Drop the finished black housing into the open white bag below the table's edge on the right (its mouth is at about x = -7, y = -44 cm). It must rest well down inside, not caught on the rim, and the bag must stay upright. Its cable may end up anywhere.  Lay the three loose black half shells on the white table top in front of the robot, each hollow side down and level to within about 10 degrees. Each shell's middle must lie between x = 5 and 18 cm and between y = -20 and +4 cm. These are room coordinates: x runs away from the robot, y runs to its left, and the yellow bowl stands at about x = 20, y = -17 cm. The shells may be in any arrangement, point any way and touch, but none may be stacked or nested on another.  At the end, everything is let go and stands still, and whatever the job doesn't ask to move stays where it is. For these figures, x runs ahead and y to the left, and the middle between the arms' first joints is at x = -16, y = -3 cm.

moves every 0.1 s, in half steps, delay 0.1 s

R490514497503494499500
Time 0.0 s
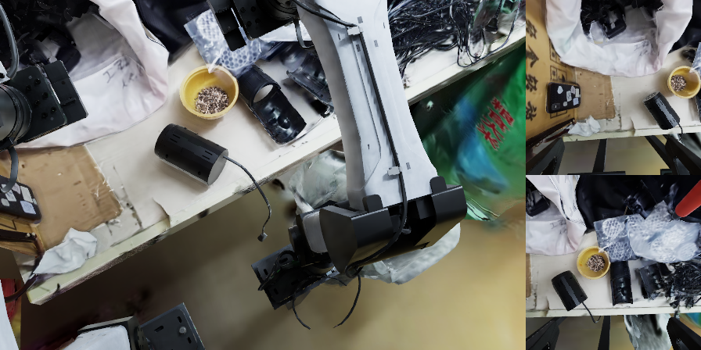C570 R495625354475587543587500550095 L428625316480587546590497544095

R480528492505488498500
R458564476505476496500
R438584463507464495500
R421606452505456494500
R415616451505454496500
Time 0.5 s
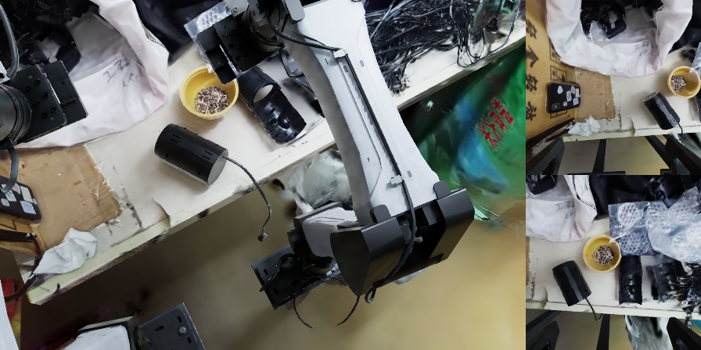C570 R489639347473589536580499560095 L428625316480587546590497544095

R413618450505452496500
R415618451504454497500
R428606456502460496500
R440596460500464496500
R457564471499474497500
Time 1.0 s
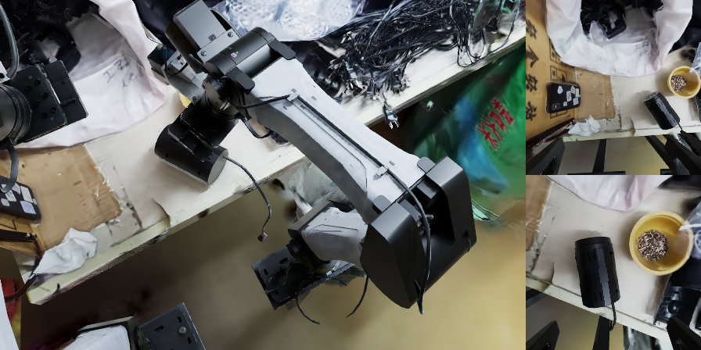C570 R474668331471594520555500583095 L428625316480587546590497544095

R471544478499480497500
R483516489500490500500
R489506494502494501500
R495506497
R497506496
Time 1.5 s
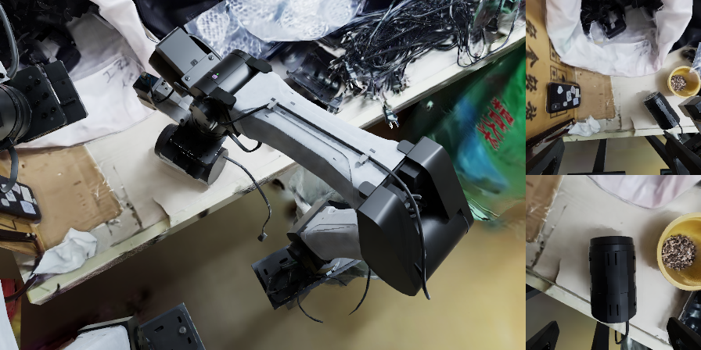C570 R470673329470594517549500587095 L428625316480587546590497544095

R498506495
R500506496
R500506496
R501504498
hold
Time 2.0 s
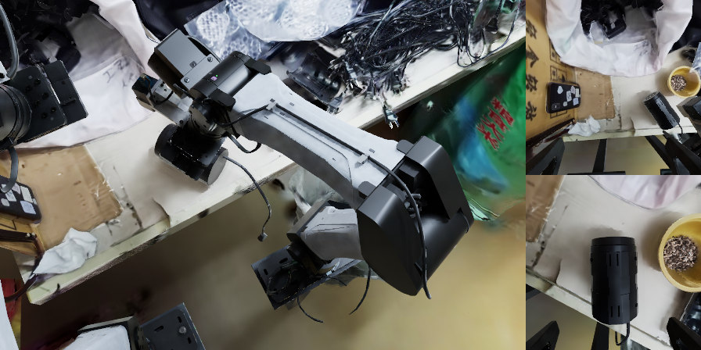C570 R470673329470594517549500587095 L428625316480587546590497544095

hold
hold
R487522511504498502500
R476544521506498505500
R465574529505498507500
R455586535509500509500
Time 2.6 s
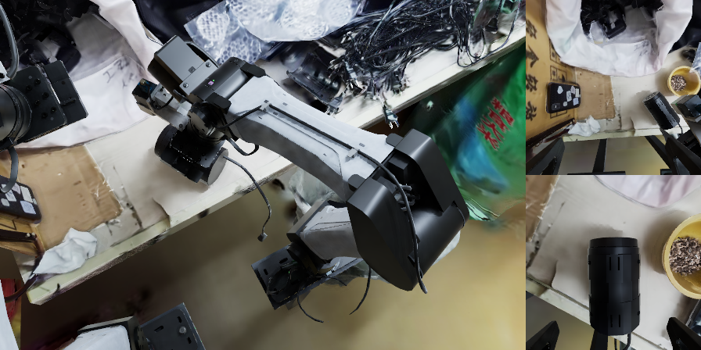C570 R469681329471594516548499588095 L428625316480587546590497544095

R461574532507500508500
R469560525505500507500
R479534518505502507500
R485524512503502504500
R492518507
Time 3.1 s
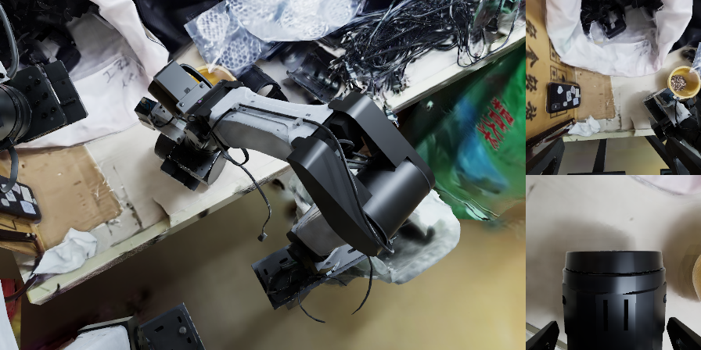C570 R466695332471594516547499588095 L428625316480587546590497544095

R495516504500502500500
R499512502498502499461
R497504501499502502461
R497500501499502502479
R497500501499502502485
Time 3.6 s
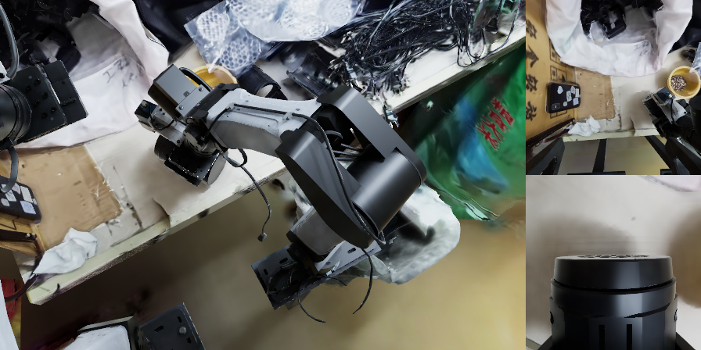C570 R466697332472595516547499588071 L428625316480587546590497544095

R497500501499502502485
R497500501499502502485
R505468498498504499490
R513436496498508499490
R521400495498512499490
R521372499501514503490
R514394507504512505490
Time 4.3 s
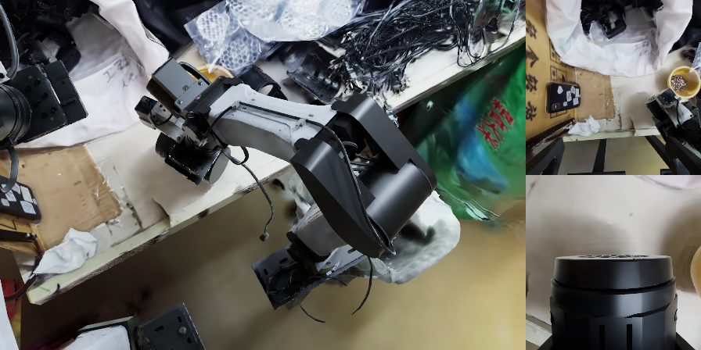C570 R467690331473595515549500587071 L428625316480587546590497544095

R511430506503510504490
R514470503498508499490
R512480504498506499490
R503478508502506501490
R499476511503504504490
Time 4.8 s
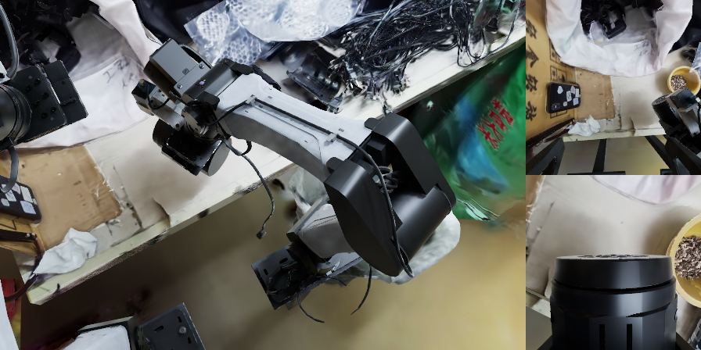C570 R468681331473595516551500586071 L428625316480587546590497544095

R496474512504504505490
R496474512504504505490
R494478511504504505490
R499486506
R501492503
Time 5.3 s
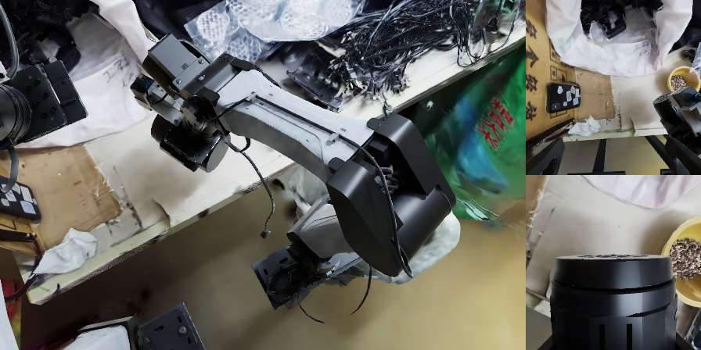C570 R468679332472594517552500585071 L428625316480587546590497544095

R502494501
hold
hold
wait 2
R525498499500506500490
R551498497499514497490
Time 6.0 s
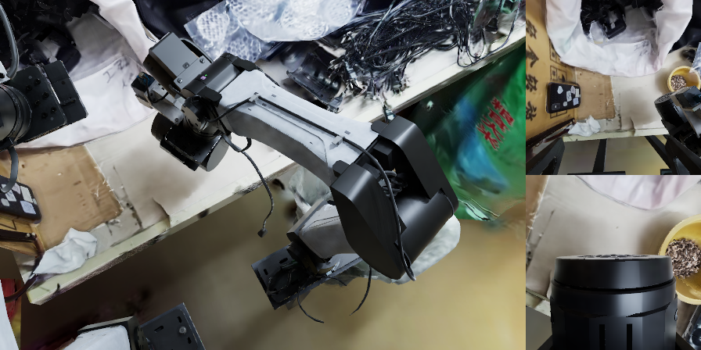C570 R468678332472594518553499585071 L428625316480587546590497544095

R596492502497530496490
R631496500496540495490
R654496503495548497490
R658494503494548499490
R648492505496542503490
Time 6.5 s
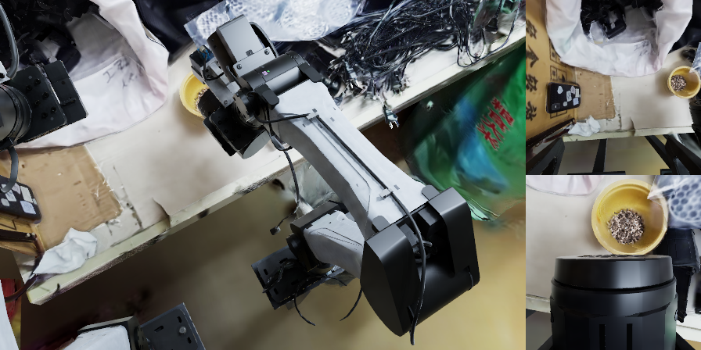C570 R494671339478592532579498561071 L428625316480587546590497544095

R638496504500536504490
R625498502503528506490
R616498502510524507490
R615502504512520506490
R615504508517518507490
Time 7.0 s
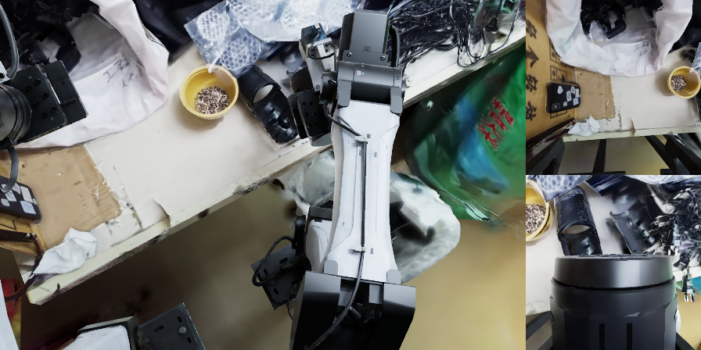C570 R526667341491589544596496526071 L428625316480587546590497544095

R630498509522520505490
R645490517529522501490
R664492518533526497490
R677490524538528493490
R656536525537524490490
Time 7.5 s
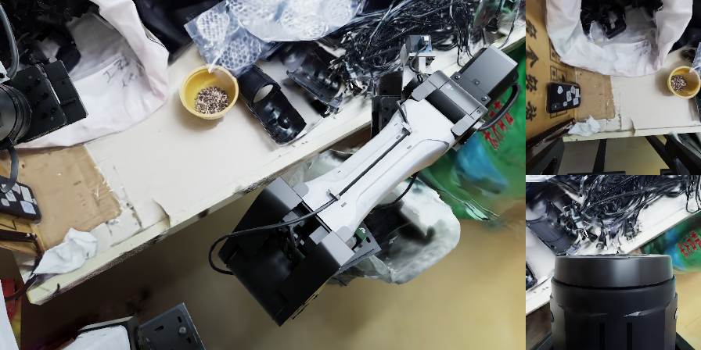C570 R560668339506584554600497493071 L428625316480587546590497544095

R629580524534518486490
R576620524529506488490
R536638521523498490490
R518626525523492487490
R516612526522490484490
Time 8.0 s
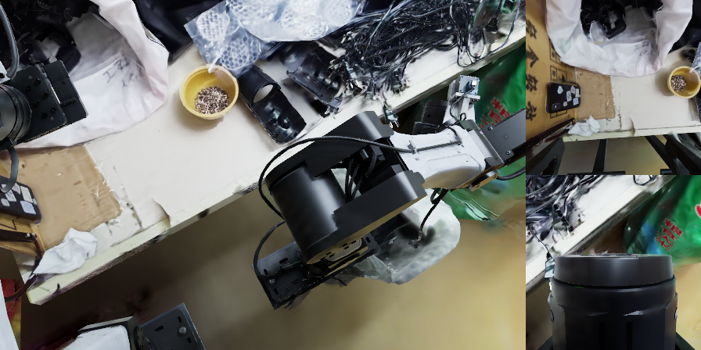C570 R574692337514579559598498480071 L428625316480587546590497544095

R517600527523490482490
R514596525523490482490
R512590524520492483490
R510584523519492485490
R503574520517492489490
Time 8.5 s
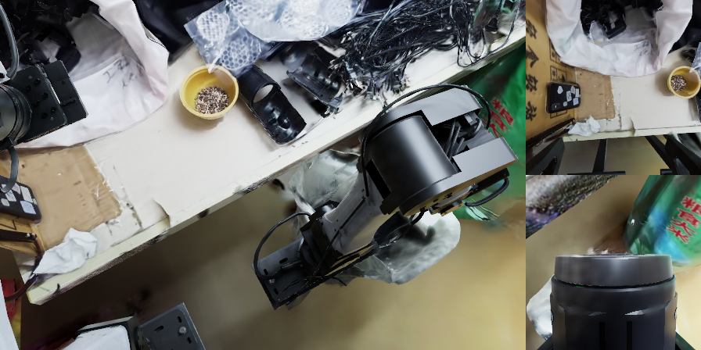C570 R575716338514577562598498480071 L428625316480587546590497544095

R493566514514492494490
R480550508512492499490
R471538503509492505490
R473520504509492505517
R473508504509492505517
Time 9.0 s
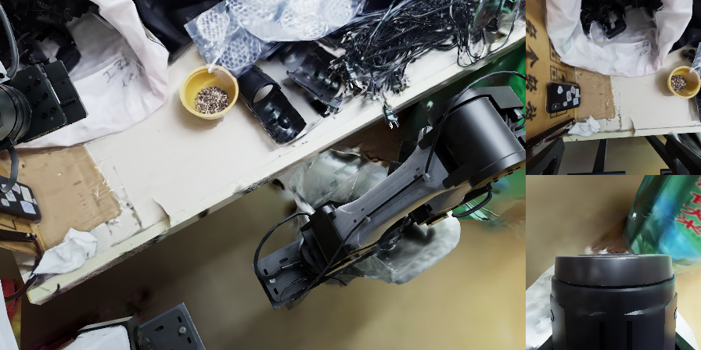C570 R575727338515576563598498480072 L428625316480587546590497544095

R475504505509492505514
R470508500505492507500
R467510499503492508500
R463512497502494510500
R464514495500494509500
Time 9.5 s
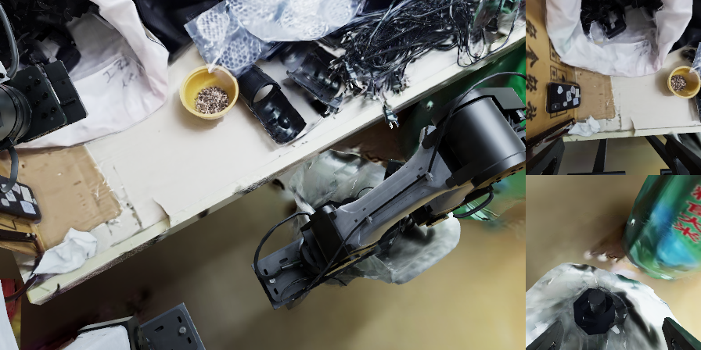C570 R575726339515574566598497481087 L428625316480587546590497544095

R471512494501496507500
R485506499
R495500502
hold
hold
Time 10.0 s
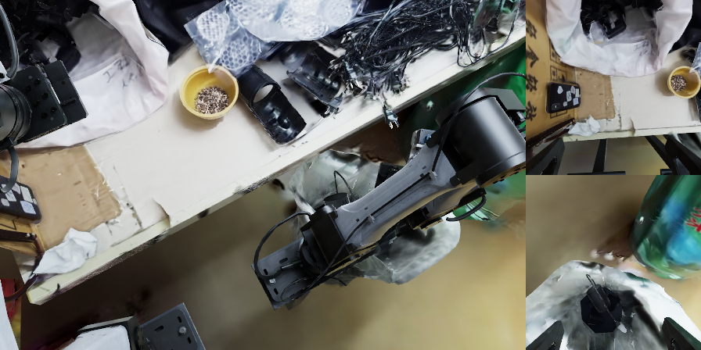C570 R572728339511574567599500483087 L428625316480587546590497544095

hold
hold
R488494492495500506500
R476488485490498511500
R465466480486496513500
R462448478484494514500
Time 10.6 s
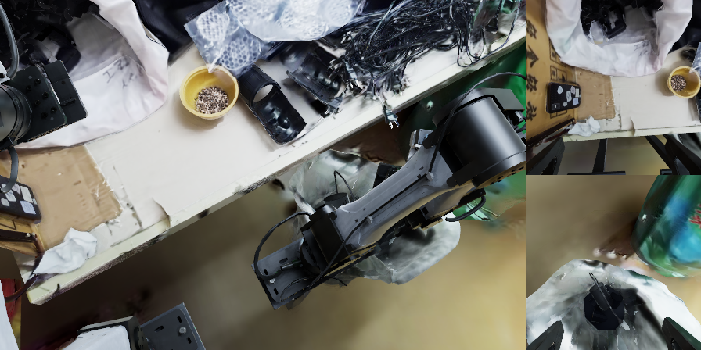C570 R570726338508575565599503484087 L428625316480587546590497544095

R468430479482494513500
R469424477480492512500
R465422475479492514500
R462422473477490513500
R455420470476490517500
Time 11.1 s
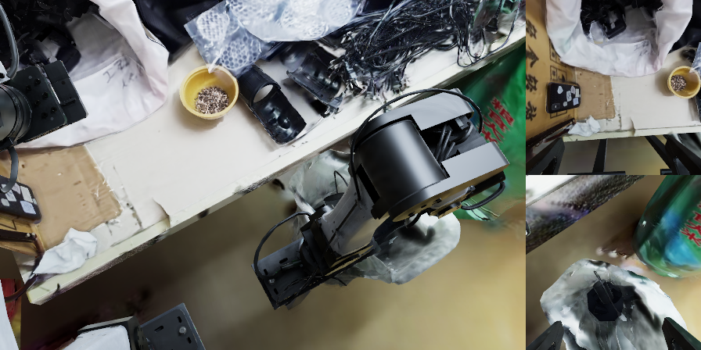C570 R569707337507578563599501488087 L428625316480587546590497544095

R451416468476490517500
R450406467475490514500
R445400467475488514500
R420400476474478511505
R397404482473472509505
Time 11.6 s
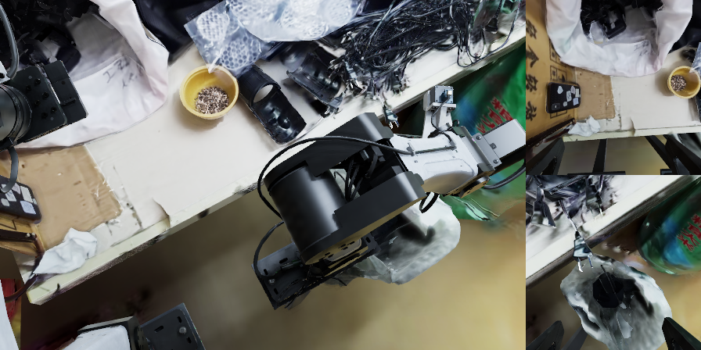C570 R565688335502582558600502494088 L428625316480587546590497544095

R366442498478464502500
R354476508485462499500
R351500513487464500500
R359508515487470500500
R375504519489474499500
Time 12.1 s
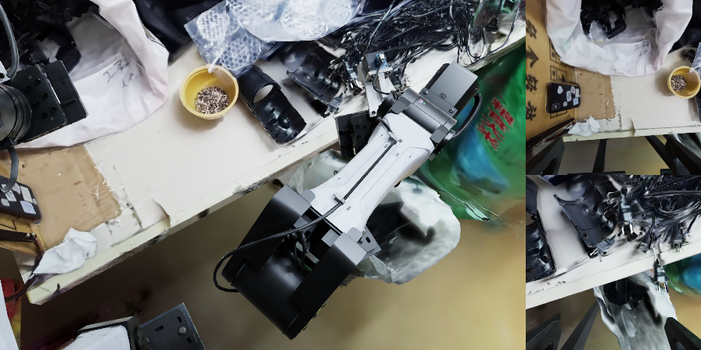C570 R534678341484585550595500531091 L428625316480587546590497544095

R388500521493476496500
R410498521494482495500
R424498521496484495500
R449496516498488495500
R463488515501490494500
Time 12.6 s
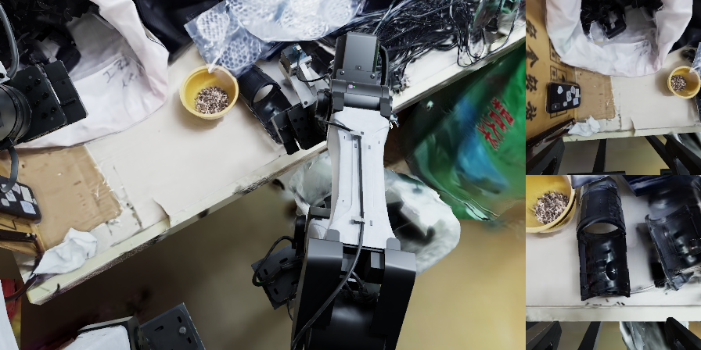C570 R511680343472588539584503554091 L428625316480587546590497544095

R485482515505498494500
R499480515507502495500
R508482515506506497500
R509482514506506497500
R509484514506506497500
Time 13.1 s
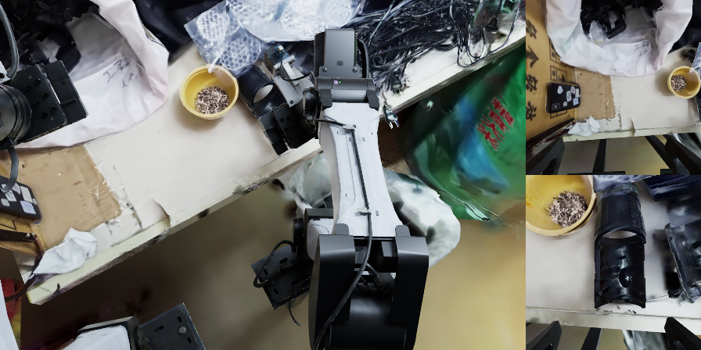C570 R508680343471588537582503556091 L428625316480587546590497544095

R509482514506506497500
R508484511506504497500
R507490508505502496500
R504494505
hold
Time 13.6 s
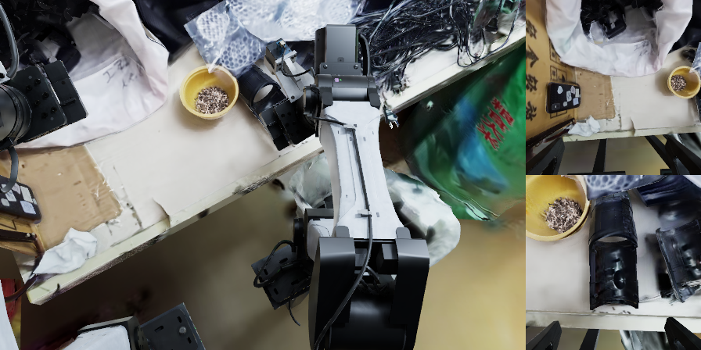C570 R509678345474588540584500555091 L428625316480587546590497544095

hold
hold
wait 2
R495512509505500503500
R493524517512498504500
R492552525515498506500
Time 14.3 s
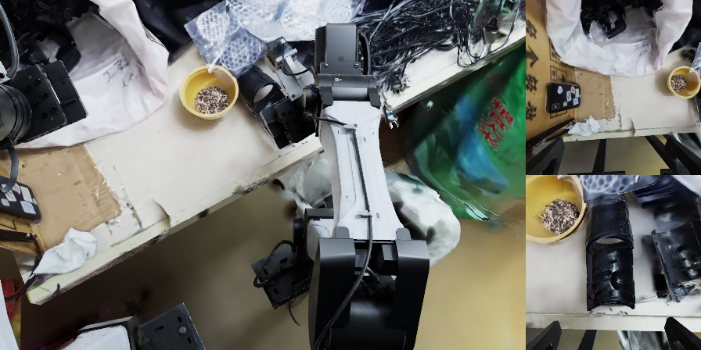C570 R510678347474586543584498554091 L428625316480587546590497544095

R487576525516498508500
R487580520510498507500
R487574516506498505500
R487554511504498505500
R487546502502498505500
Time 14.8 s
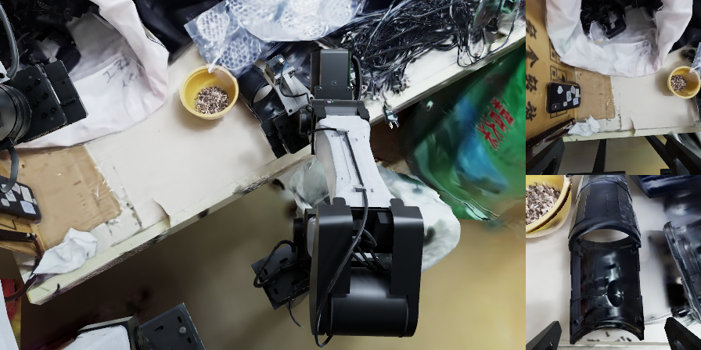C570 R509692348473585545584498554091 L428625316480587546590497544095

R489534499498498504500
R489530494
R490528488494498503500
R494530486494498503500
R495528484492500503463
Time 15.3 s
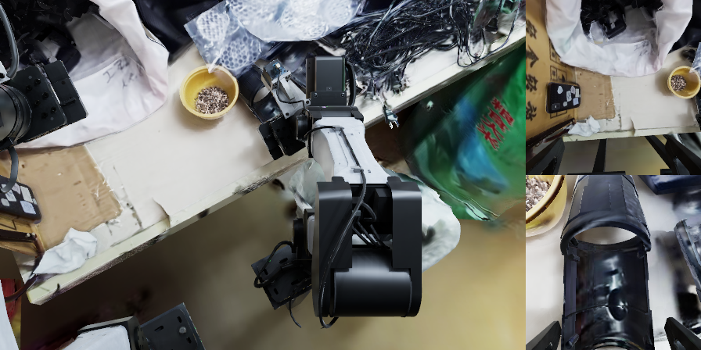C570 R508696349472584546584498555091 L428625316480587546590497544095

R495524484494500503463
R495518484495498502480
R495518484495498502486
R495518484495498502486
R497518485495498502486
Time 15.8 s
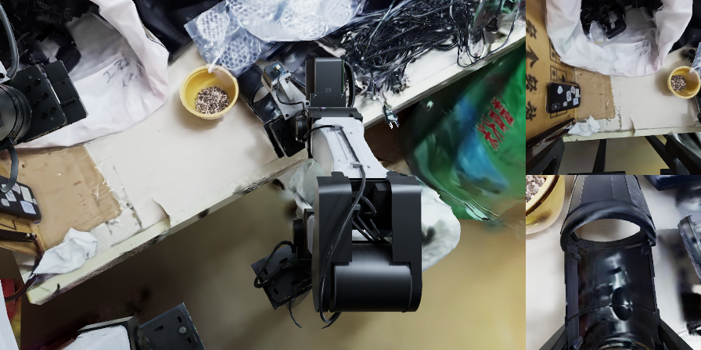C570 R508697349472584546584498555070 L428625316480587546590497544095

R499508479486500497490
R504496475475500492490
R514484451463500485490
R527472431455498479490
R530448407463498485490 L512512506498496486500
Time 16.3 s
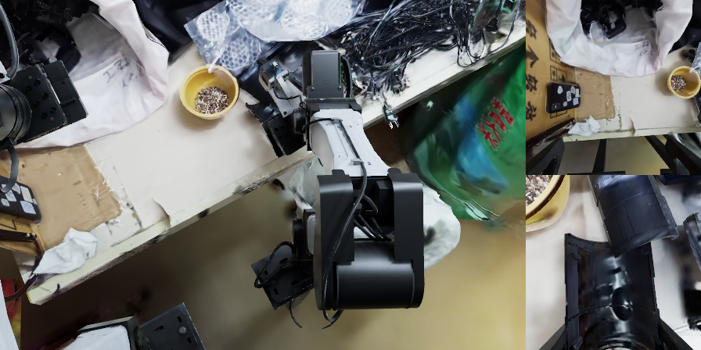C570 R508695346475590536584501555070 L428625316480587546590497544095

R528426393474496493490 L525524513498490474500
R497404415465518516490 L546540528497482449500
R466396440448538534490 L561552539497476431500
R436410471433546551490 L573560549498470418500
R424430481428550560490 L578558554500466410500
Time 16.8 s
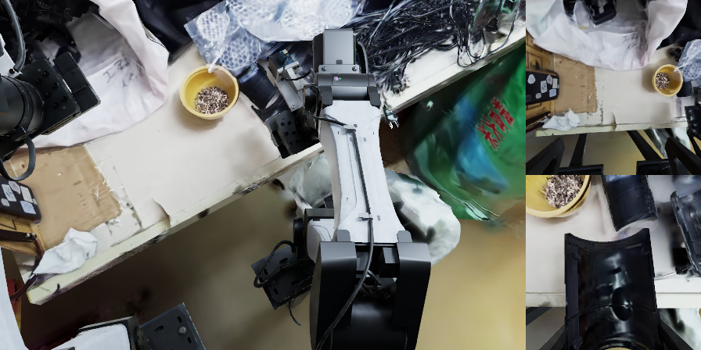C570 R509678338473593526588512547070 L433631319496590543583479552095

R423444483426552561490 L581554558501466406500
R421440486430552561490 L580550559501466406500
R421436493430552561490 L578544563502466404500
R421436495429552562490 L576542566502468404500
R423434496428552564490 L572538565501468406500
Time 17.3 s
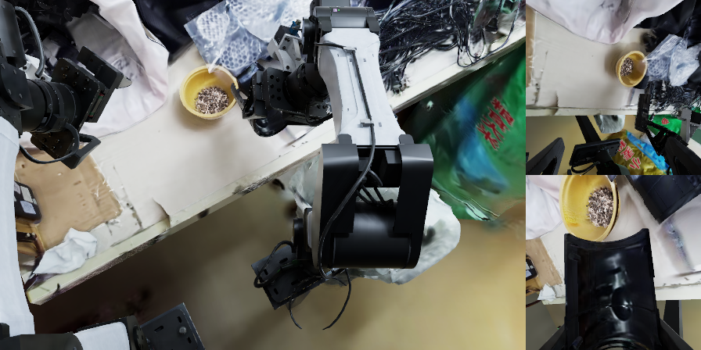C570 R495669340443582499582557500070 L448646329537582544543443570095

R425432502428552564490 L570534565503468407500
R427436505428552564490 L562528559504472414500
R428438508427552563490 L557524555505474421500
R432436510431550563490 L550514546505480435500
R435436509435546561490 L543512538504484444500
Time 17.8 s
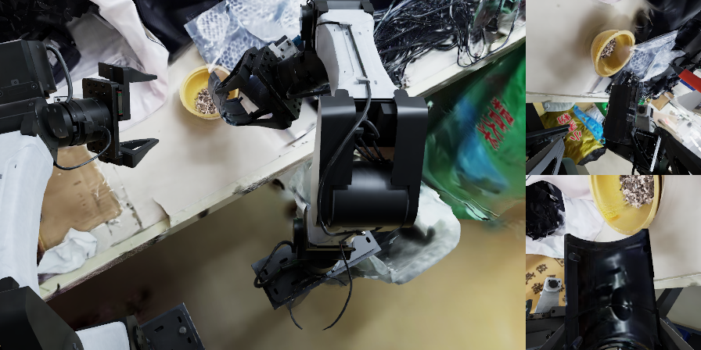C570 R483662342417555493551571451070 L458659336561559553497436576095

R446444508446538551490 L537504528502488456500
R457448509461528541490 L533506519501492464500
R473462504475518527490 L526502511499496475500
R483478498484510519490 L521504504500500482500
R490486497489504512490 L515500501499502488500
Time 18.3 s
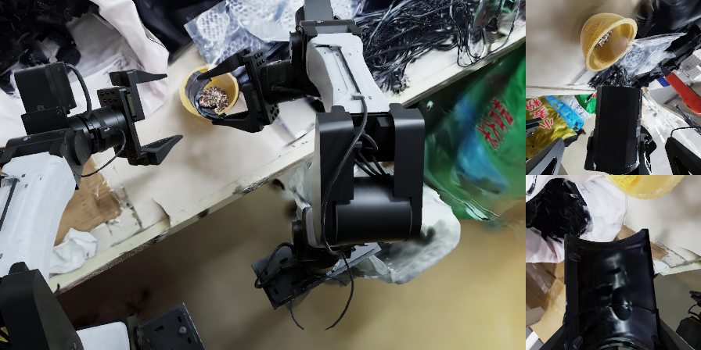C570 R476659342407536497527563427070 L463662339566548558479438576095

R495486497495502509490 L513500498500504491500
R496482498498500508490 L511500497499504493500
R497482496499500506490 L511502497498506495500
R497482496499500506490 L512502495498504495500
R497482496499500506490 L510502494498504495500
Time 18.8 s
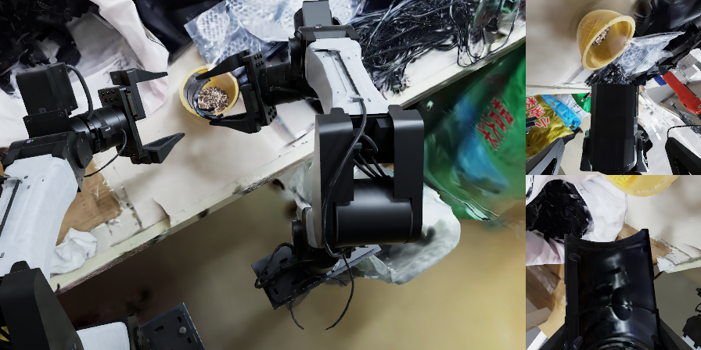C570 R476659342406535497525561425070 L463662340567547558478438575095

R497484496 L509502496498504495500
R499488497 L506502497
R499492497 L504502497
R500496500
hold
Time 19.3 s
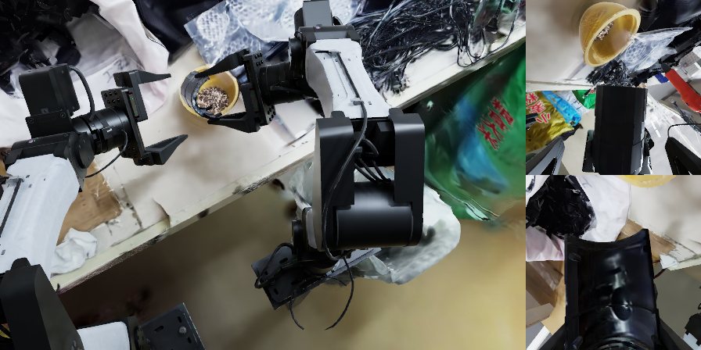C570 R475658341405532497523562425070 L464662339569545556478439576095

hold
hold
L506506514502498501500
L513512527504494502500
L525518542507492504500
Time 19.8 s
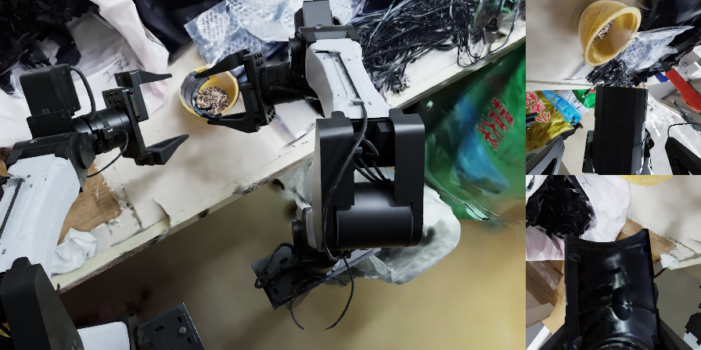C570 R475657341405532497523562425070 L466663340570544556478439576095

L530520554509490505500
L528516551509490505500
L520514544509492505500
L510508532506492505500
L506508528506492505500
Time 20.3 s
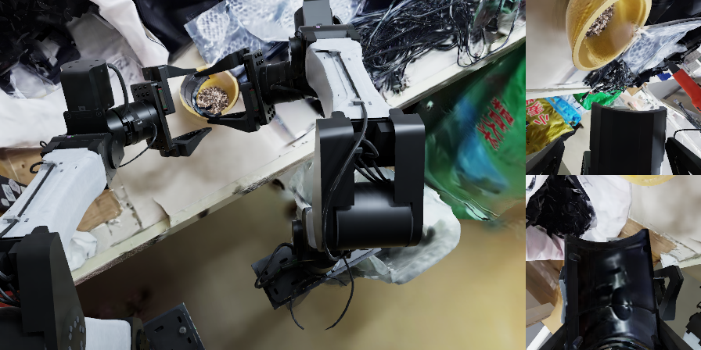C570 R475657341405532497523562425070 L474667346570544556478437575095

L504506522504492505500
L503506520503494504500
L499506515502494505460
L494504512502494505460
L494504508500494504478
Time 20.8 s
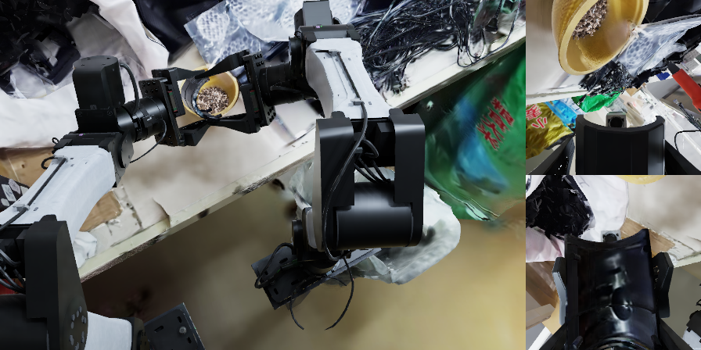C570 R476658341406533496524560424070 L476668348569542558478435573069

R499498506506500501490 L495508504498496504486
R500498504 L495508504498496504486
R500498504 L494508503496496503486
R500498504504500500522 L494508503496496503490
R498498504504500500522 L495508502496496503490
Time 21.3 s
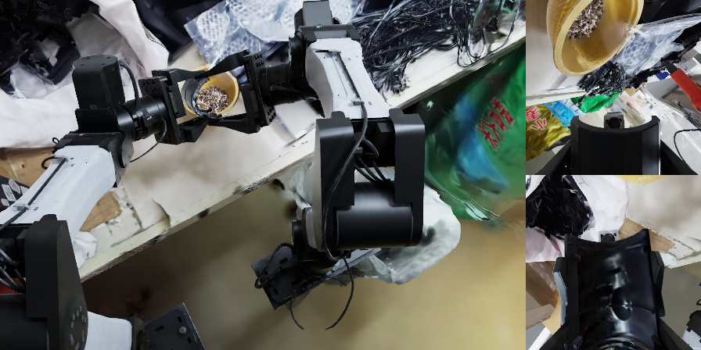C570 R476658341406533497524561424073 L475668348569543559478435573069

R499498502502500501517 L496506503
hold
R501502494493500501500 L499494502
R501504494494500499500 L501492503
R506500489492498498500 L487486486502504501490
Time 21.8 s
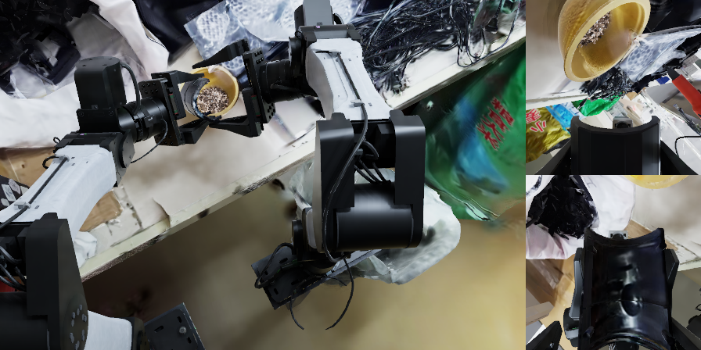C570 R475657342405532498523564427090 L475669348567545559478437574069

R512498486492496498500 L472480472501506503490
R524494483496494498500 L457482462502514519490
R538492484498492499500 L442484459505520534490
R556502488516482490460 L441502453504532554490
R565514484530470482460 L440520446501538568490
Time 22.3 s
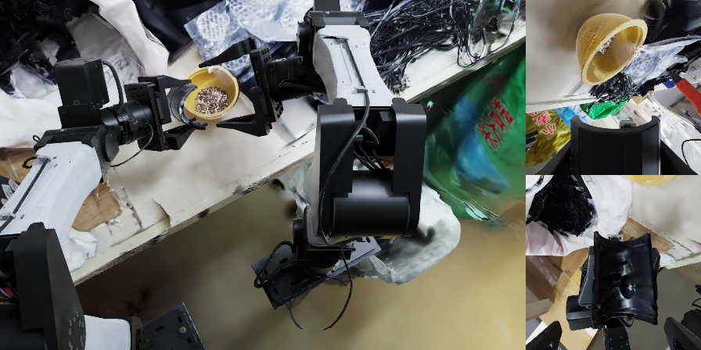C570 R479655342406533497525565428081 L468669345565553555487436576069

R575538490548458469464 L434532445498542582490
R584554494561450457485 L425542445496544590490
R590562504568446452491 L417538452498542596490
R593564512571446449500 L409536457497540597490
R594562515570446448500 L409536457497540597490
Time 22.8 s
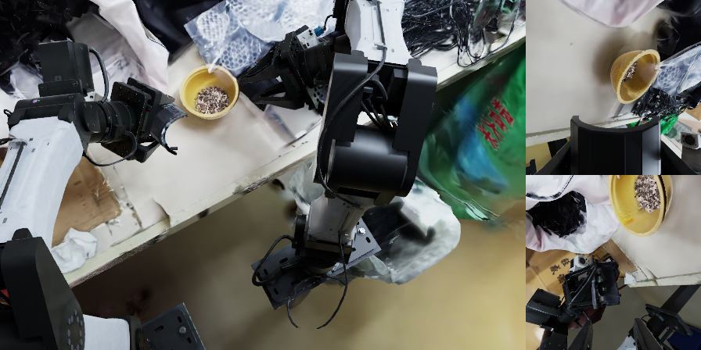C570 R494659347415552496550578463037 L456673338544579543535441573069

R593560517570448448500 L411530458499540598490
R594560519570448448500 L414524466500540599490
R594558519570448448500 L415518474505538599490
R593556521572448447500 L417526477507534596490
R591554520572448447500 L419532487511532591490
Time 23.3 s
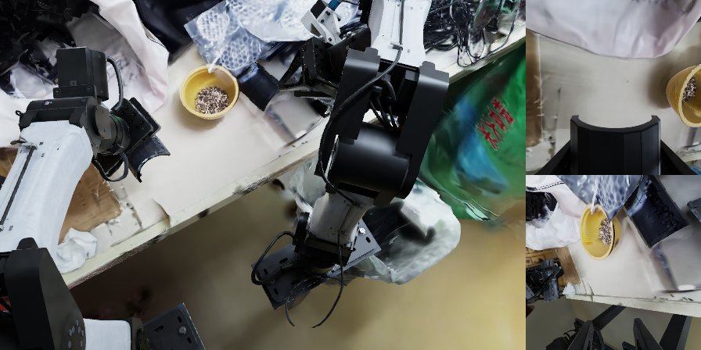C570 R509667351433574504574566514037 L443681332504593535576474560069

R591552520572448447500 L443552497512524565490
R593550526572448447500 L465568507510516541490
R588546525570450448500 L481560510508508520490
R584542525566454451500 L491554509504504509490
R569538518555462459500 L493536505503502506490
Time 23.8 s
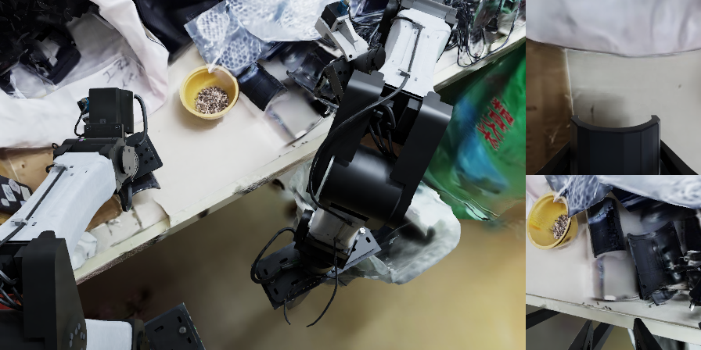C570 R526675355453584528576522561037 L437696327483592535588498548069

R559536513544468467500 L492524503503500506490
R541530503525480477500 L494520499502500505490
R528522499514490487500 L493520496497500505490
R515514497505496491500 L494514495498500504514
R508514493 L493508496500500504514
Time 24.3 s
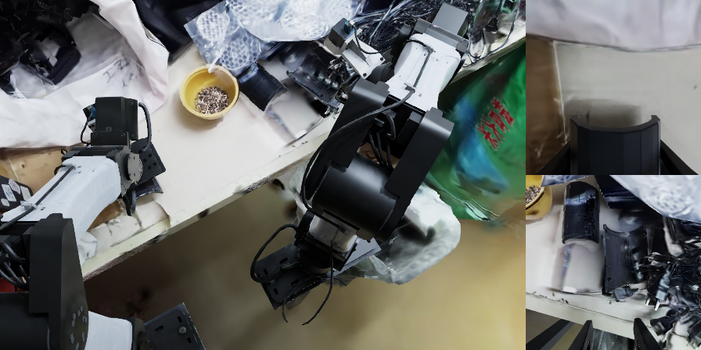C570 R534679357459583539570500572037 L437700327482592535588498548071

R503514490 L493504496500500504511
R501514489 L494504495
R502514488 L492504494
R502514488 L492504494
R503510490 L494478490
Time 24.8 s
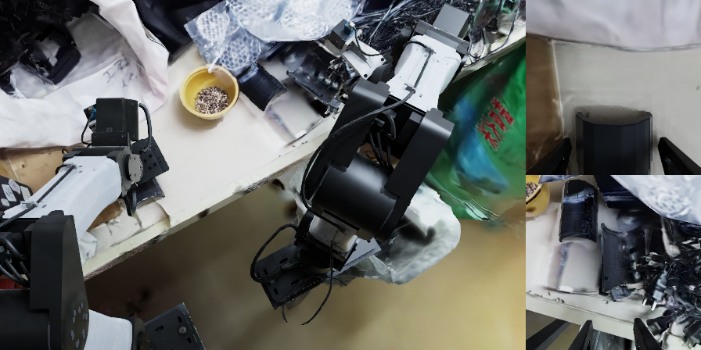C570 R534679356460583539569500572037 L437701327482592536588499548082

R504506493 L495450488495500504500
R504504497 L496418491
R502502496 L497390501
L498408508504502500500
L499440502
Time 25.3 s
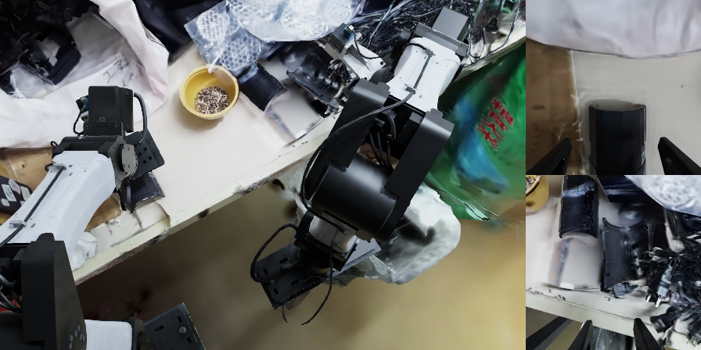C570 R534680356461584538570500572037 L436688329480591537588499548082

L500476491
L501486494
L500484500
L500482504
L501480507
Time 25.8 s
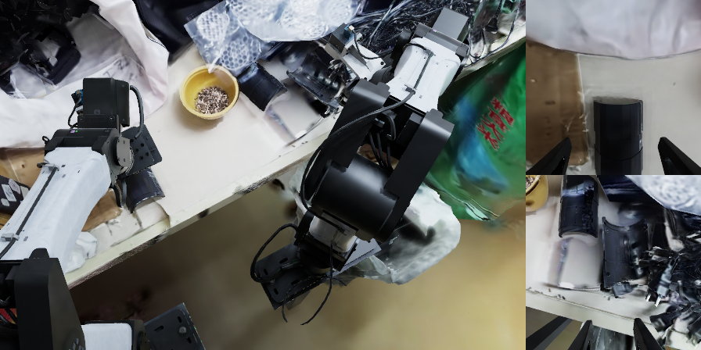C570 R534680356461584538570500572037 L436688327480592534588501548082

L500480509
L501482507
L503488504
L503494499
L502494501
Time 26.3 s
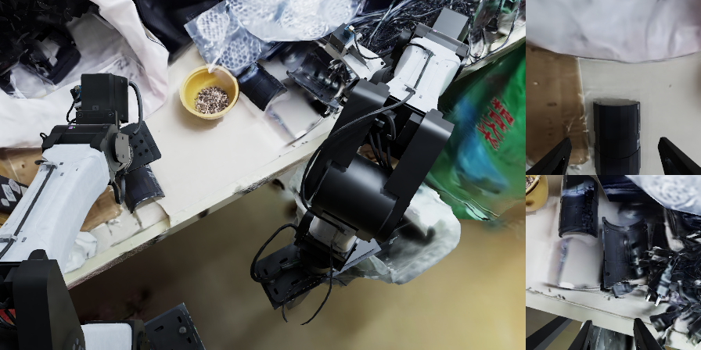C570 R534680356461584538570500572037 L436686327480592534588501547082

L501496503
L503498504
hold
hold
R495506513508502497500
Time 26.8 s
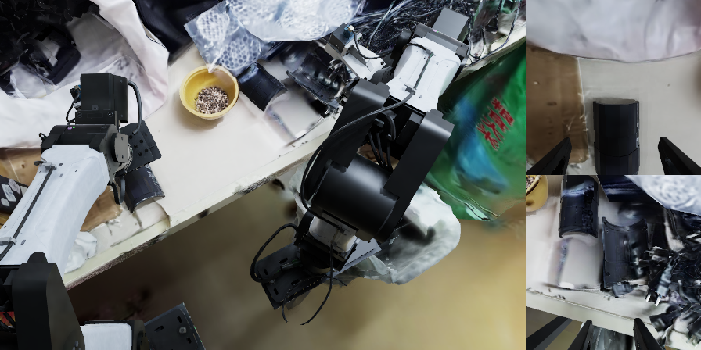C570 R534680356461584538570500572037 L436685327481592535588500547082

R492510525514504494500
R479522541523504490500
R468526558529504488500
R462538555523504490500
R470546550517504493500
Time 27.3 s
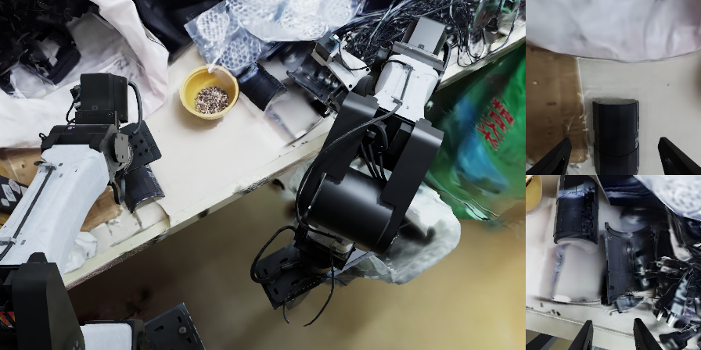C570 R528687358463582544569492572037 L436685327481592535588500547082

R481540542510504494500
R485538533505502496500
R492530528
R495522522503500499500
R495516518
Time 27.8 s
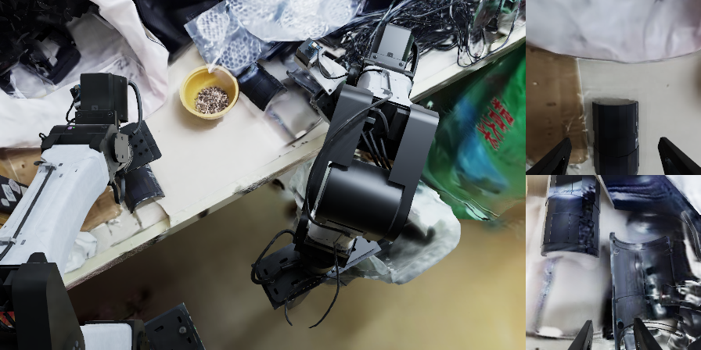C570 R524693362465581546569490571037 L436685328481592535588500547082

R493512514
R492510512
R495508509
R497508510
R498508508
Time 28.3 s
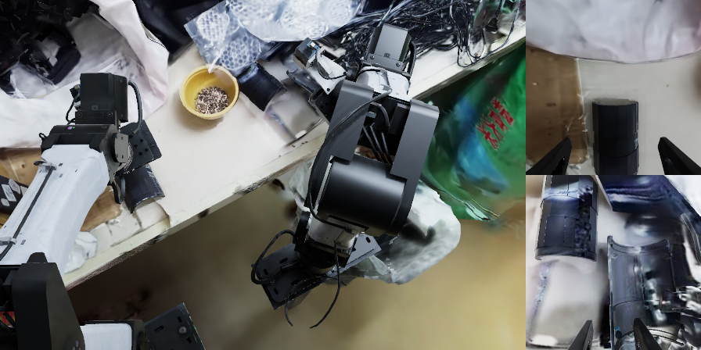C570 R523694363465581547569489571037 L436685328481592535588500547082

R496508507
R499506506
R500502504498500499464
R501502503498500499464
R501500503500500500484
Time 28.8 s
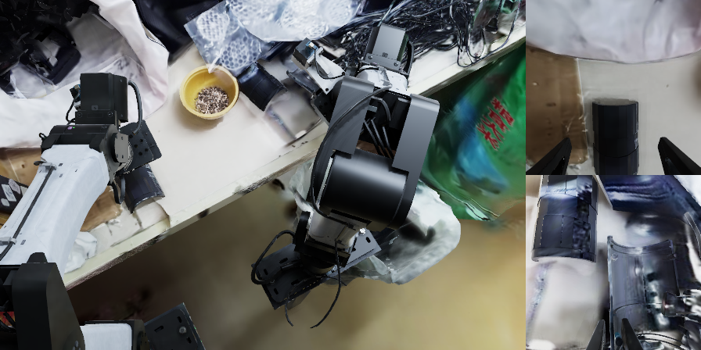C570 R523694364465580548569488571003 L436685328481592535588500547082

R498506495
R497506492
R497506492
R484500469492502503498
R471494447487504502498
R459458418484504505498
R457422401481504506498
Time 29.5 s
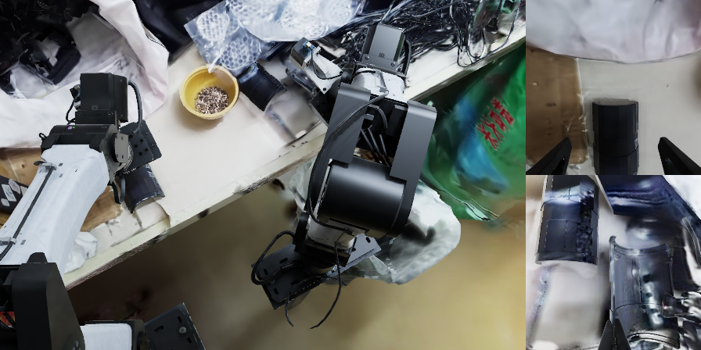C570 R520693359465582546569490571002 L436685328481592535588500547082

R458392406471514512498
R457382414459524517498
R445400440441540528498 L513496498498494486513
R435428455425554536498 L529494497495488470513
R428450465416558540498 L550480499491478444507
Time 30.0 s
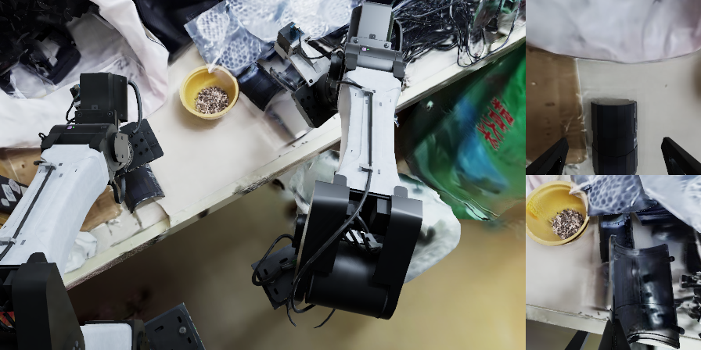C570 R510671350461586533578512562002 L438684328485592536588496548094

R427456471415558542498 L564472497489468422500
R424450476418558541498 L572466501485462407500
R418440480421556544498 L580466501483460399500
R414438483422554545498 L580460510485462395500
R413436484421554547499 L579452521490462393500
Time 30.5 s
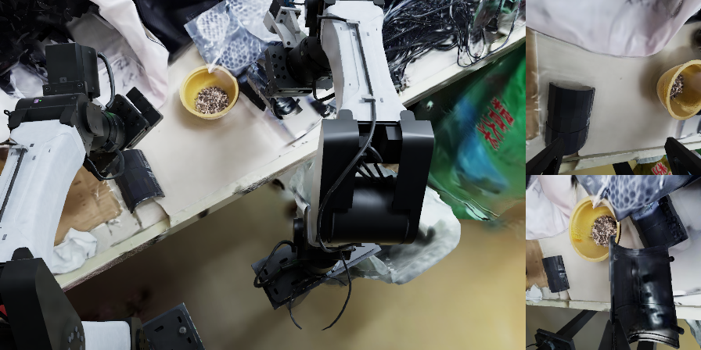C570 R498666349450586506585548523002 L446675333517591537567461563094

R414434487421554547498 L578452520490462393500
R413432489421554549498 L576452519490462393500
R414432496425550549498 L570444521493464397500
R418432502429548549499 L564442520493466400500
R429442502438542542499 L553452514495472414500
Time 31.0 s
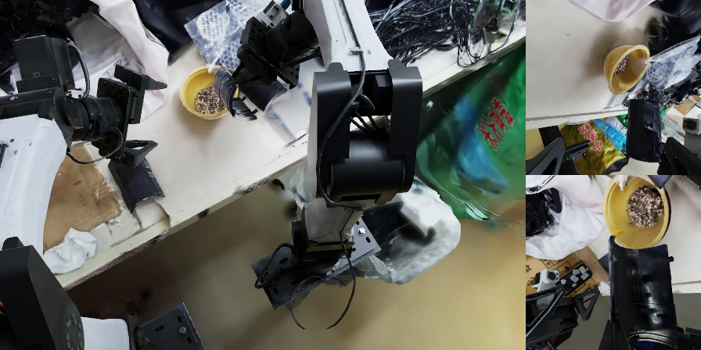C570 R484659349429570488569565470002 L457666338555570546517437576094

R440452498448534536499 L544454511498476429500
R457466496466522527499 L529468504498486452500
R471480492477512518499 L520486497498492470500
R483486493489506512499 L512494495498498483500
R490484497494504511498 L510500489497500489500
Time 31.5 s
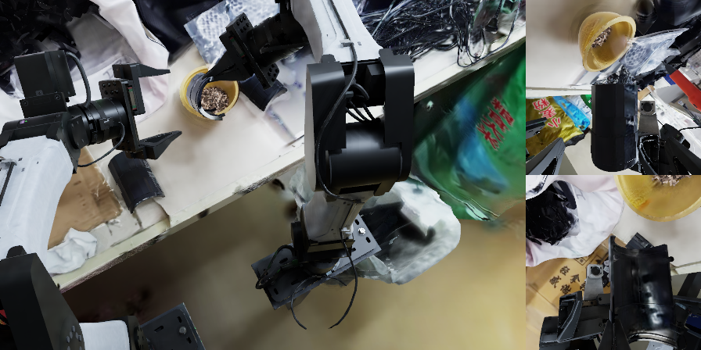C570 R475655348418555484553561442002 L463662341568551554485438577094

R494484499499502511499 L510500489497502492500
R494484499500502509499 L510500489497504492500
R494486499500502509499 L508500488499504493500
R494486499501500507499 L508502488499504493500
R496488498501500507499 L507502490498504495500
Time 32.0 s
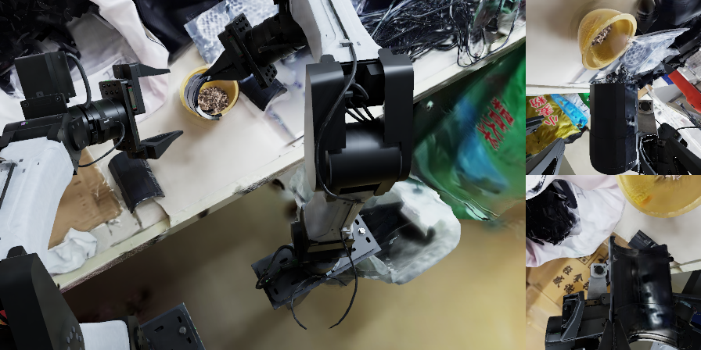C570 R475655349417554484551561440002 L463661340568550553484439577094

R498490499 L505502491
R499492497 L502500496
R501494498 L502502496
R501496498 L499504497
L499504497
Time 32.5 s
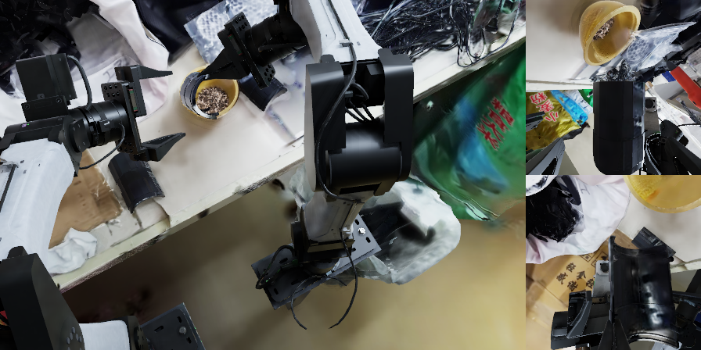C570 R474654349416551484550562440002 L464661339570548552484439578094

hold
hold
L504508513501494498500
L511514526502490496500
L526518545505488496500
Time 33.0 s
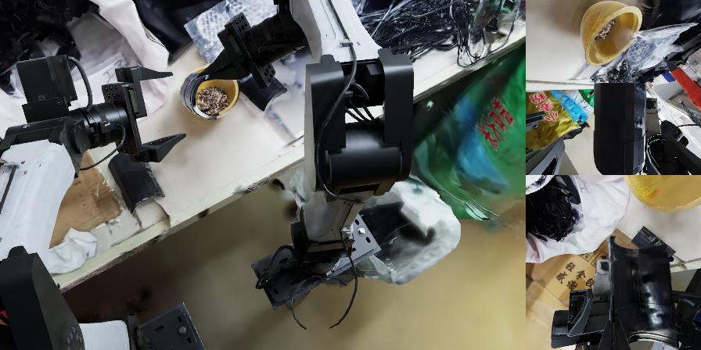C570 R474654348416551484550563440002 L464662340570548553482440578094

L538518561507484495500
L539524559505488496500
L533532549502488496500
L518528539500490500500
L514522530500492500500
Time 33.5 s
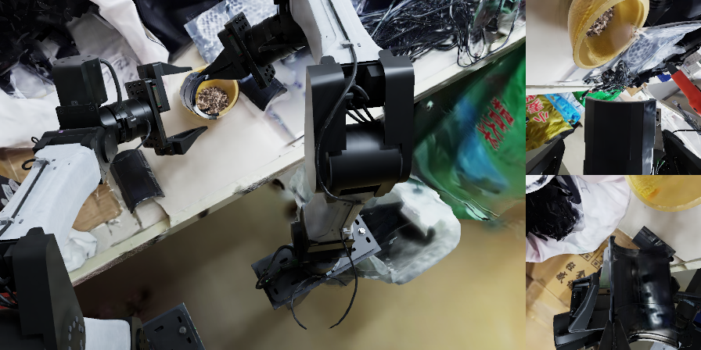C570 R474653348416551484550563440002 L472666345570544555477440577094

L509520525499494502500
L510522521499494502500
L507522517498496504460
L504520513498496504460
L500518513498496504479
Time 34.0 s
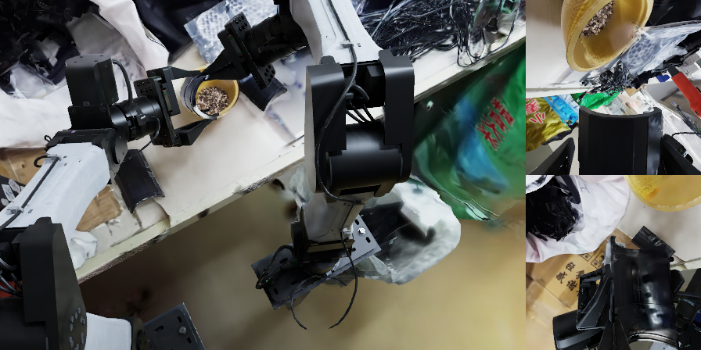C570 R474653348416552484550562440002 L474667347570544556476440576072

R500500504 L501520512496496503486
R500500504 L501520512496496503486
R500500504 L501520512496496503486
R499498502502500501533 L500518509495496502490
R498498499502500501533 L500518504494496503490
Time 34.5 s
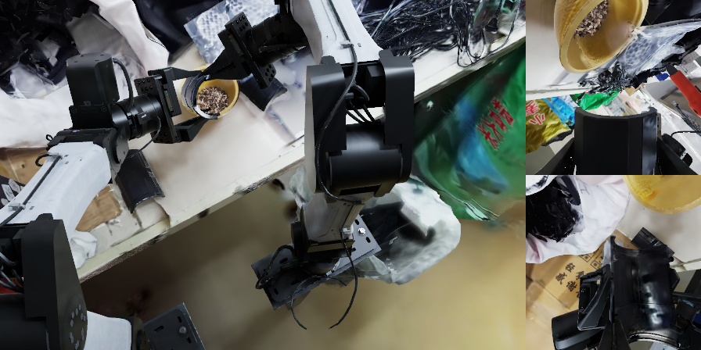C570 R475654349416552485550563440011 L474668348570543557476439576069

R498498499499500502523 L499512502495496502490
L499496502
L499488502
L500488500
R511496497498498499500 L487480486504504500490
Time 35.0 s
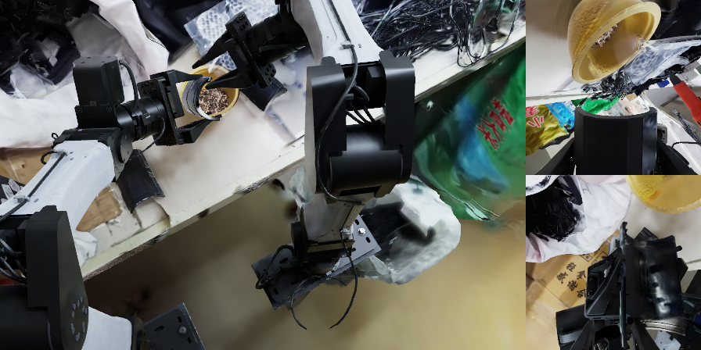C570 R474653349416552485549563441034 L474671348568547557475442578069

R522490493498494499500 L472474472504508502490
R546496499514484491540 L464478465505516521490
R567510505529474483540 L454486467506522537490
R574544523552464469538 L459504470504534558490
R570572534569456459517 L457528466501540577490
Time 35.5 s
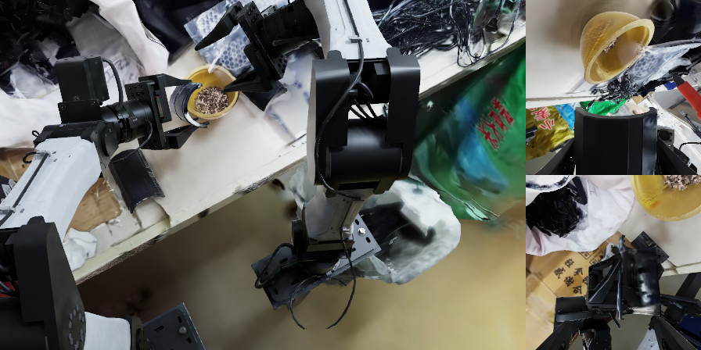C570 R482651351419557487556570455081 L468669345565555552489439578069

R563582535575452456510 L454542467498542587490
R564586538578450455500 L451552468494540594490
R562584537579452453500 L455552474493540596490
R564578538580452454500 L455542479498540596490
R565568545585452454500 L451536486498540596490
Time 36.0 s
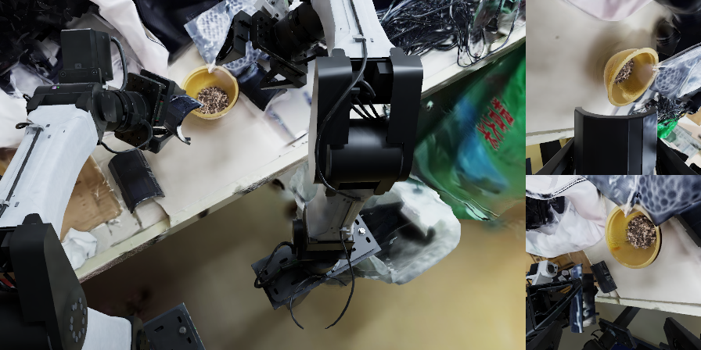C570 R489662355435576495576565500090 L462673342542580542534443575069

R564564551587452455500 L449534489499538597490
R564564556585454454500 L449540494499538597490
R563560557585454454500 L449546494502536596490
R559554555582456455500 L452550497502534591490
R557550555580458458500 L455558499504530588490
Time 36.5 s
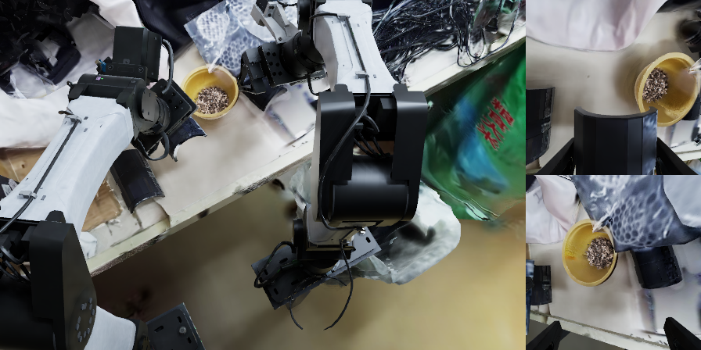C570 R498673358451585517580536549090 L458680340505593537575472560069

R549542544568466465500 L469570504504522565490
R544538536556472470500 L480578508506516544490
R534528526536484478500 L485568508503508524490
R527524517522492484500 L488558505501504512490
R520514513513498489500 L493538505501502507490
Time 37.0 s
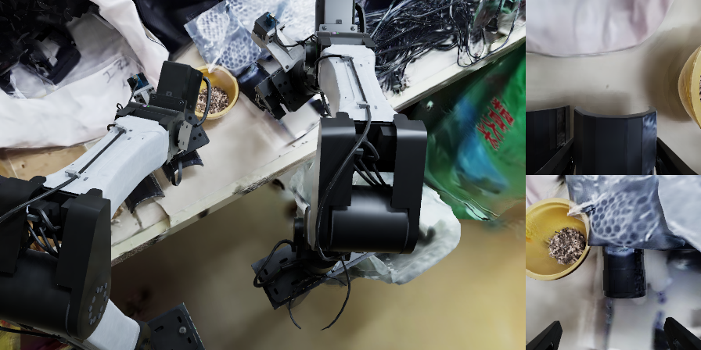C570 R504682360458584535571506570090 L456695338483591537587497549069

R518510509507502490500 L493530501501502507490
R514508507505504494500 L491528495499502506490
R514508507504504493500 L490526493496502507490
R512510506503504495500 L490520493496502507514
R513510505503504495500 L491514495496502507514
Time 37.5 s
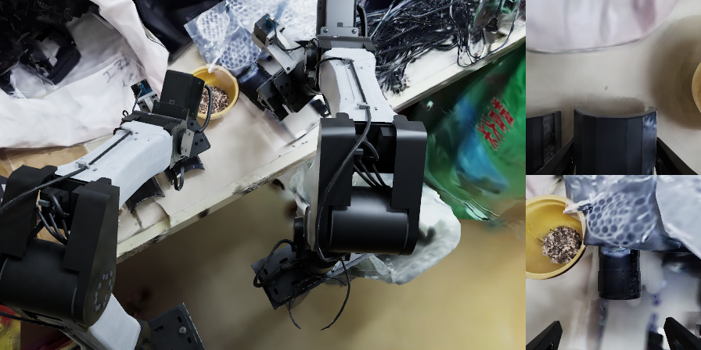C570 R504682361459583537569502572090 L456699338483591537587497549071

R512508504502504496500 L491512495496500507511
R510506503 L489512494496500507500
R504502505 L490512493496500507500
L491510495496500507500
L491484491496502507500
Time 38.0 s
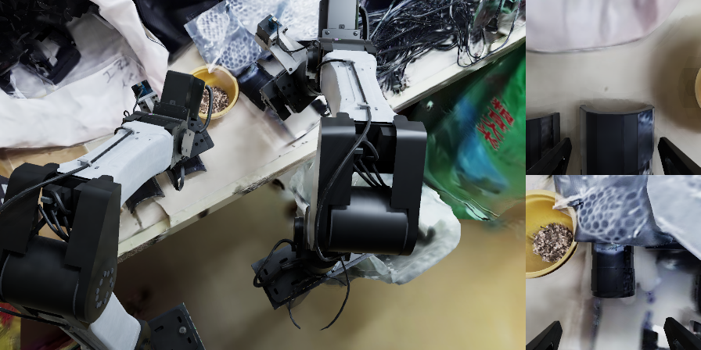C570 R506683362461583539571500571090 L455700338482591537587498549081

L493456487495502506500
L492416480491504504500
L493376478494508503500
L477364461497522501500
L459378436496534498500
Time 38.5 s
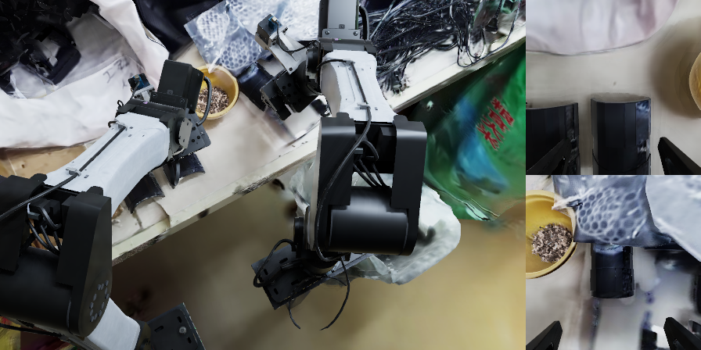C570 R506683362461583539571499571090 L455687337480591536589501545081

L452406428496534498500
L452430432496530498500
L470460453497520496500
L479476471498512495500
L491490482497508494500
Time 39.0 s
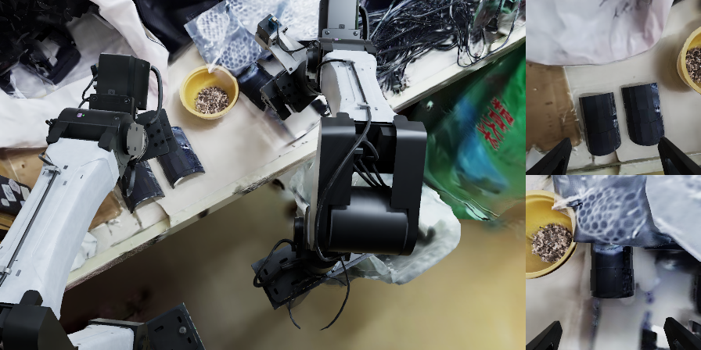C570 R506683362461583539571499571090 L445673328484591539594502534081

L499494488498506495500
L506492489498504495500
L506490492501502494500
L506490492501502494500
L505490494503502495500
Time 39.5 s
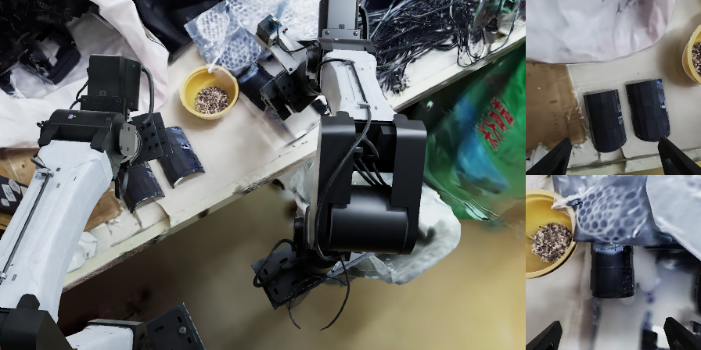C570 R506683362461584539571500571090 L444673327485591538595502532081

L505490496
L502492496
hold
hold
hold
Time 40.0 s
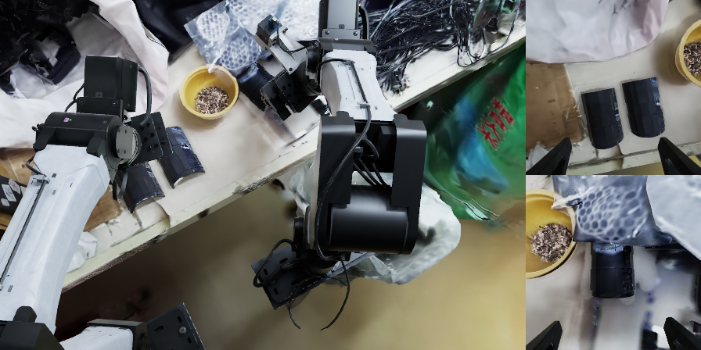C570 R506683362461584539571500571090 L445672327487591539595500531081

hold
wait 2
R494510511502502501500
R488522523506504501500
R478540543510506503500
R468548558516506504500
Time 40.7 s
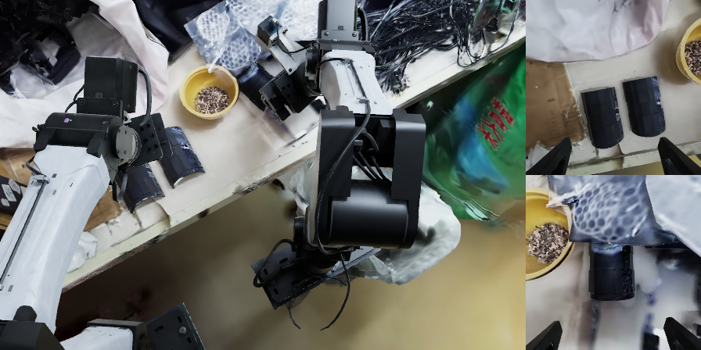C570 R505686363461584539571501570090 L445672326487591539595500531081

R469550556514504503500
R473546551513504500500
R482532543512504499500
R486524536510504498500
R491516527508502497500
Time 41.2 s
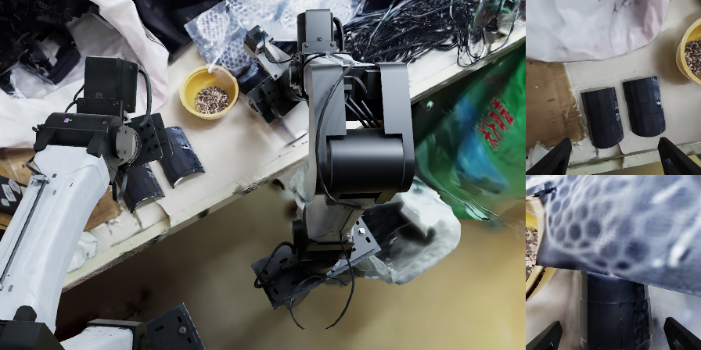C570 R500698368459583539571502570090 L445672326487591539595500531081

R492514520508502497500
R494510515506502497500
R494508511
R497504510
R498504508
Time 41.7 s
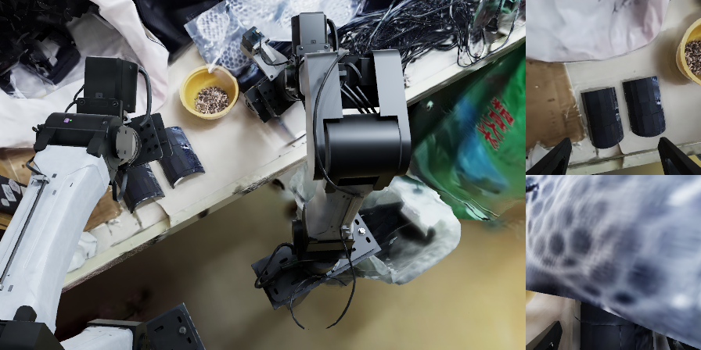C570 R498700370459582540571502570090 L445672326487591539595500531081

R501502507
R501502507
R501502507
R499502506
R500502504501500498464
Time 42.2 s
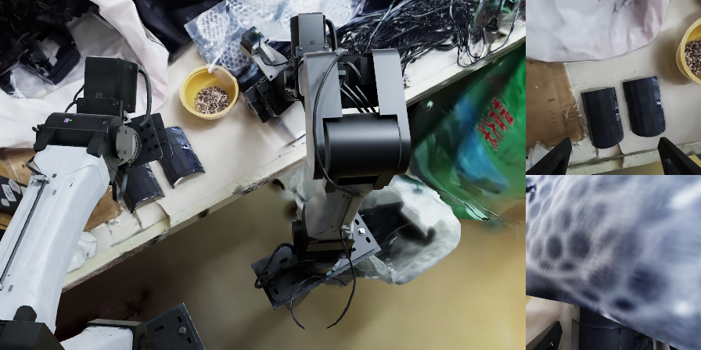C570 R498700370460582541572500570090 L445672326487591539595500531081

R501500503501500498464
R501500503500500500480
R501498503500500500486
R501498503500500500486
R501498503500500500486
R508488488498498499490
R516478474496496498490
R536476453496494500490
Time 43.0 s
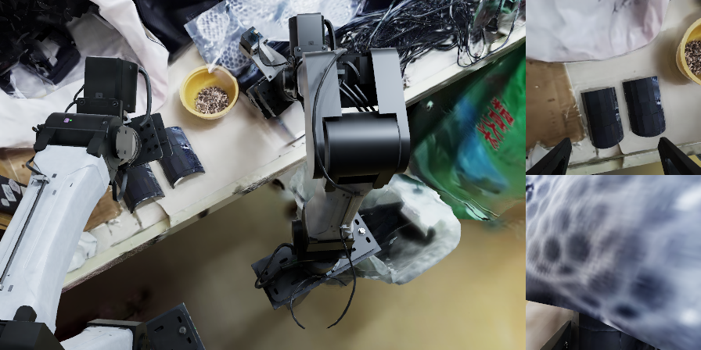C570 R498701370460582540571500570069 L445672326487591539595500531081

R552474435499492502490
R556478435502492501490
R548482437503490504490
R529488457503492504490
R521494468500496504490
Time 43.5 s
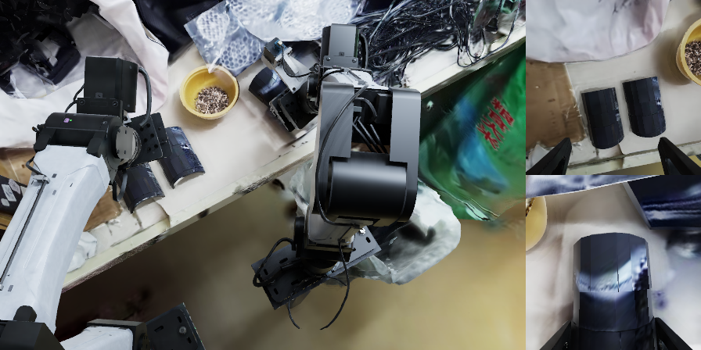C570 R511697361463583542573498568069 L445672326487591539595500532081

R505496478500496504490
R497494485502494505490
R495492488502494505490
R494490490502494505490
R493488492502496505490
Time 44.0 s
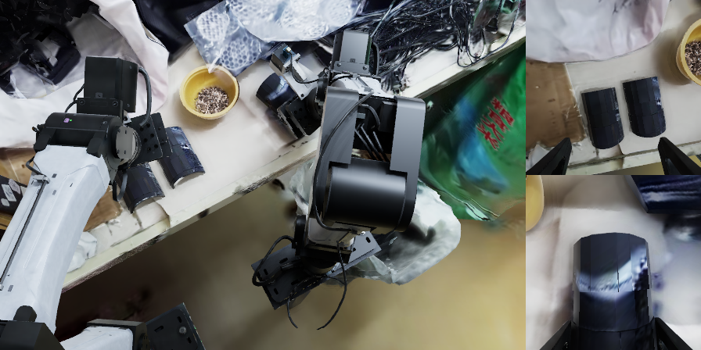C570 R512698359463583541573499569069 L445672326487591539595500532081

R493488492502496505490
R492490494502496505490
R496494495
R496500495
hold
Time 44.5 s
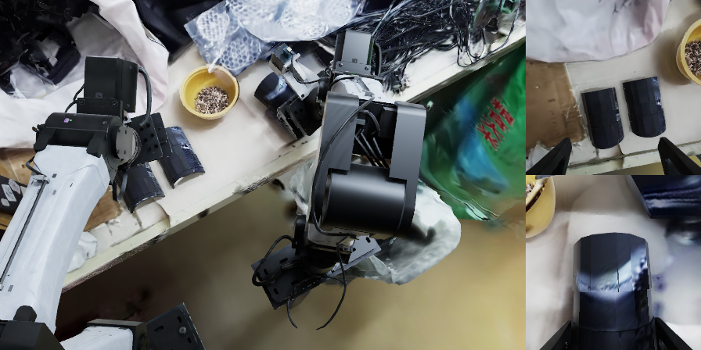C570 R511697359460582541571500570069 L445672326487591539595500532081

hold
hold
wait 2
R494500486500484500490
R488500471498466499490
R479494449499436502490
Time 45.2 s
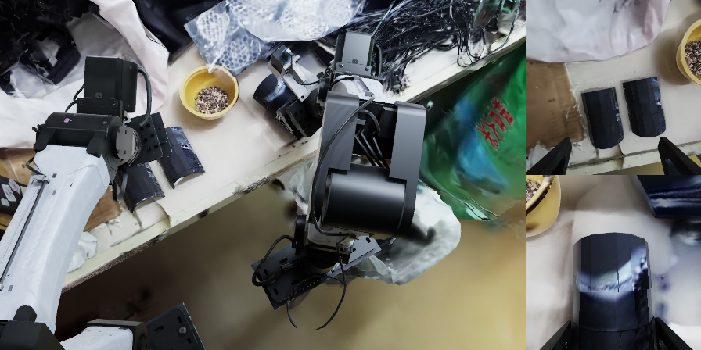C570 R511697356458582538567500574069 L445672326487591539595500532081

R474488433501414503490
R474484428500400504490
R472488420498394504490
R459490422495398504490
R448492426495404504490
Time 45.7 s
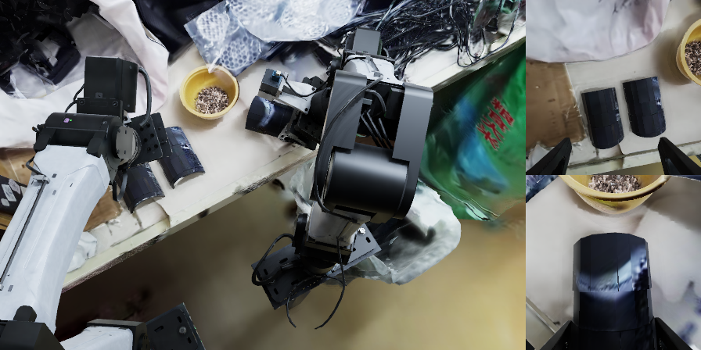C570 R508695347445582513520498598069 L445672326487591539595500532081

R424494447496420503490
R407498467499434502490
R419510483500454500490
R438522493498472499490
R468530497496488500490
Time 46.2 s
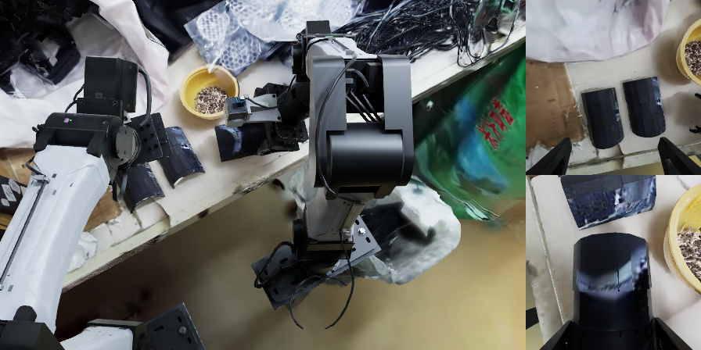C570 R494695341443582491478496597069 L445672326487591539595500532081

R486532497494496499490
R495530488489500499490
R497530480488500498490
R497522480488500498514
R498514483489500499513
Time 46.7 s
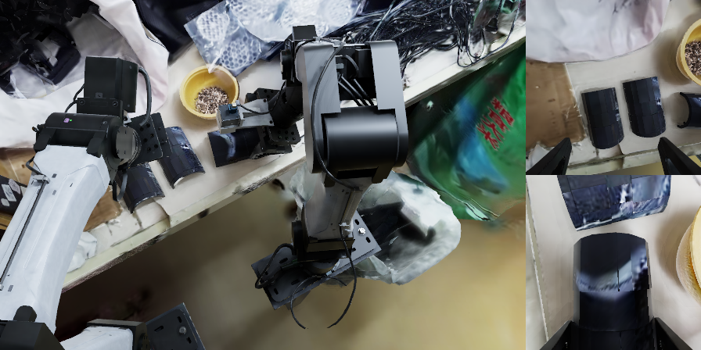C570 R491700340444582488474496596070 L445672326487591539595500532081

R498510487489500499511
R498510487489502499500
R498508486489502499500
R498508487489502499500
R504486484489500499500
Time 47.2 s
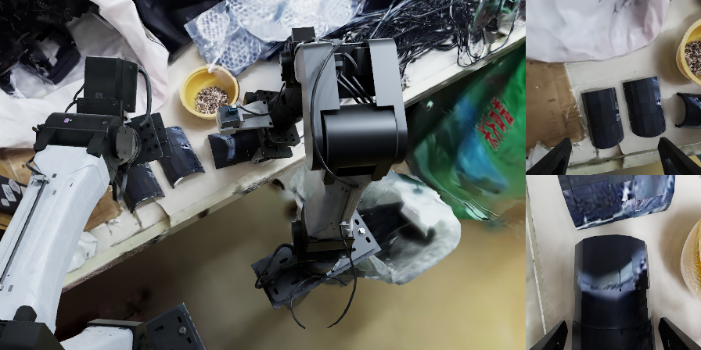C570 R491700340444582488474497597080 L445672326487591539595500532081

R511464483489498499500
R523434482491496500500
R533410484494496499500
R537406490500496500500
R536412492501496498500
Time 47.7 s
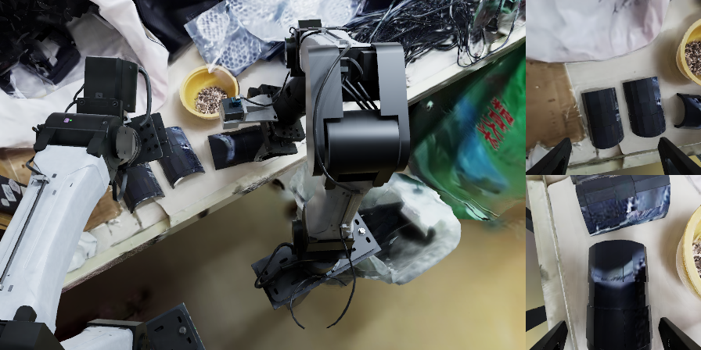C570 R494690339443581485474500597080 L445672326487591539595500532081

R531442493501498498500
R524462497
R518480496
R513484498
R510488498
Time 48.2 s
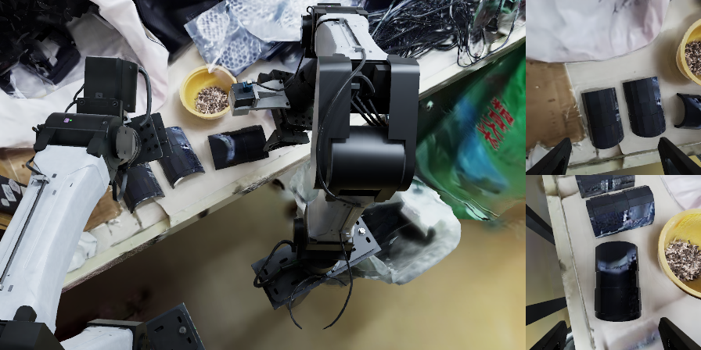C570 R497684340443580484474500597080 L445672326487591539595500532081

R510490498
R511492501
R511492501
R511492501
R507496499
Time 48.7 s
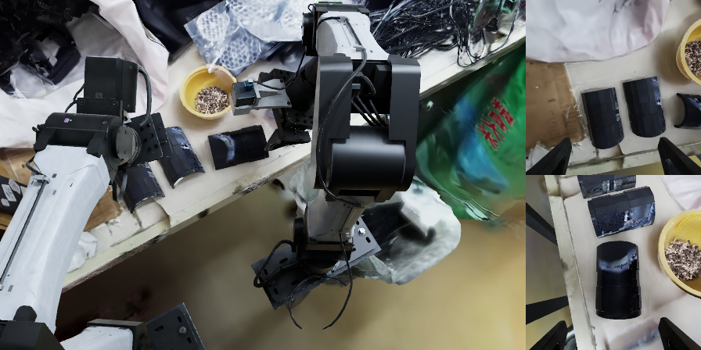C570 R498683340443581484474501597080 L445672326487591539595500532081

R504496500
hold
hold
hold
hold
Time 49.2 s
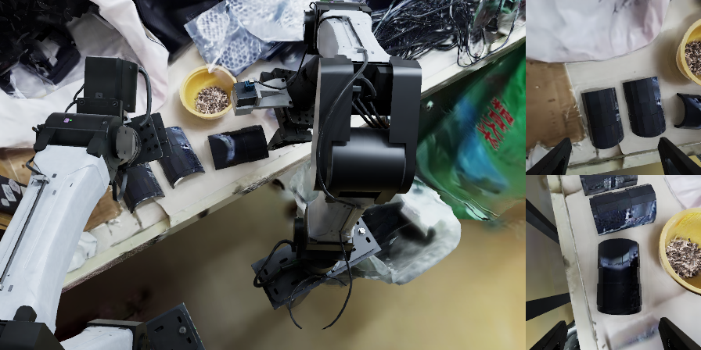C570 R498683339444581484473500596080 L445672326487591539595500532081

hold
hold
hold
hold
hold
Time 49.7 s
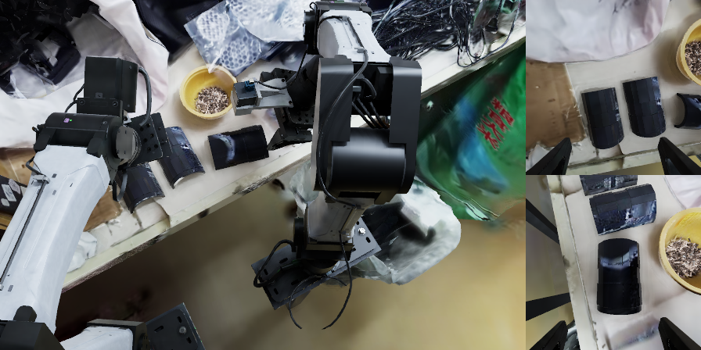C570 R498683339444581484473500596080 L445672326487591539595500532081

hold
hold
hold
hold
hold
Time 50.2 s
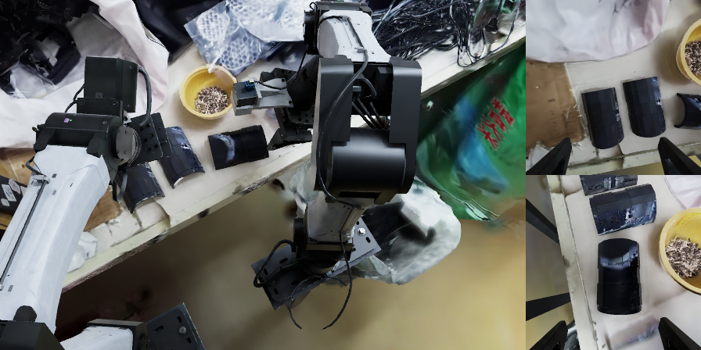C570 R498683339444581484473500596080 L445672326487591539595500532081

done
